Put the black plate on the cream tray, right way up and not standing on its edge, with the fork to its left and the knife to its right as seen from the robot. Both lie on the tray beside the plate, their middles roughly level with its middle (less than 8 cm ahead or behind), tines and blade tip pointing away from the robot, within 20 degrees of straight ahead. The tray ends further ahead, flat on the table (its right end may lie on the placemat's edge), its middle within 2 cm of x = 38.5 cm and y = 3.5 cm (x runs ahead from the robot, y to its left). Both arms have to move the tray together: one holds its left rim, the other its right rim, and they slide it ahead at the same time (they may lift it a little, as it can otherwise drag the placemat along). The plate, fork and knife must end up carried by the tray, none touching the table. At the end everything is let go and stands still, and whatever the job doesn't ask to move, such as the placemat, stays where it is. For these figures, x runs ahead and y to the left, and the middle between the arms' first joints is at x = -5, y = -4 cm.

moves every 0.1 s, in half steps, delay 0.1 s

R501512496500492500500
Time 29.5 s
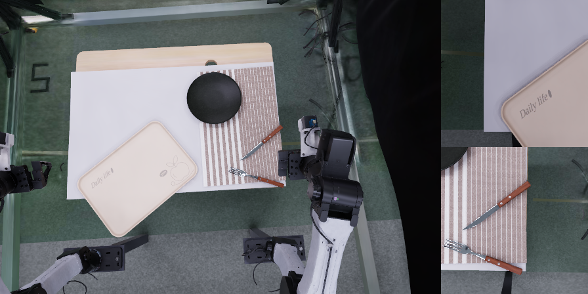C578 R556686290492587549600505507095 L376686279498588548600497509095

R502522492498486499500
R503554482498464499487
R505572474501446498487
R503592468502426499481
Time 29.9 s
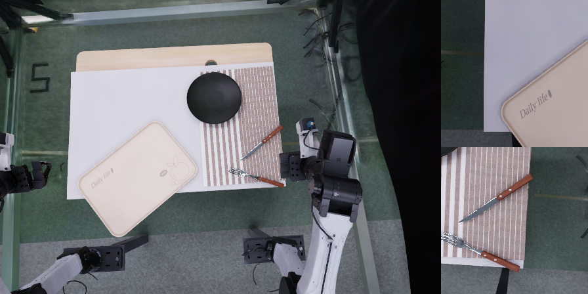C578 R557693289489589545599505514086 L376686279498588548600497509095

R498598468505412497487
R495602472507402498481
R494604471509398498487
R494604471510396501481
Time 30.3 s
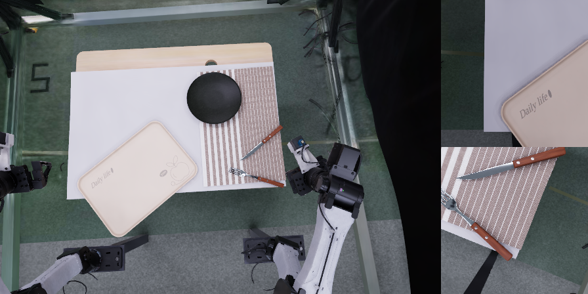C578 R558712283475591534588507547062 L376686279498588548600497509095

R496610470508396502487
R496606470506402502483
R496598470508408502489
R494570476508426502491
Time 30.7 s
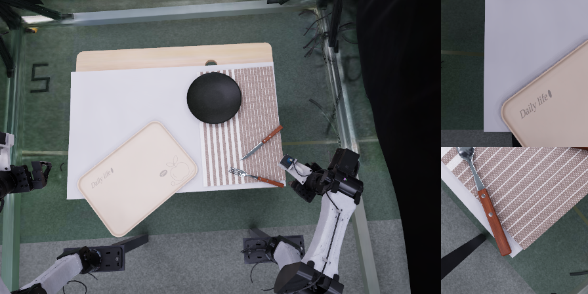C578 R558731278463591518558508581039 L376686279498588548600497509095

R495548480507444504500
R493522488505464504500
R491510487503480505500
R489502487498488506500
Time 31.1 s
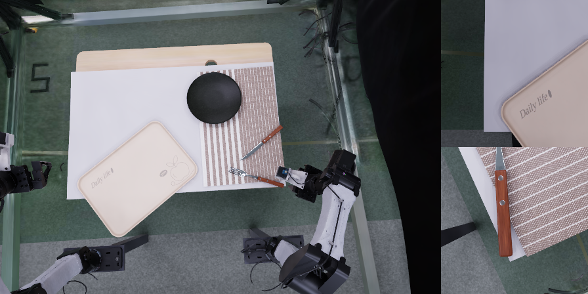C578 R557739276460591511535504594034 L376686279498588548600497509095

R488502484496494507500
R488500484494498507500
R488500484493498509500
R488500484493500509500
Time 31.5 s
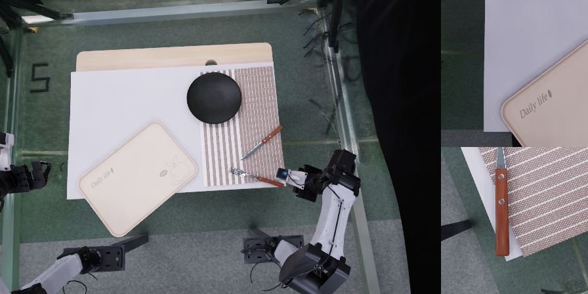C578 R557739277460591511532502595034 L376686279498588548600497509095

R487500486493500509500
R489500489496500507500
R491498493
R495498496
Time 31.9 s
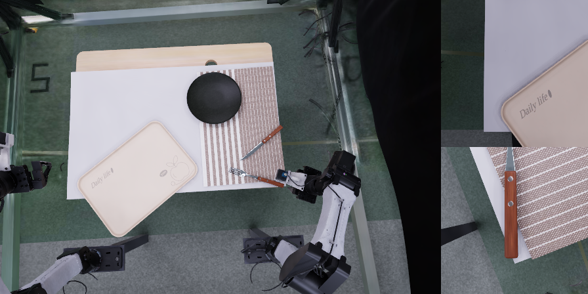C578 R556739275458590509531505595034 L376686279498588548600497509095

hold
hold
hold
hold
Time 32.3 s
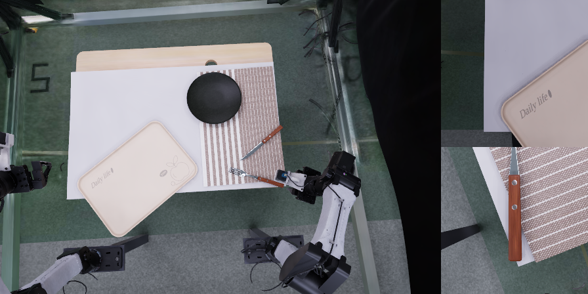C578 R556739274457590509531506595034 L376686279498588548600497509095

R488508505
R475516509
R440538521
R409552535
R405566542505504495500
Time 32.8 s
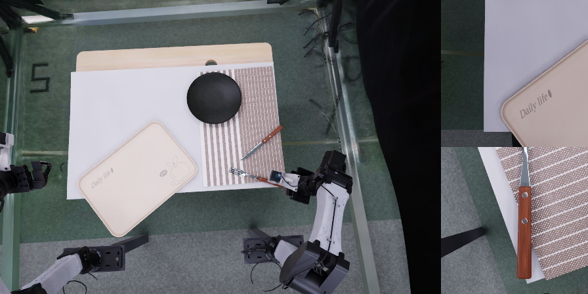C578 R549744273455589504528510596034 L376686279498588548600497509095

R419570552510510494500
R456564554514514496500
R482562549514516496500
R500548544513512497500
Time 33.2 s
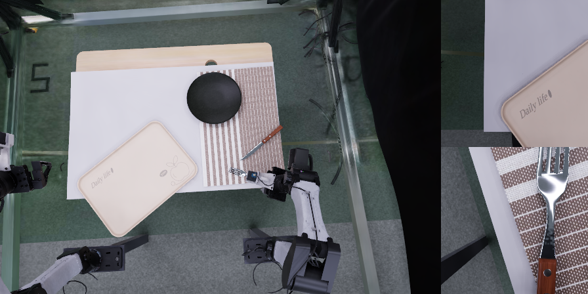C578 R535755275456590501526511596034 L376686279498588548600497509095

R504536538513510497500
R506528529510506494500
R508526515504504493500
R508510517506504493500
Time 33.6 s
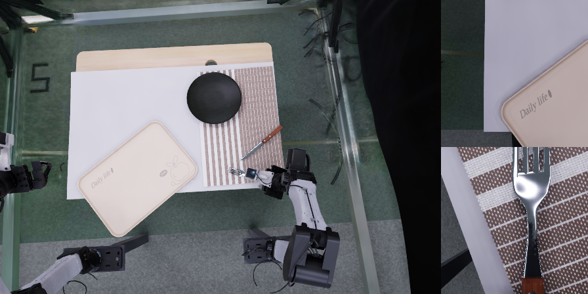C578 R535760278455589506530509595033 L376686279498588548600497509095

R508510515506502493500
R506510514504502493500
R507510512504502493500
R507510510504502493500
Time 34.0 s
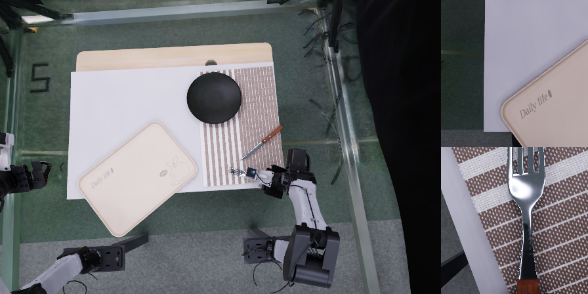C578 R535760279455589507530507595033 L376686279498588548600497509095

R507508506502502494500
R506508502500502494467
R506506500499500496467
R506502493497500495486
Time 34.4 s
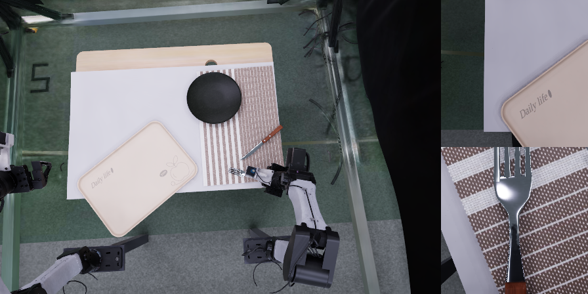C578 R535760280455589510531505595013 L376686279498588548600497509095

R507500496497500495489
R507484496497500495489
R505466497497500495489
R493428496
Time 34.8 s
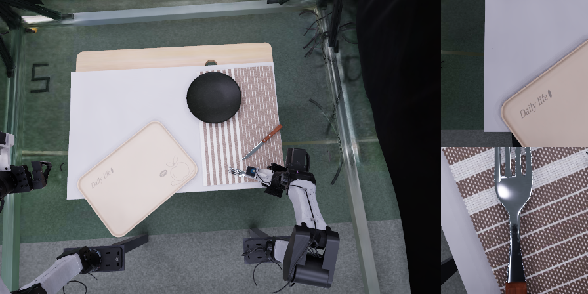C578 R535760280456589510531505595012 L376686279498588548600497509095

R478392496
R466392497
R461414489
R473454478493502502490
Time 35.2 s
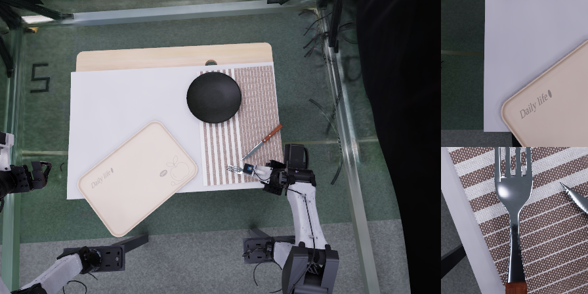C578 R532748282459590511530502595012 L376686279498588548600497509095

R486474482493504502490
R496476493
R498476499
R498476501
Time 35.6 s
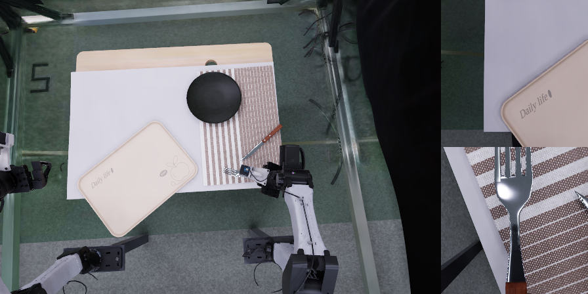C578 R530746279458591507531506595013 L376686279498588548600497509095

R497476503
R496478505
R496484505
R497492503
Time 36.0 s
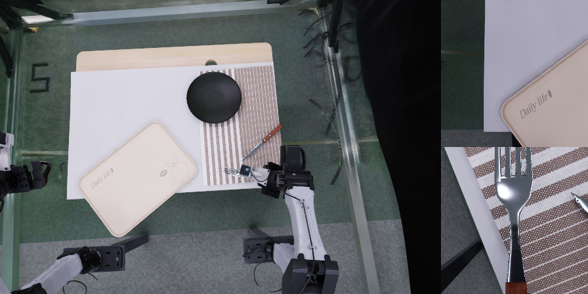C578 R530744279459591509532505595013 L376686279498588548600497509095

R498498499
R498498501
R498498501
R497498503
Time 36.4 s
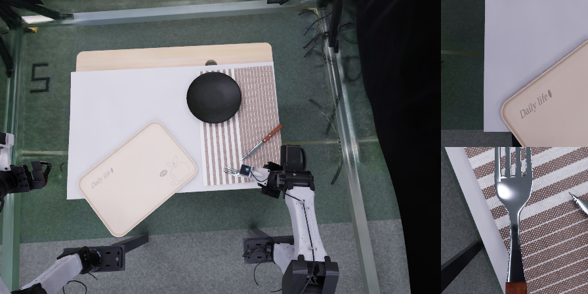C578 R530743279458591509532505595013 L376686279498588548600497509095

hold
hold
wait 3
R484500498
R468500495500504500490
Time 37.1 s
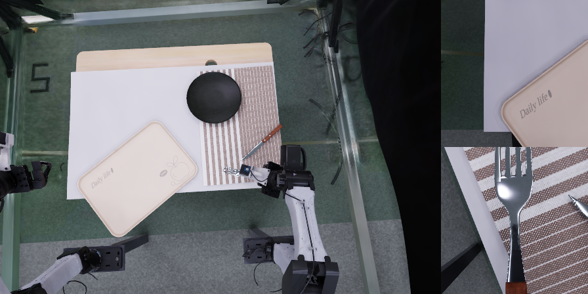C578 R530743279458590509531505595013 L376686279498588548600497509095

R425498487498510501490
R393500481498518501490
R364506473494526500490
R358510473492536498490
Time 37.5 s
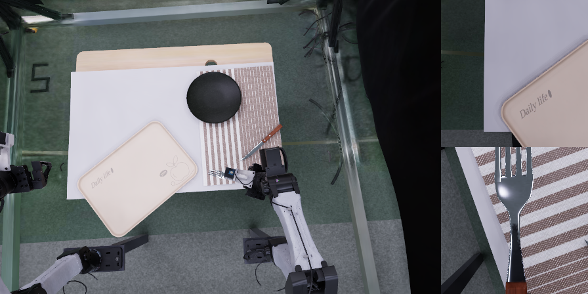C578 R514741276456589508528506596013 L376686279498588548600497509095

R355510482494544498490
R357510491497550497490
R354506503499554498490
R345496513502554501490
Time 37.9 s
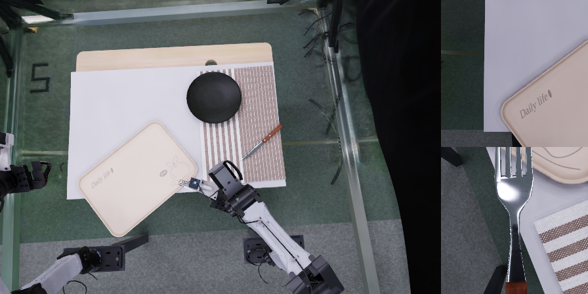C578 R489743266458591505534511593013 L376686279498588548600497509095

R340492516505552504490
R339494513505550504490
R340496507505548504490
R339498505505546504490
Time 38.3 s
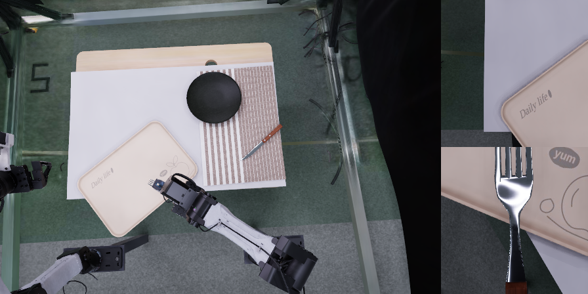C578 R463742263460591510548512587013 L376686279498588548600497509095

R341498503506544502490
R344500500504544501490
R351504498504542499490
R356508495503540497490
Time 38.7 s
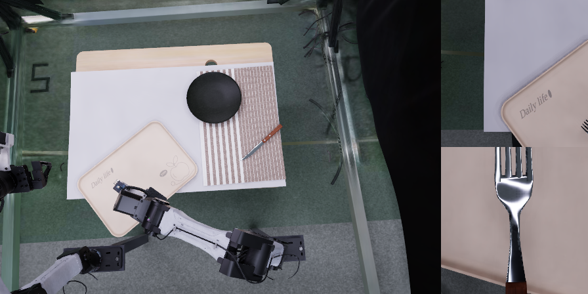C578 R433740259458590515559515579013 L376686279498588548600497509095

R360516494504540495490
R366522496502538492490
R406558501504534493490
R445594503505528491490
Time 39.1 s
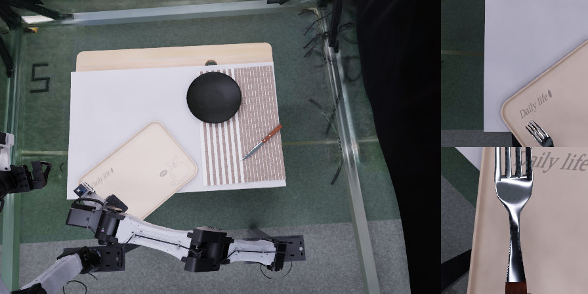C578 R408738256456588518567519571013 L376686279498588548600497509095

R499618512505522481490
R504612522507516483490
R505584526509512490490
R501562525509510496490
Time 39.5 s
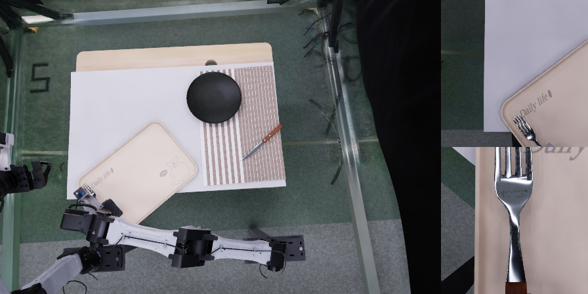C578 R402752253463591519574516565013 L376686279498588548600497509095

R499544527511508499490
R497532526511508499490
R495522526512506501490
R497520526511506499490
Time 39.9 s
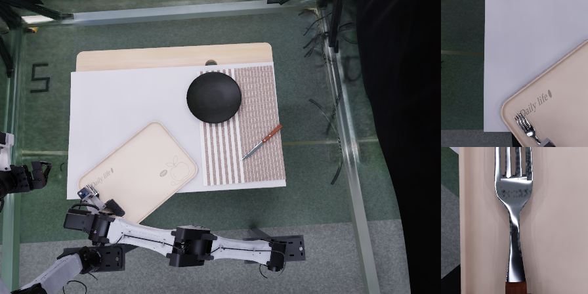C578 R402756253464591519575516564013 L376686279498588548600497509095

R497522526511506499490
R499522525511506499490
R500520521509506498517
R500514516506504500517
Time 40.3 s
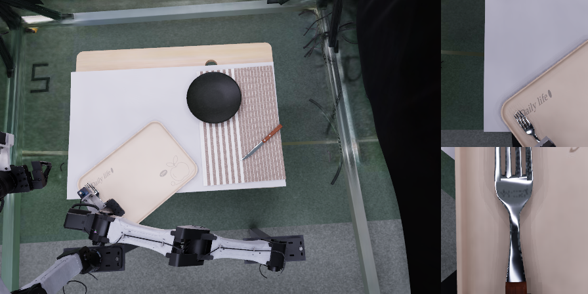C578 R402757254464591522575515564013 L376686279498588548600497509095

R504512509504504499514
R503512503
R506510502
hold
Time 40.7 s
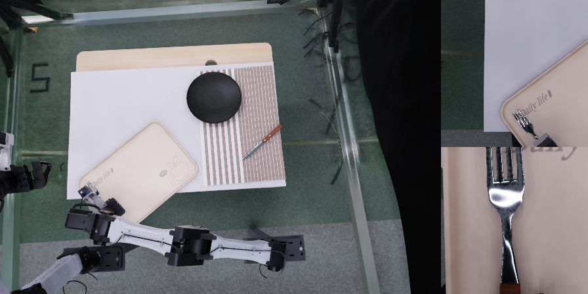C578 R402758256464590525576513563028 L376686279498588548600497509095

hold
hold
hold
hold
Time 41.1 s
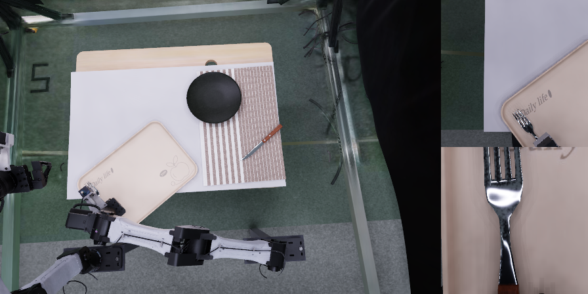C578 R402759256464590525577513563028 L376686279498588548600497509095

hold
R501496498
R501496498
R501496498
R501496498
R501496498
hold
R501496498
hold
R498484499
R496470499
R491442502500500506500
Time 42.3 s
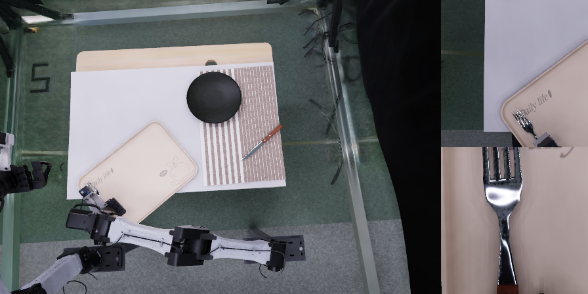C578 R402759256465590525577512563028 L376686279498588548600497509095

R485424502503502513500
R500418508500520515500
R515396514497536518500
R545390540496552528500
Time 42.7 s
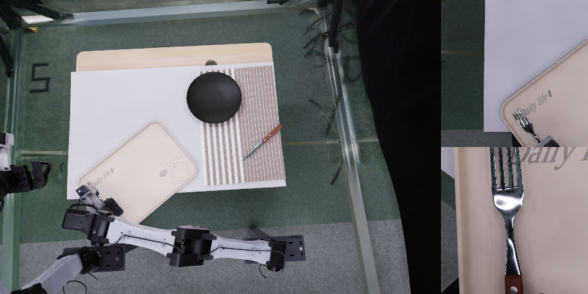C578 R402754256464589526579515560028 L376686279498588548600497509095

R570394561500560537500
R595420585501566542500
R583436606506568552500
R573454610507568556500
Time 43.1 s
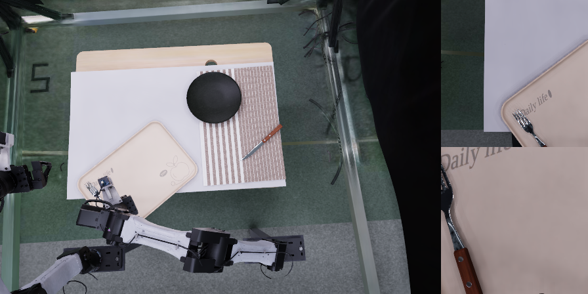C578 R420745262465588533591522535028 L376686279498588548600497509095

R574464606508566554500
R572460601510566555500
R572452601512564555500
R577450604512564555500
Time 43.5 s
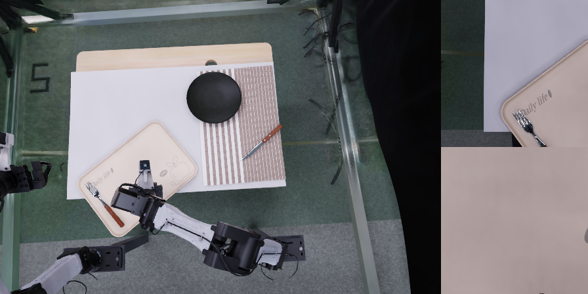C578 R440747275465582546593538504028 L376686279498588548600497509095

R581454604510564553500
R585456605511564551500
R587460603511564551500
R590462602511564549500
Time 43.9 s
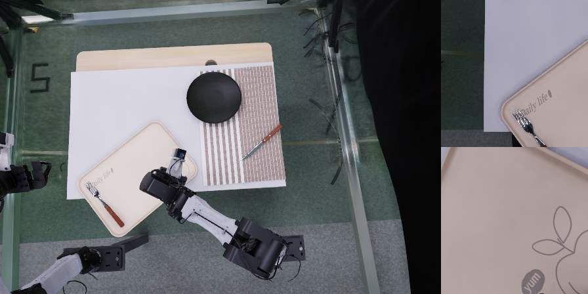C578 R458747287467574558580555475028 L376686279498588548600497509095

R594462601510564546500
R594462601510564546500
R599464600510562544500
R601466599510562544500
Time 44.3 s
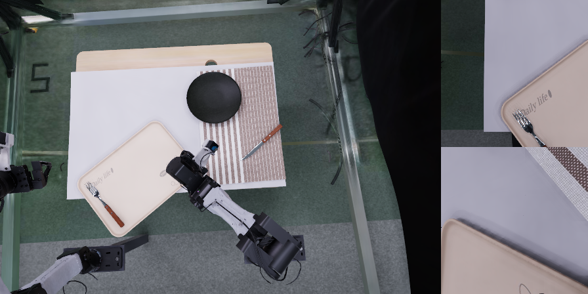C578 R477748300475569568556567452028 L376686279498588548600497509095

R604468597511560543500
R595468591510556540500
R587470584510552538500
R560470567510540532500
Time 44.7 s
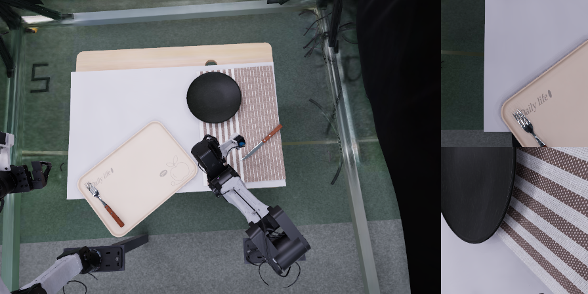C578 R496748312488565575525575439028 L376686279498588548600497509095

R538476548508528525500
R512482530506514516500
R499486518506506510500
R492486514505502505500
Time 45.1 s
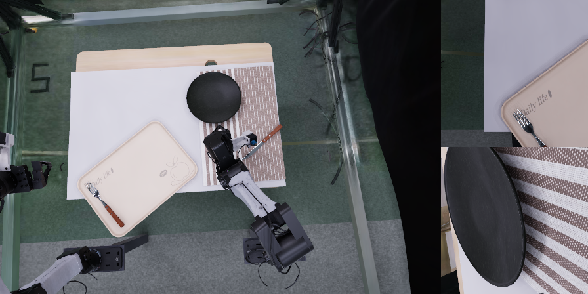C578 R503747318494563578507578438028 L376686279498588548600497509095

R490488514505500504500
R492488514
R492488514
R492488512
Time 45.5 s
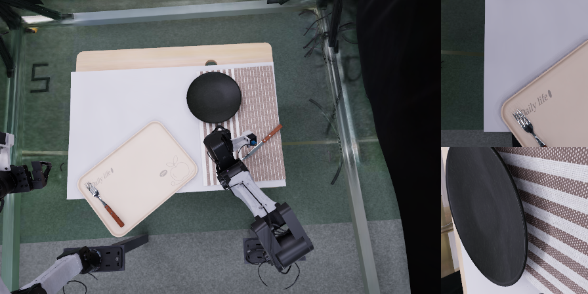C578 R503747318494562578506578438028 L376686279498588548600497509095

R493490510
R493492509
R496496505
hold
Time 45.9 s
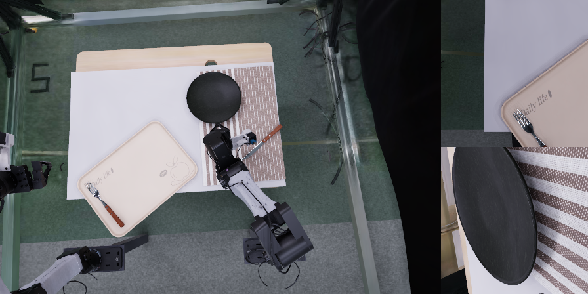C578 R502746319493561579505579439028 L376686279498588548600497509095

hold
hold
R499514502502498501500
R501528504506498500500
R504558509512500501500
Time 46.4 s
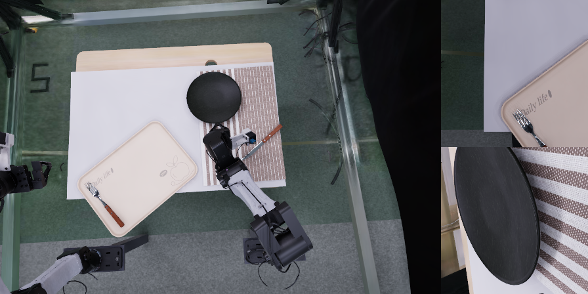C578 R501746320492560580505580440028 L376686279498588548600497509095

R508584508516500500500
R510576517515500500500
R508546531516502502500
R501500548517502505500
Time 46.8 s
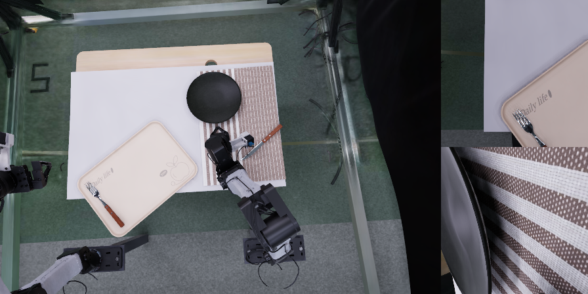C578 R502760321492558581506582442028 L376686279498588548600497509095

R499492549512502503500
R496490545506500502500
R496488536
R499494518
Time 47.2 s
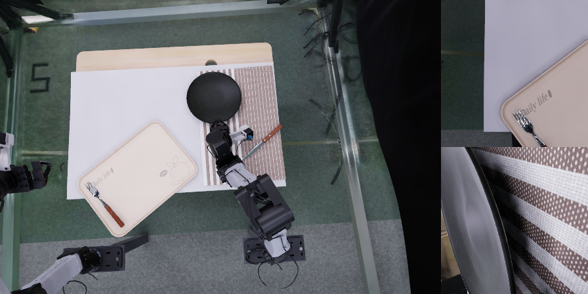C578 R501759329492552585504585448028 L376686279498588548600497509095

R503504505
R505512495
R505510495
R505510497
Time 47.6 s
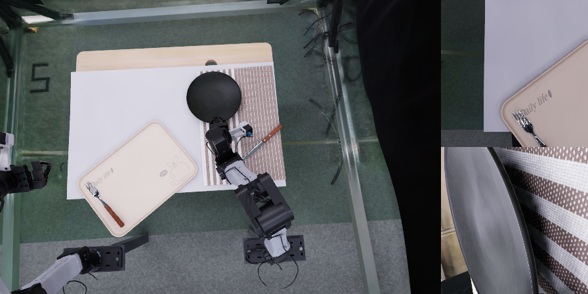C578 R500758331491551585503586449028 L376686279498588548600497509095

R507510498
R507508498497500497473
R505506497499500498473
R502500499500500500489
R503500497498500499495
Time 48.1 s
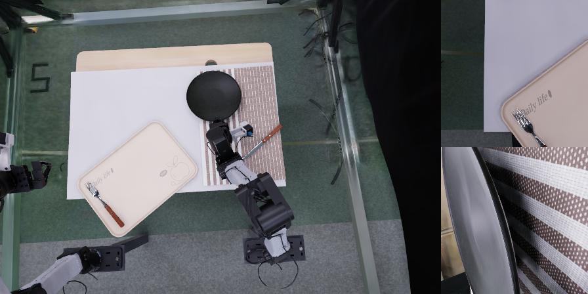C578 R501758331491552585504586448006 L376686279498588548600497509095

R503492497504500499495
R503482497510500501495
R502462494524500503495
R500446492536502506496
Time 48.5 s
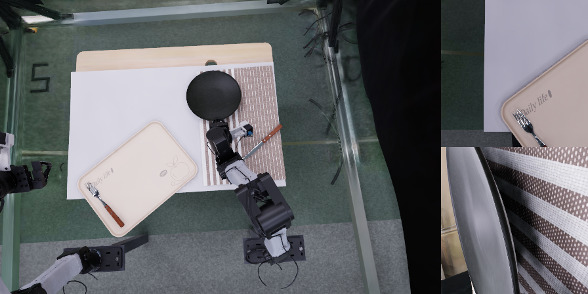C578 R500757332491550586504587451006 L376686279498588548600497509095

R494432484536502506496
R487416480534502505497
R481416478526502503497
R478408483527502508498
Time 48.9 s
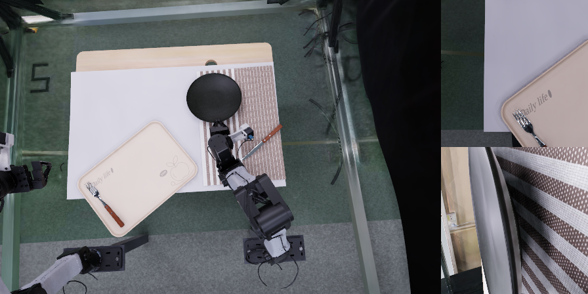C578 R500755329490542590505591459004 L376686279498588548600497509095

R484410498526504509498
R493418504525506509498
R498428508522506510498
R498432508520506510498
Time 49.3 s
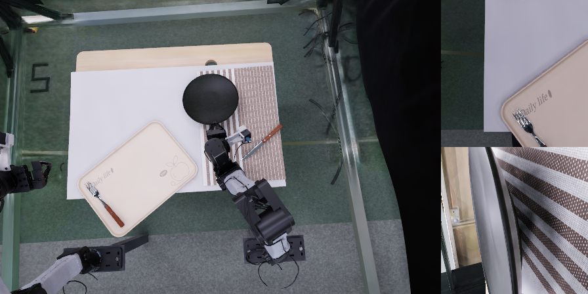C578 R498752327490540591506592461004 L376686279498588548600497509095

R496432505520504510498
R496432507520504510498
R496438507520504510498
R496454507516502509498
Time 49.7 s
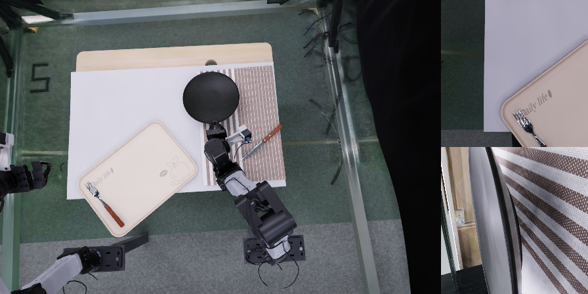C578 R498748328490536593505593464004 L376686279498588548600497509095

R499476504509502505498
R500492500
hold
hold
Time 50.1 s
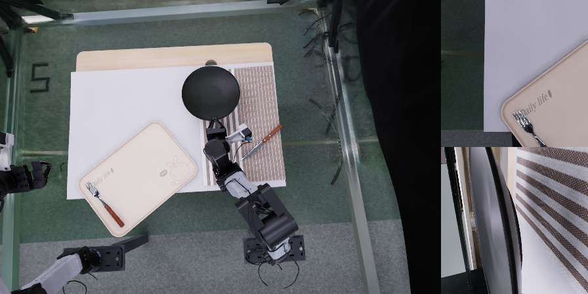C578 R498744329491531595502595469004 L376686279498588548600497509095

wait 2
R488500490500492500498
R480502482500484500498
R454502458499464502498
R430502439499448502498
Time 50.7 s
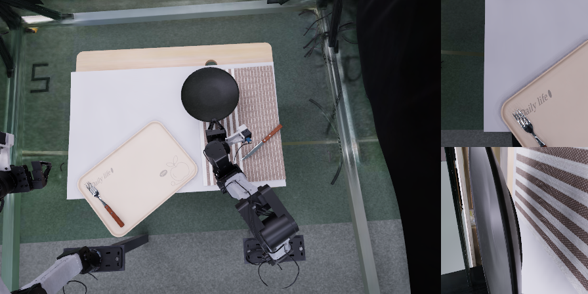C578 R497744327488531594503595469004 L376686279498588548600497509095

R406500420499432502498
R392496412501422502498
R387494406501416502498
R388494402501414504498
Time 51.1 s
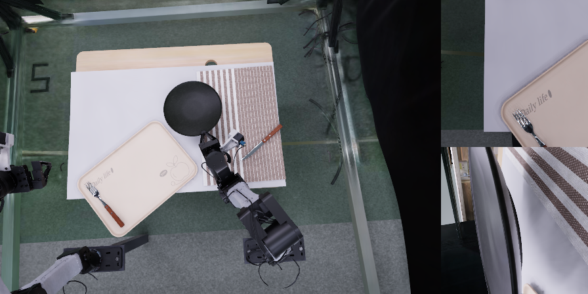C578 R486745316462533586512595470004 L376686279498588548600497509095

R387494398501412504498
R386496394501412504498
R388498390501412504498
R391498386501410504498
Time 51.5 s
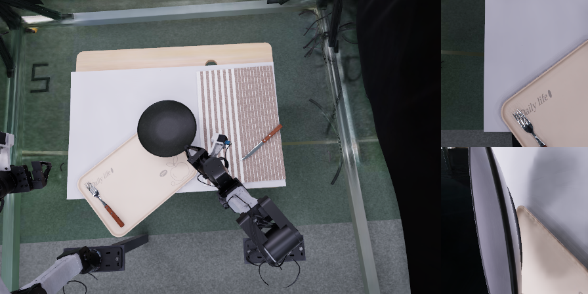C578 R470744303431532565521595476004 L376686279498588548600497509095

R394502389499410502498
R395506392498410501498
R412532407495424496498
R434558417492436492498
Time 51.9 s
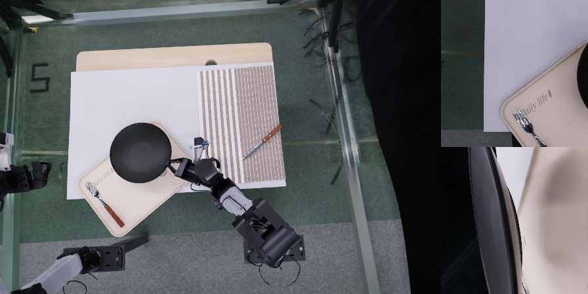C578 R453741290410528534526596489004 L376686279498588548600497509095

R463580440488456484498
R482584462487472480498
R492570477489484478498
R494556486491488479498
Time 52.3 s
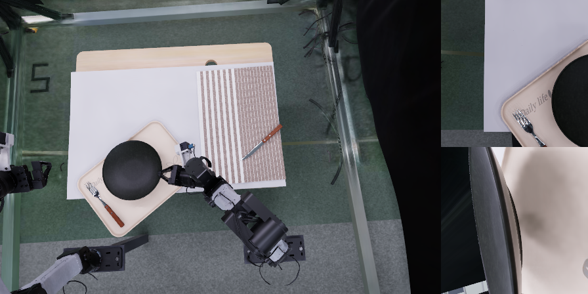C578 R447748282407533517532594492004 L376686279498588548600497509095

R495544488492490485498
R494536490491492489498
R498534491490494491498
R496532491490494493498
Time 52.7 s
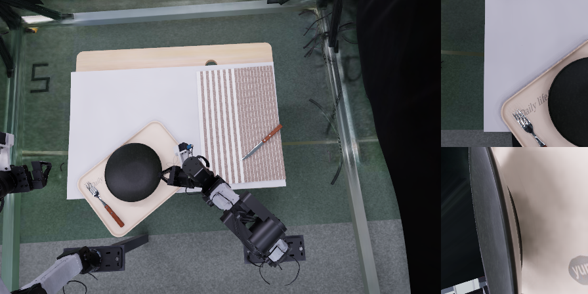C578 R447752281409539515538592493004 L376686279498588548600497509095

R496528491491494495498
R494526490491492495498
R496526491492492492498
R497522489493494490498
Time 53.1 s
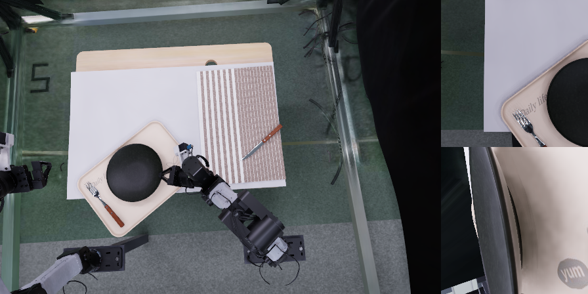C578 R447754282410541514540591492004 L376686279498588548600497509095

R501518490493496488514
R505522489494496486507
R507526490492498483511
R510526488492500483500
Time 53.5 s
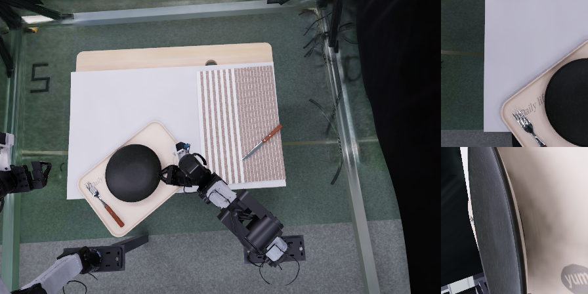C578 R446754282411543512543590493013 L376686279498588548600497509095

R511526489494500486514
R511524491495500488510
R512520495494502490506
R511518497494502492500
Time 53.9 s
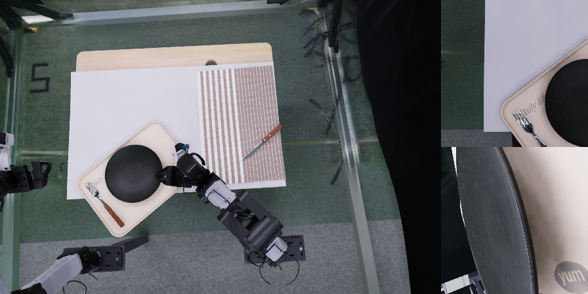C578 R446756281412546511546589493025 L376686279498588548600497509095

R511516497494502492500
R511516497496502493500
R511516497496502493500
R509514496495502495500
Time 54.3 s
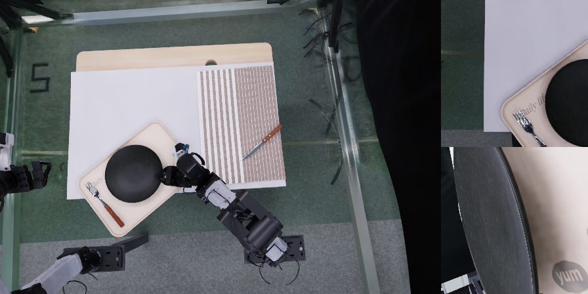C578 R446756280412547510547588492026 L376686279498588548600497509095

R509512498497502495500
R507510498
R507508498
R506506500
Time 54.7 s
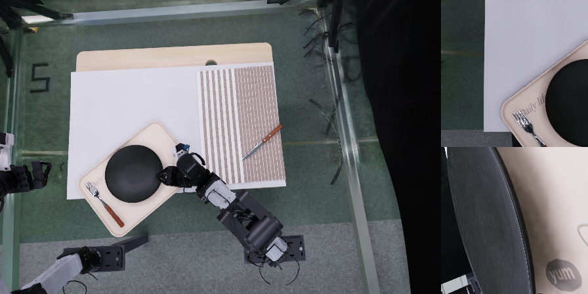C578 R446757280413549510548587491026 L376686279498588548600497509095

R504506499
R504504499
R503504497
R503504497
R503504497
hold
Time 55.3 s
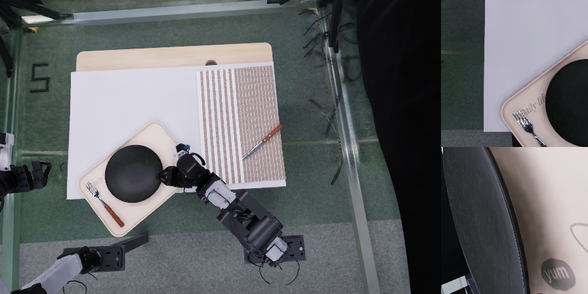C578 R447758280414549510549587491026 L376686279498588548600497509095

hold
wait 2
R515494500
R529490500
R547472496502494499500
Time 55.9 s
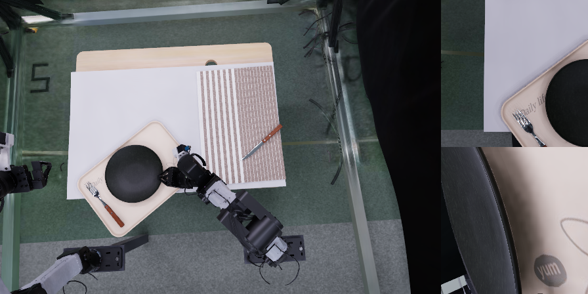C578 R448759279414551510550586490026 L376686279498588548600497509095

R557452497506490500500
R549428495514472496500
R543424489517456490500
R559438496524438482500
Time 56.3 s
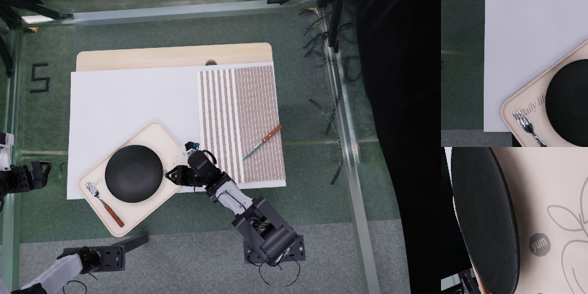C578 R457752281415551509551586497026 L376686279498588548600497509095

R581448506527428476500
R613474511528422473500
R632496504525416470500
R637516494521412469500
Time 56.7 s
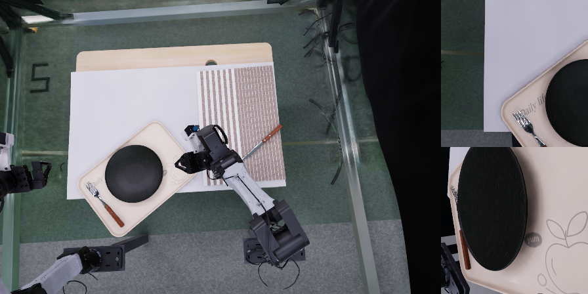C578 R467740292420560498557577529026 L376686279498588548600497509095

R639528487518410466500
R639520485517410467500
R639510493519410468500
R639504499521410469500
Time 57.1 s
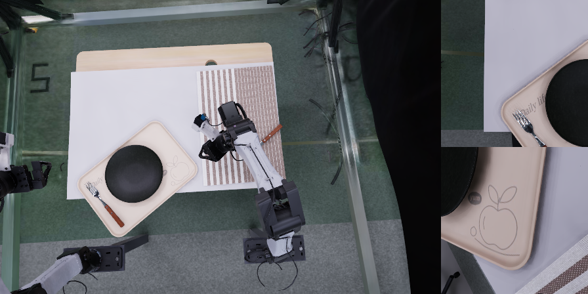C578 R486741300435574482551560562026 L376686279498588548600497509095

R641504502519412468500
R643504502517412467505
R643504507517414467505
R642504511517416467500
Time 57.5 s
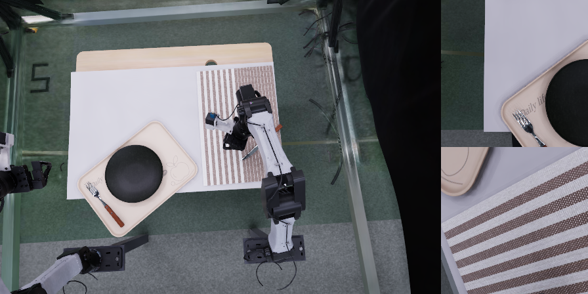C578 R505740308456587477529538588029 L376686279498588548600497509095

R641502515517416467500
R640502518517418467500
R637502524517418467500
R630504524515422467500
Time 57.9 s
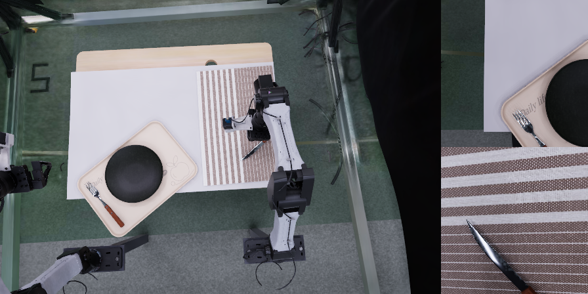C578 R525740315479596481498519598030 L376686279498588548600497509095

R622504526515426469500
R594506522511440476500
R568504515507454483500
R537502502501470490500
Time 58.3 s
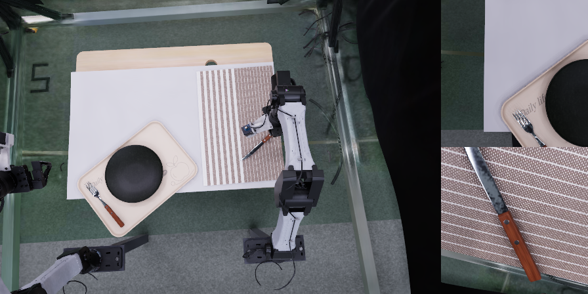C578 R541740319497599488471510595030 L376686279498588548600497509095

R517502492495482495500
R505500483492490498500
R502500480492496500500
R502500480489500501500
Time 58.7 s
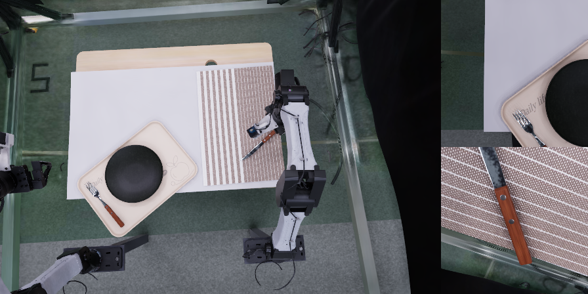C578 R545741321502600492459508591030 L376686279498588548600497509095

R500500477489500501500
R500498479492502500500
R500498484492502500500
R501498488
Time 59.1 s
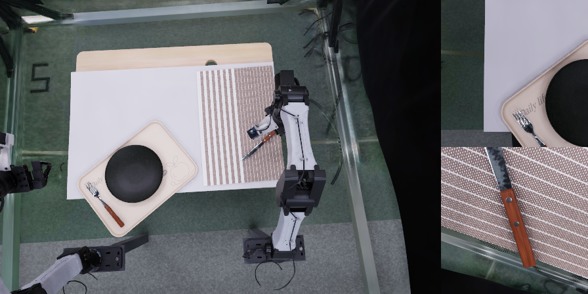C578 R545741320502599490458510590030 L376686279498588548600497509095

R500498492
hold
hold
R501500504
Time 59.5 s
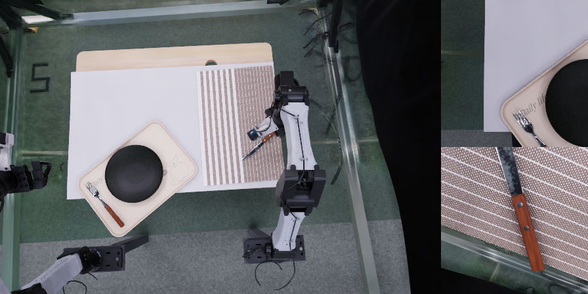C578 R545741318502599487458513590030 L376686279498588548600497509095

R500500506
R501500504
R501500504
hold
hold
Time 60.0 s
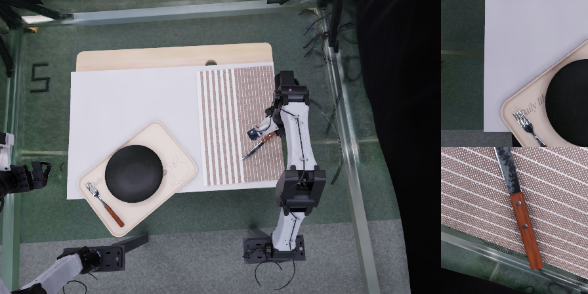C578 R545740318503599488459512590030 L376686279498588548600497509095

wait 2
R494514498501500504500
R487524494502502507500
R473552484502504515500
R457570476504506524500
R457572484509506525500
R462562502515504521500
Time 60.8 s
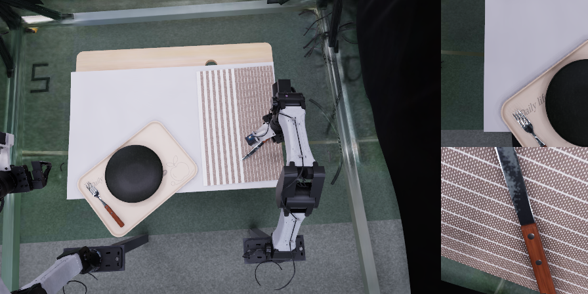C578 R543751313497598482460515591030 L376686279498588548600497509095

R472546517519502516500
R480538521518500511500
R483530518514500508500
R486528513510500507500
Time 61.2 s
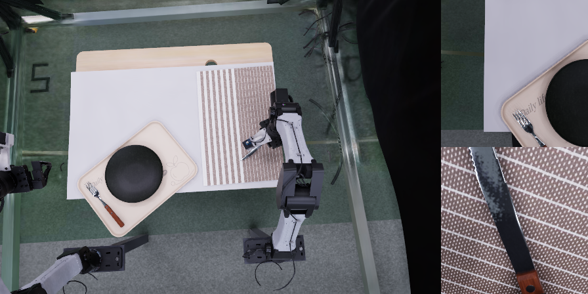C578 R540759313492599486461509592030 L376686279498588548600497509095

R489526509507500504500
R492522500
R493516496
R493516494
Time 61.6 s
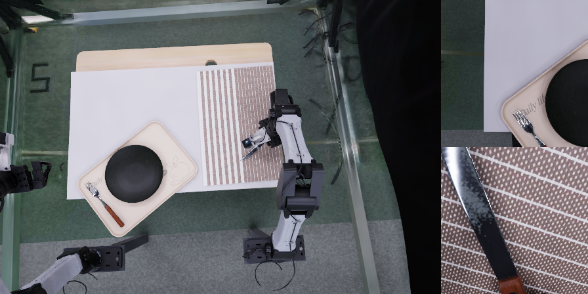C578 R539760315490599491462505592030 L376686279498588548600497509095

R494514492
R494514490
R496512491
R495508495
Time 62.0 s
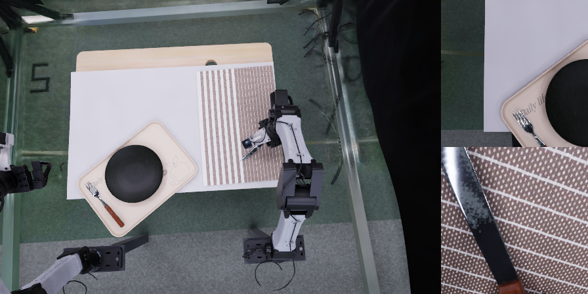C578 R539761315490599491462505592030 L376686279498588548600497509095

R497506497499500502470
R497506497499500502470
R497504495498500501488
R497502497498498501489
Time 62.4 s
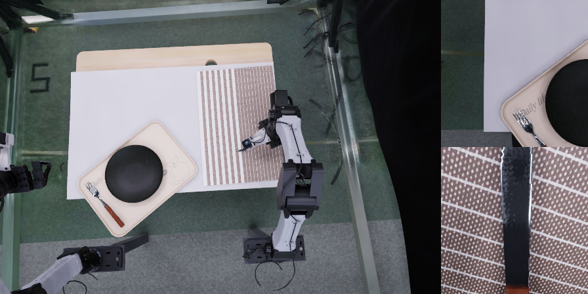C578 R539761315490599491462505592013 L376686279498588548600497509095

R497484497498500501489
R497468497498500501489
R485430496
R470392496
R461388499
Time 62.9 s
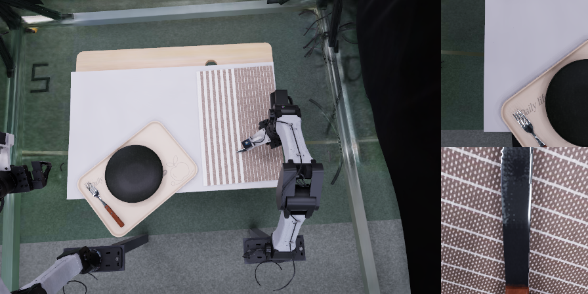C578 R539759314490599489462507592013 L376686279498588548600497509095

R456398494
R470424488
R486444490
R495454496
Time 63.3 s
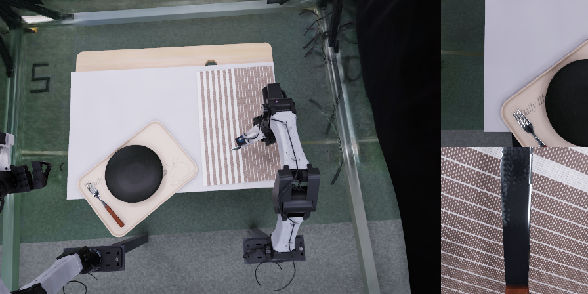C578 R533751314490599488461507592013 L376686279498588548600497509095

R498454501508500502490
R496454505508500502490
R496454505508500502490
R498460506508500502490
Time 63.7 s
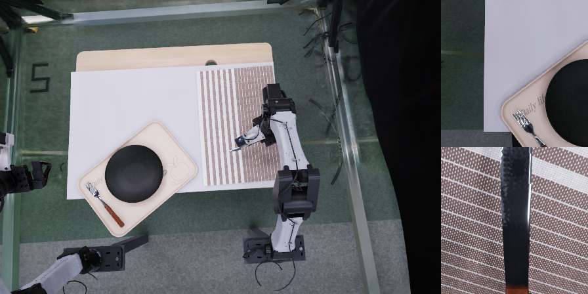C578 R533749313490599487462508592013 L376686279498588548600497509095

R499472504506500502490
R498488499
hold
R500506500
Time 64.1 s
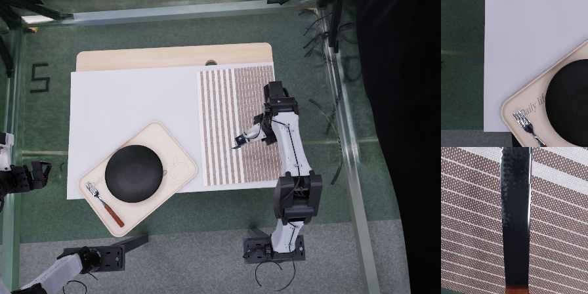C578 R532744314489599490462505592013 L376686279498588548600497509095

R499506502
R499506502
R499506502
R499506502
R499504502
R499504502
R501504502
R499504502
R487504501500506500490
R473504499500512500490
R438502491500528500490
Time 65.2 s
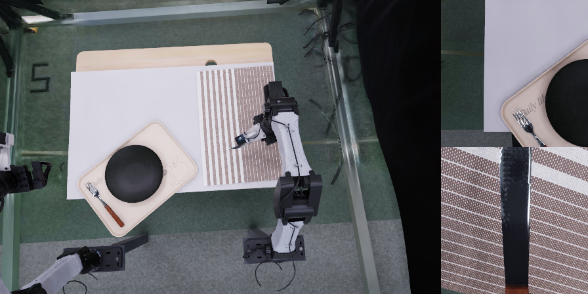C578 R532744314489599490463505593013 L376686279498588548600497509095

R407500484500542500490
R378500474500556500490
R366492473502568501490
R363484476504576501490
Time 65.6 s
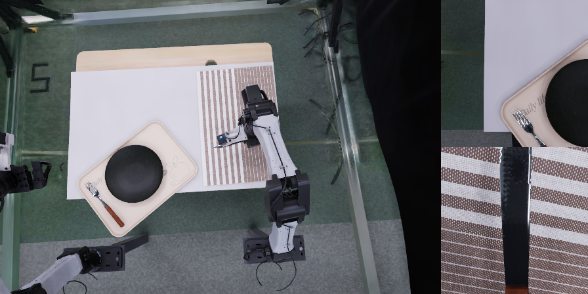C578 R517746312489599490478507597013 L376686279498588548600497509095

R367480479504582501490
R368482482504586501490
R368480488506588502490
R367484494506588500490
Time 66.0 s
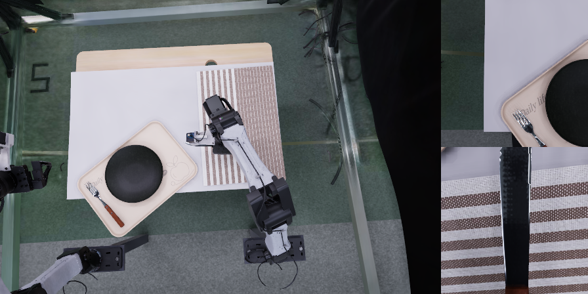C578 R494744307487599495510506599013 L376686279498588548600497509095

R369498493502588499490
R372508489499588496490
R376508484497588495490
R392514484498586493490
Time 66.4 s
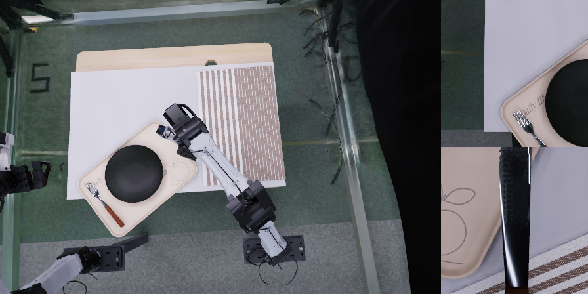C578 R474741306485599502541504591013 L376686279498588548600497509095

R406520486498582493490
R441550490498564493490
R466576497498546491490
R491586502500528492490
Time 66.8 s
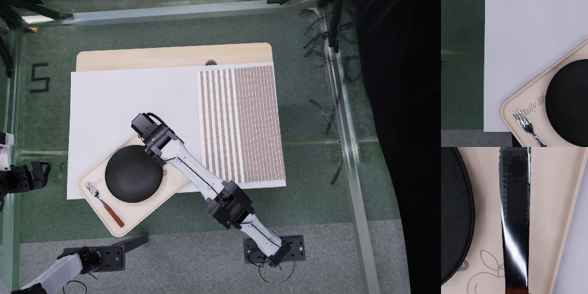C578 R455745302486599505571506570013 L376686279498588548600497509095

R499590510504516495490
R504578516505510495490
R499560518507506498490
R496538522508504500490
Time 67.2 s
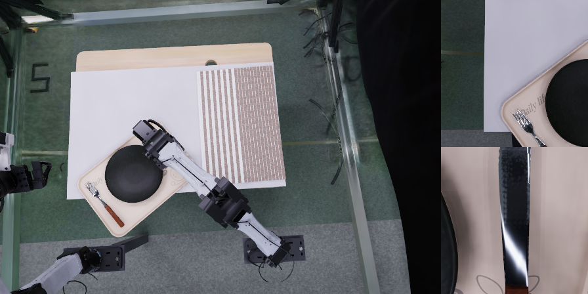C578 R456756300490599504577506564013 L376686279498588548600497509095

R499528518508502500490
R502522515507502498490
R505520512505502495490
R505516512505502495490
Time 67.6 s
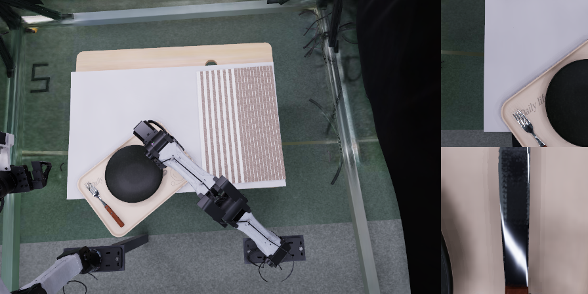C578 R455758301488599505577506563013 L376686279498588548600497509095

R505516512505502495490
R504516509505502497517
R505514505503500497517
R503510503501500498514
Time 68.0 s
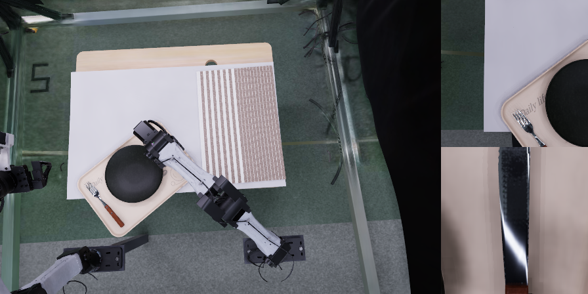C578 R455759302489599508578504563021 L376686279498588548600497509095

R502504501
hold
hold
hold
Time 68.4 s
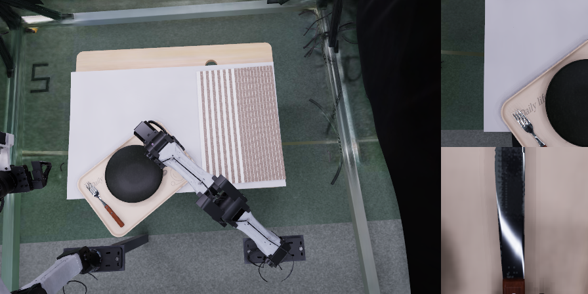C578 R456760303490599508578503563028 L376686279498588548600497509095

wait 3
R499484502 L502512494499496498500
R497470503 L503524488498494493500
R493442504497500503500 L506556471494484484486
R488418507496500507500 L510580457492476477486
R504408509485500523500 L511602445492468469479
R524408511471502538500 L514610444494462463486
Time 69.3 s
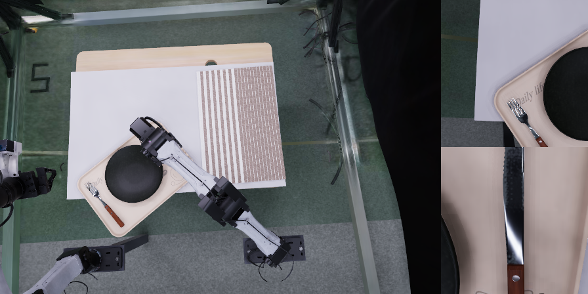C578 R453751305487599509578505563028 L377697273501591542598491516078

R562440524462500547500 L515616446494460461479
R580446541464500556500 L516614449495458459486
R561452534475496553500 L518614451495460459479
R526456526485492548500 L518616451495460459486
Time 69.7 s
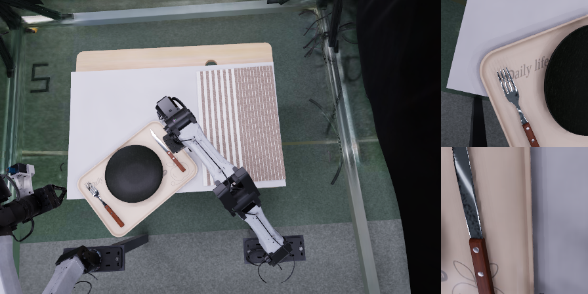C578 R466750311471595491579529554028 L378718261510593535590476537052

R491458504494488536500 L519608455494462461482
R470458488499486527500 L518600459495466465489
R472464488503490519500 L515570475499474473490
R479466492504492514500 L513548485502482480495
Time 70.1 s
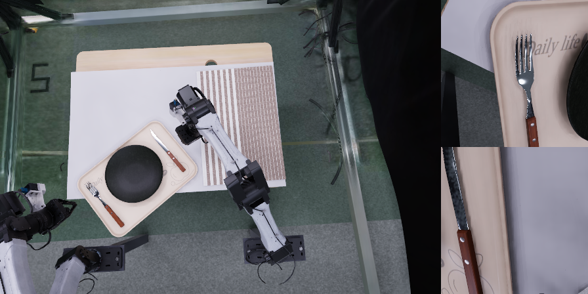C578 R470749314459590486574542552028 L380737251521593532574464557030

R481468493503494511500 L509520498505490489500
R483464493505494512500 L506508500504494493500
R485464496506496510500 L508502500504496495500
R490468499504496507500 L509504498502496494500
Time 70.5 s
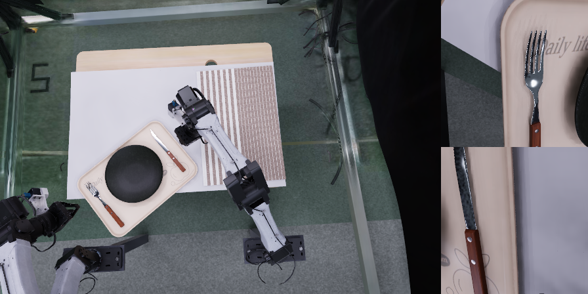C578 R468748313457589485572544554028 L380741250523591534570461560027

R496480501 L510504494500498494500
R499494502 L510504494500498494500
L508502494500498494500
L507502496
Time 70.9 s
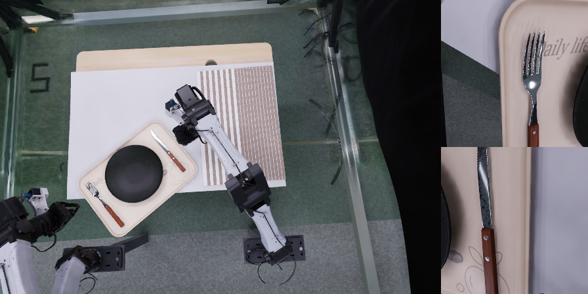C578 R467745312454588486570545556028 L380741251523591535569459560027

L505502497
R502504501 L505502497
R502506501
R502508501
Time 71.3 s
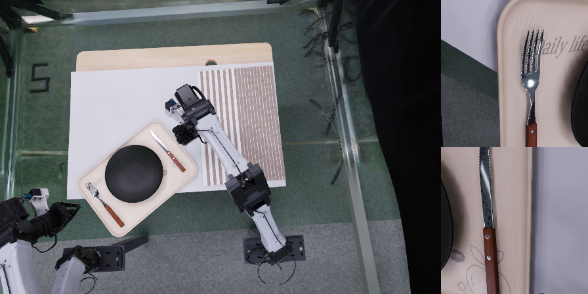C578 R466744312454588486570545556028 L381741250524590536568458560027

R502506501
R502508501
R502506501
R499520498 L504514501
R495534495 L507528506
R489564489 L511552511
R484584483 L511568522
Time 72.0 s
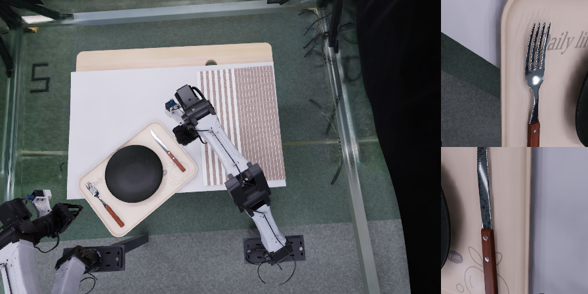C578 R467746312454588486570545556028 L382744249526590534567458561027

R481578486 L506566524
R481564495 L494554528504498507500
R484548504506504502500 L488534530508498508500
R489544503 L486526527507498510500
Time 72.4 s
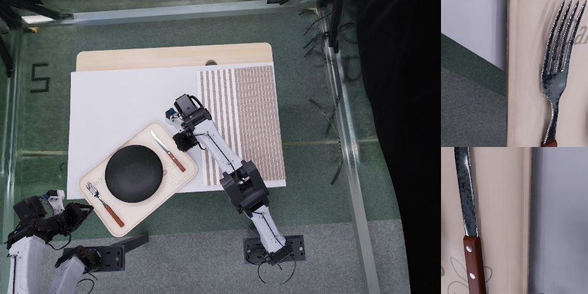C578 R465756309455588484569545556028 L386754250528591532566458562027

R492540500 L488522522506498508500
R493540496 L491522516504500507500
R497536495 L490516514502500507500
R499530496 L490510512502500507500
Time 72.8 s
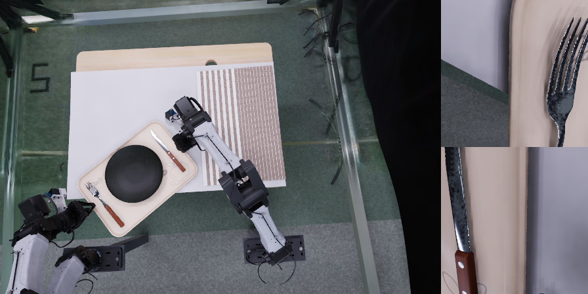C578 R464759309454588486569545556028 L386758251527590534566457561027

R501528496 L489504509502500507500
R502528494 L490504506500500506500
R502528492497502497494 L491504504498500506494
R504528493495502495494 L493506504498500506494
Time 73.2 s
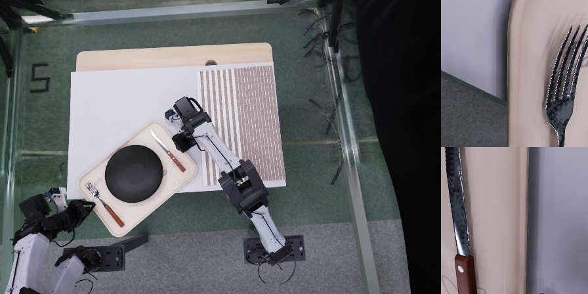C578 R463759310453587487569545556027 L385758252526590535566457561025

R504528493495502495488 L493506504499500504488
R502522494497502497488 L495506503501500504489
R501512496499500498490 L496504501499500502491
R501510496500500500493 L498504499500500500493
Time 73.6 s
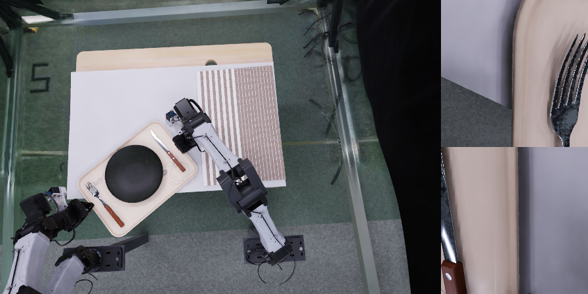C578 R463762309454588486570546555012 L385759253525590535567458561010

R503510497501500498494 L498504499500500500495
R506512500501500496495 L498504499499500502495
R506510500501500496495 L497504497499500502495
R506510500501500496495 L497504497499500502495
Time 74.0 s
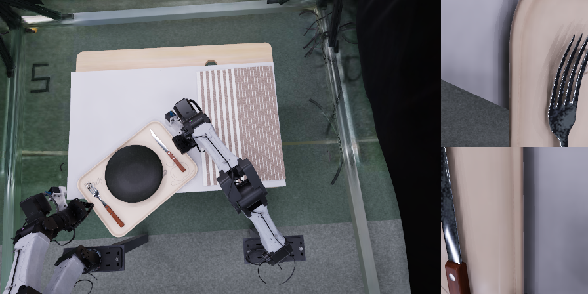C578 R463762309454587486570546555008 L385759253525590535567458561008

R504498499501500498504 L497494497499500502504
R504488499 L499482498
R505480497 L499474498
R504472499 L498466501
R504472501 L495468503
R503472505 L496472505
R503474505 L496476507
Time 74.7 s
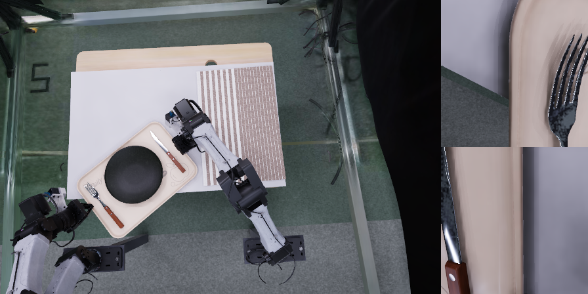C578 R463762308453587484569547554008 L385758252524591534567459562008

R504472507 L495476509
R504474507 L495478509
R504474507 L495478509
R504474507 L495480509
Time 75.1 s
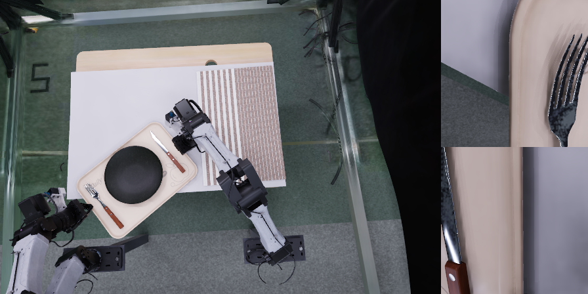C578 R463762308453587484570548554008 L385757252525591533567459562008

R504476509507500498500 L497484512
R501478513507500498500 L497488512
R500480515508500500500 L496492513506502502500
R501484513506500500500 L497494512
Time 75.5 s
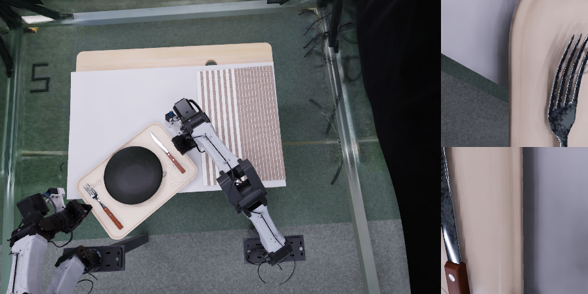C578 R463760307454587483570547553008 L385755251525591533567459562008

R502490509 L498498508
R502492507 L498500508
R502494507 L496500505
R501494504 L496500505
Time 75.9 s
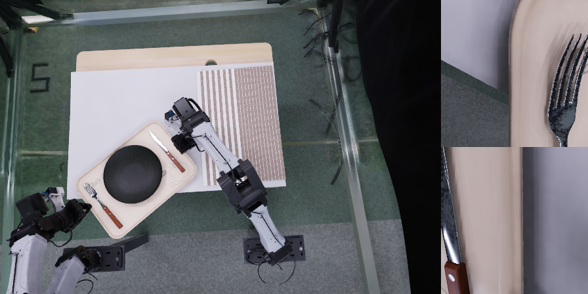C578 R463759308454587484570547554008 L385755252525591533567459562008

L497500503
hold
hold
hold
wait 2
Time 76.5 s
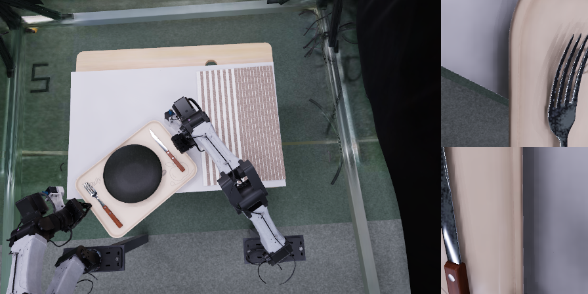C578 R463759309454588485570546554008 L385755253525591534567458561008

hold
R511500505502504501500 L501500519500504500500
R520500510502510501500 L502500536500510500500
R539500515500520500500 L505500572500518500500
R553502517499526502500 L508502598500524500500
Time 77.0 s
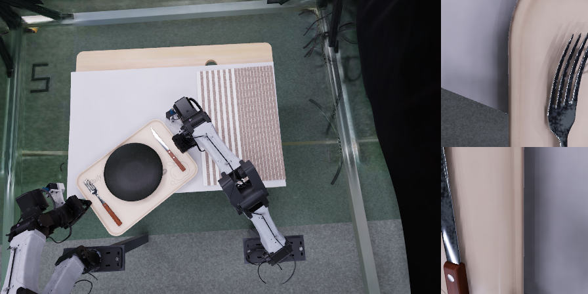C578 R465758309455589487573544552008 L385754256527591533570458558008

R560502523499530504500 L512502613500528500500
R558502524500532506500 L515502618501528502500
R554502523500532506500 L515502618501528502500
R550502520500532506500 L516504614499528502500
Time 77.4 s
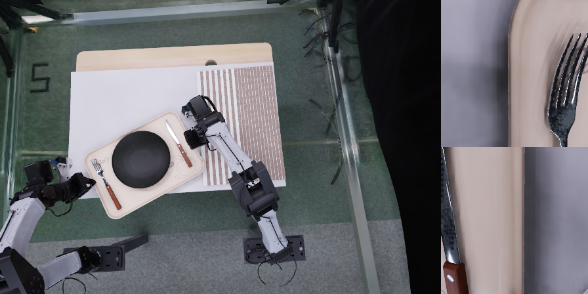C578 R476758313455589496581543539008 L387754276532590528579458544008

R547504517498532506500 L519506611498528501500
R544506512496532505500 L522506606496530501500
R540508507496530505500 L525506603494530500500
R538508504494532507500 L526506601492530500500
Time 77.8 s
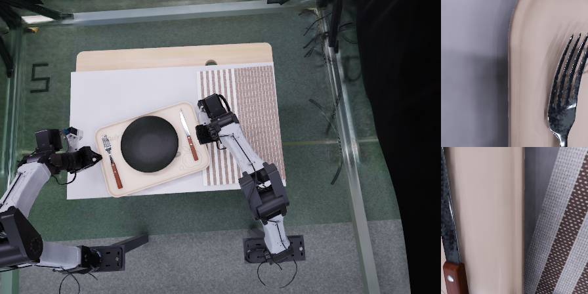C578 R486757318455589507587542524008 L392754298537590525586457527008

R536510504494532507500 L529508597491530502500
R533510501494530507500 L529508595489528501500
R524510496494524507500 L526508572489524501500
R515510492492520506500 L520508549487518503500
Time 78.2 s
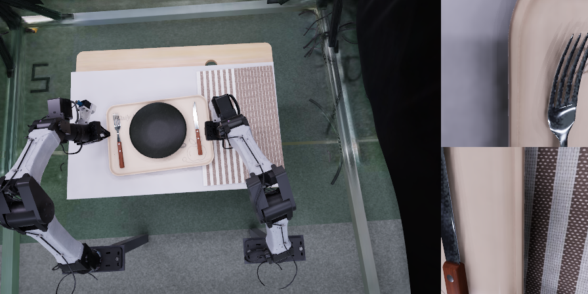C578 R494757322457589517590542508008 L398754320541589519590457510008

R504514485492510508500 L506514510487508503500
R497520481490504507500 L497518487487502503500
R494526478490500507500 L493524473487498503500
R491528479492498508500 L492530475487498503500
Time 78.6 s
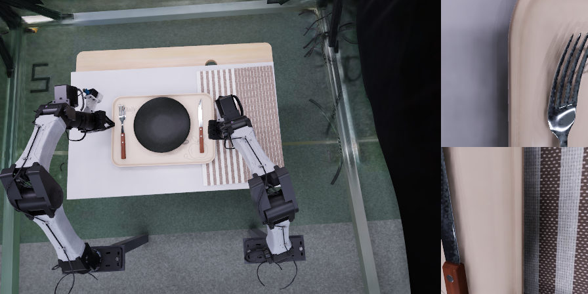C578 R496758322459589520591542502008 L400755327542589516590457503008

R493530479492498508500 L492532475487498503500
R493528479492498506500 L492532475487496503500
R493524481492498506500 L492528475487496503500
R492522483492498506500 L492526477487496503500
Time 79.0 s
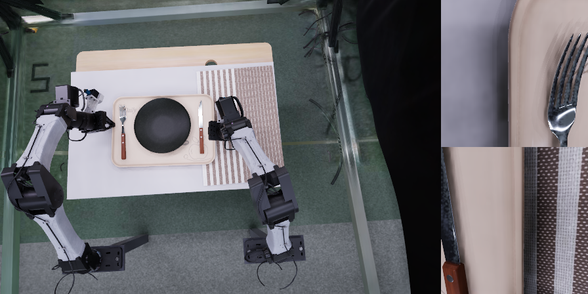C578 R496759322458589520591542501008 L400756327542589516590457503008

R492522483492498506500 L492526475487496503500
R492522483492498506500 L492524475487496503500
R492520483492498506500 L492522475487496501500
R492518485492498506500 L494520478489496501500
R490514491494498507500 L492514483491496502500
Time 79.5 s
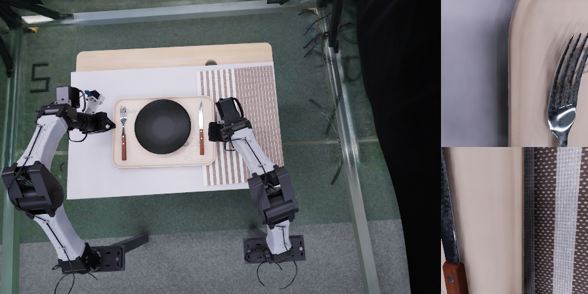C578 R497760321458589518591542501008 L401757326542590514590457504008

R491508495496498505500 L493508490493496502500
R492506500 L491504493
R492506500 L493504496
R493504502 L494502498
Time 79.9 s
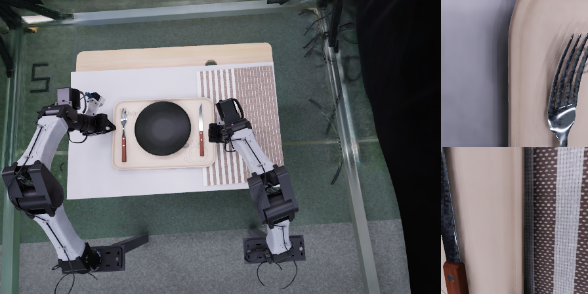C578 R496761320457589517590543500008 L400758324542590512590457505008

R495502503
R498502501
hold
hold
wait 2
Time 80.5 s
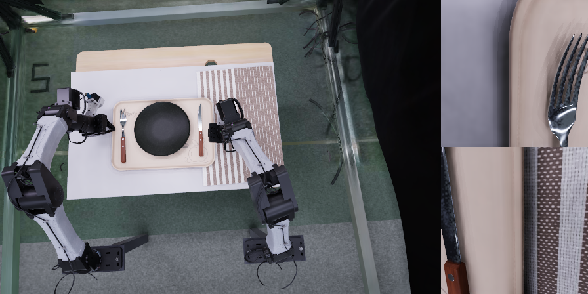C578 R496761320456588517590544500008 L400759324542590512590457506008

hold
R502500501500500500514 L498498501502500501514
R504496501500500500508 L496496501502500501508
R508494500499500498512 L499490502503502497512
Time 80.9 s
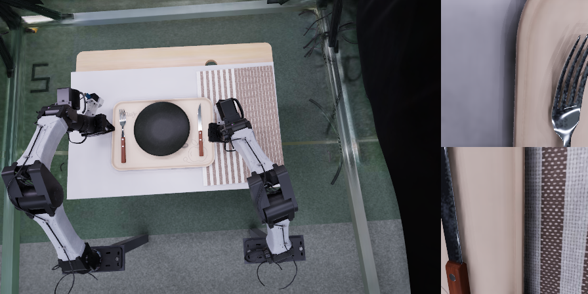C578 R495761320456588517589545501014 L399759324539591511591460508014

R509492496497500497505 L502488501504506495505
R514480496496502499510 L504476499504506493510
R519474493494502498506 L505466497502508492506
R525448491494504498505 L505438497503508490505
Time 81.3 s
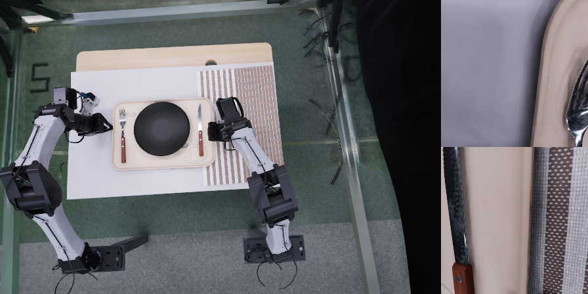C578 R495760321455588518589545503025 L396758324536592512592462511025

R527420491 L505414497505510489500
R537384479496502499512 L497388482505510489512
R547354465498502499511 L487368463503512488511
R560354450498502499521 L477362448505514489521
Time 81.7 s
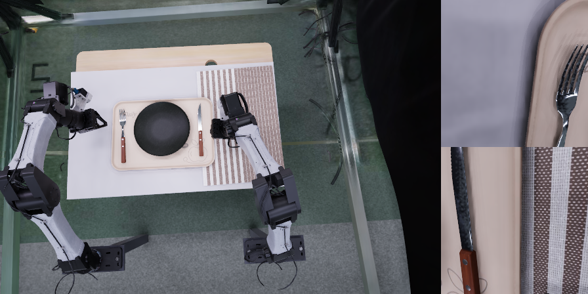C578 R499752322456588517590545502036 L391750325536593512592463513037

R569372438496502499516 L473360441508514488516
R556418439492500498514 L488392447508516488513
R539452449490500497506 L505424460506516487505
R520476460490500497500 L523454475506516487500
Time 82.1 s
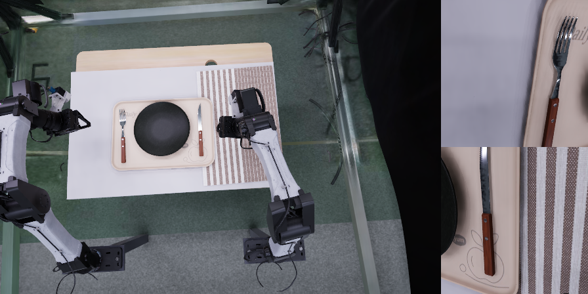C578 R508734318456587520589545502058 L382734319535593512592463515058

R511480470492500498500 L531466486508516488500
R506478477 L533468493510516488500
R503478480 L532468497511514489500
R505476483 L532468498511514489500
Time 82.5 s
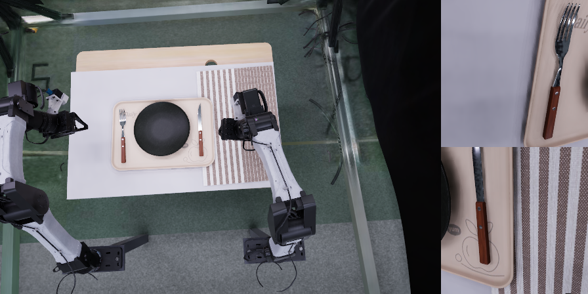C578 R509734316456588517590544501059 L381733317536593510592463515059

R504476485 L532468498513514489500
R504478487 L530468498511512489500
R500480492 L527474499509508490500
R501490496 L521488498505506491500
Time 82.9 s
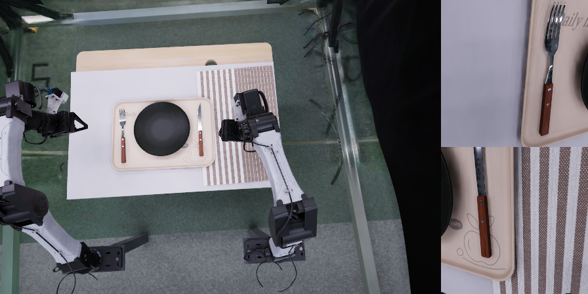C578 R509733314457589516590544501059 L382731317537592512592462510059

L513504497500502494500
R501504498 L505510497
R500504500 L500508500
R500504500 L498504501
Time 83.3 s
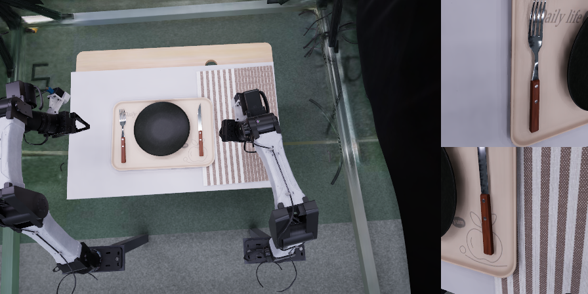C578 R509731314456588517590544501059 L385728316541590513590458507059

R500504500 L498504501
R500504500 L498504501
R500504500 L498504501
L498504501
L498504501
L498502501
hold
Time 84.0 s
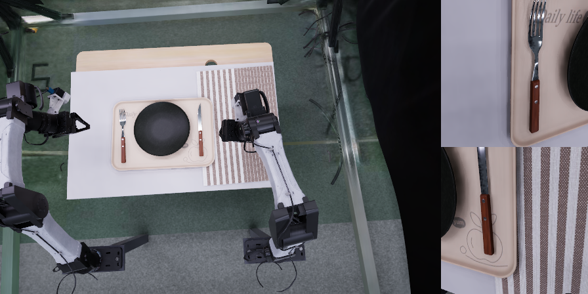C578 R510731314456588517590544501059 L385729316541590513590458507059

hold
hold
hold
hold
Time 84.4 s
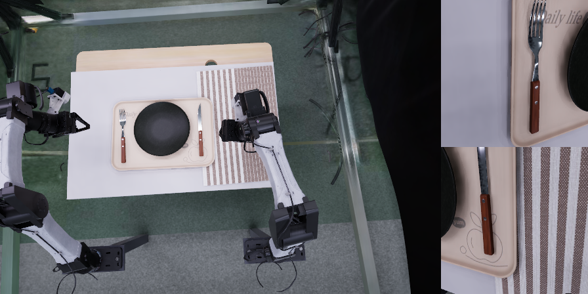C578 R510731314456588517590544501059 L385729316541590513590458507059

hold
hold
hold
hold
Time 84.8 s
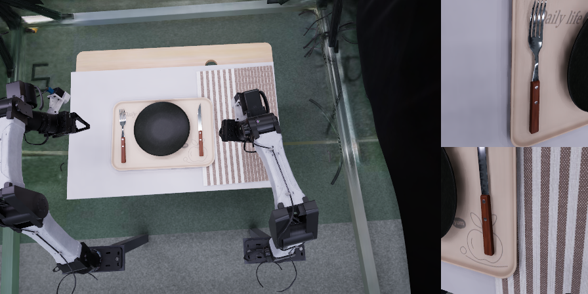C578 R509731314456588517590544501059 L385729316541590513590458507059

hold
hold
hold
hold
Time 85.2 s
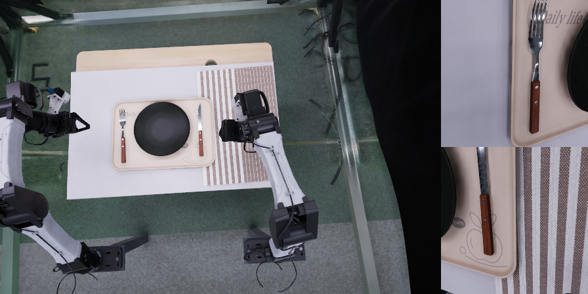C578 R510731314456588517590544501059 L385729316541590513590458507059

done
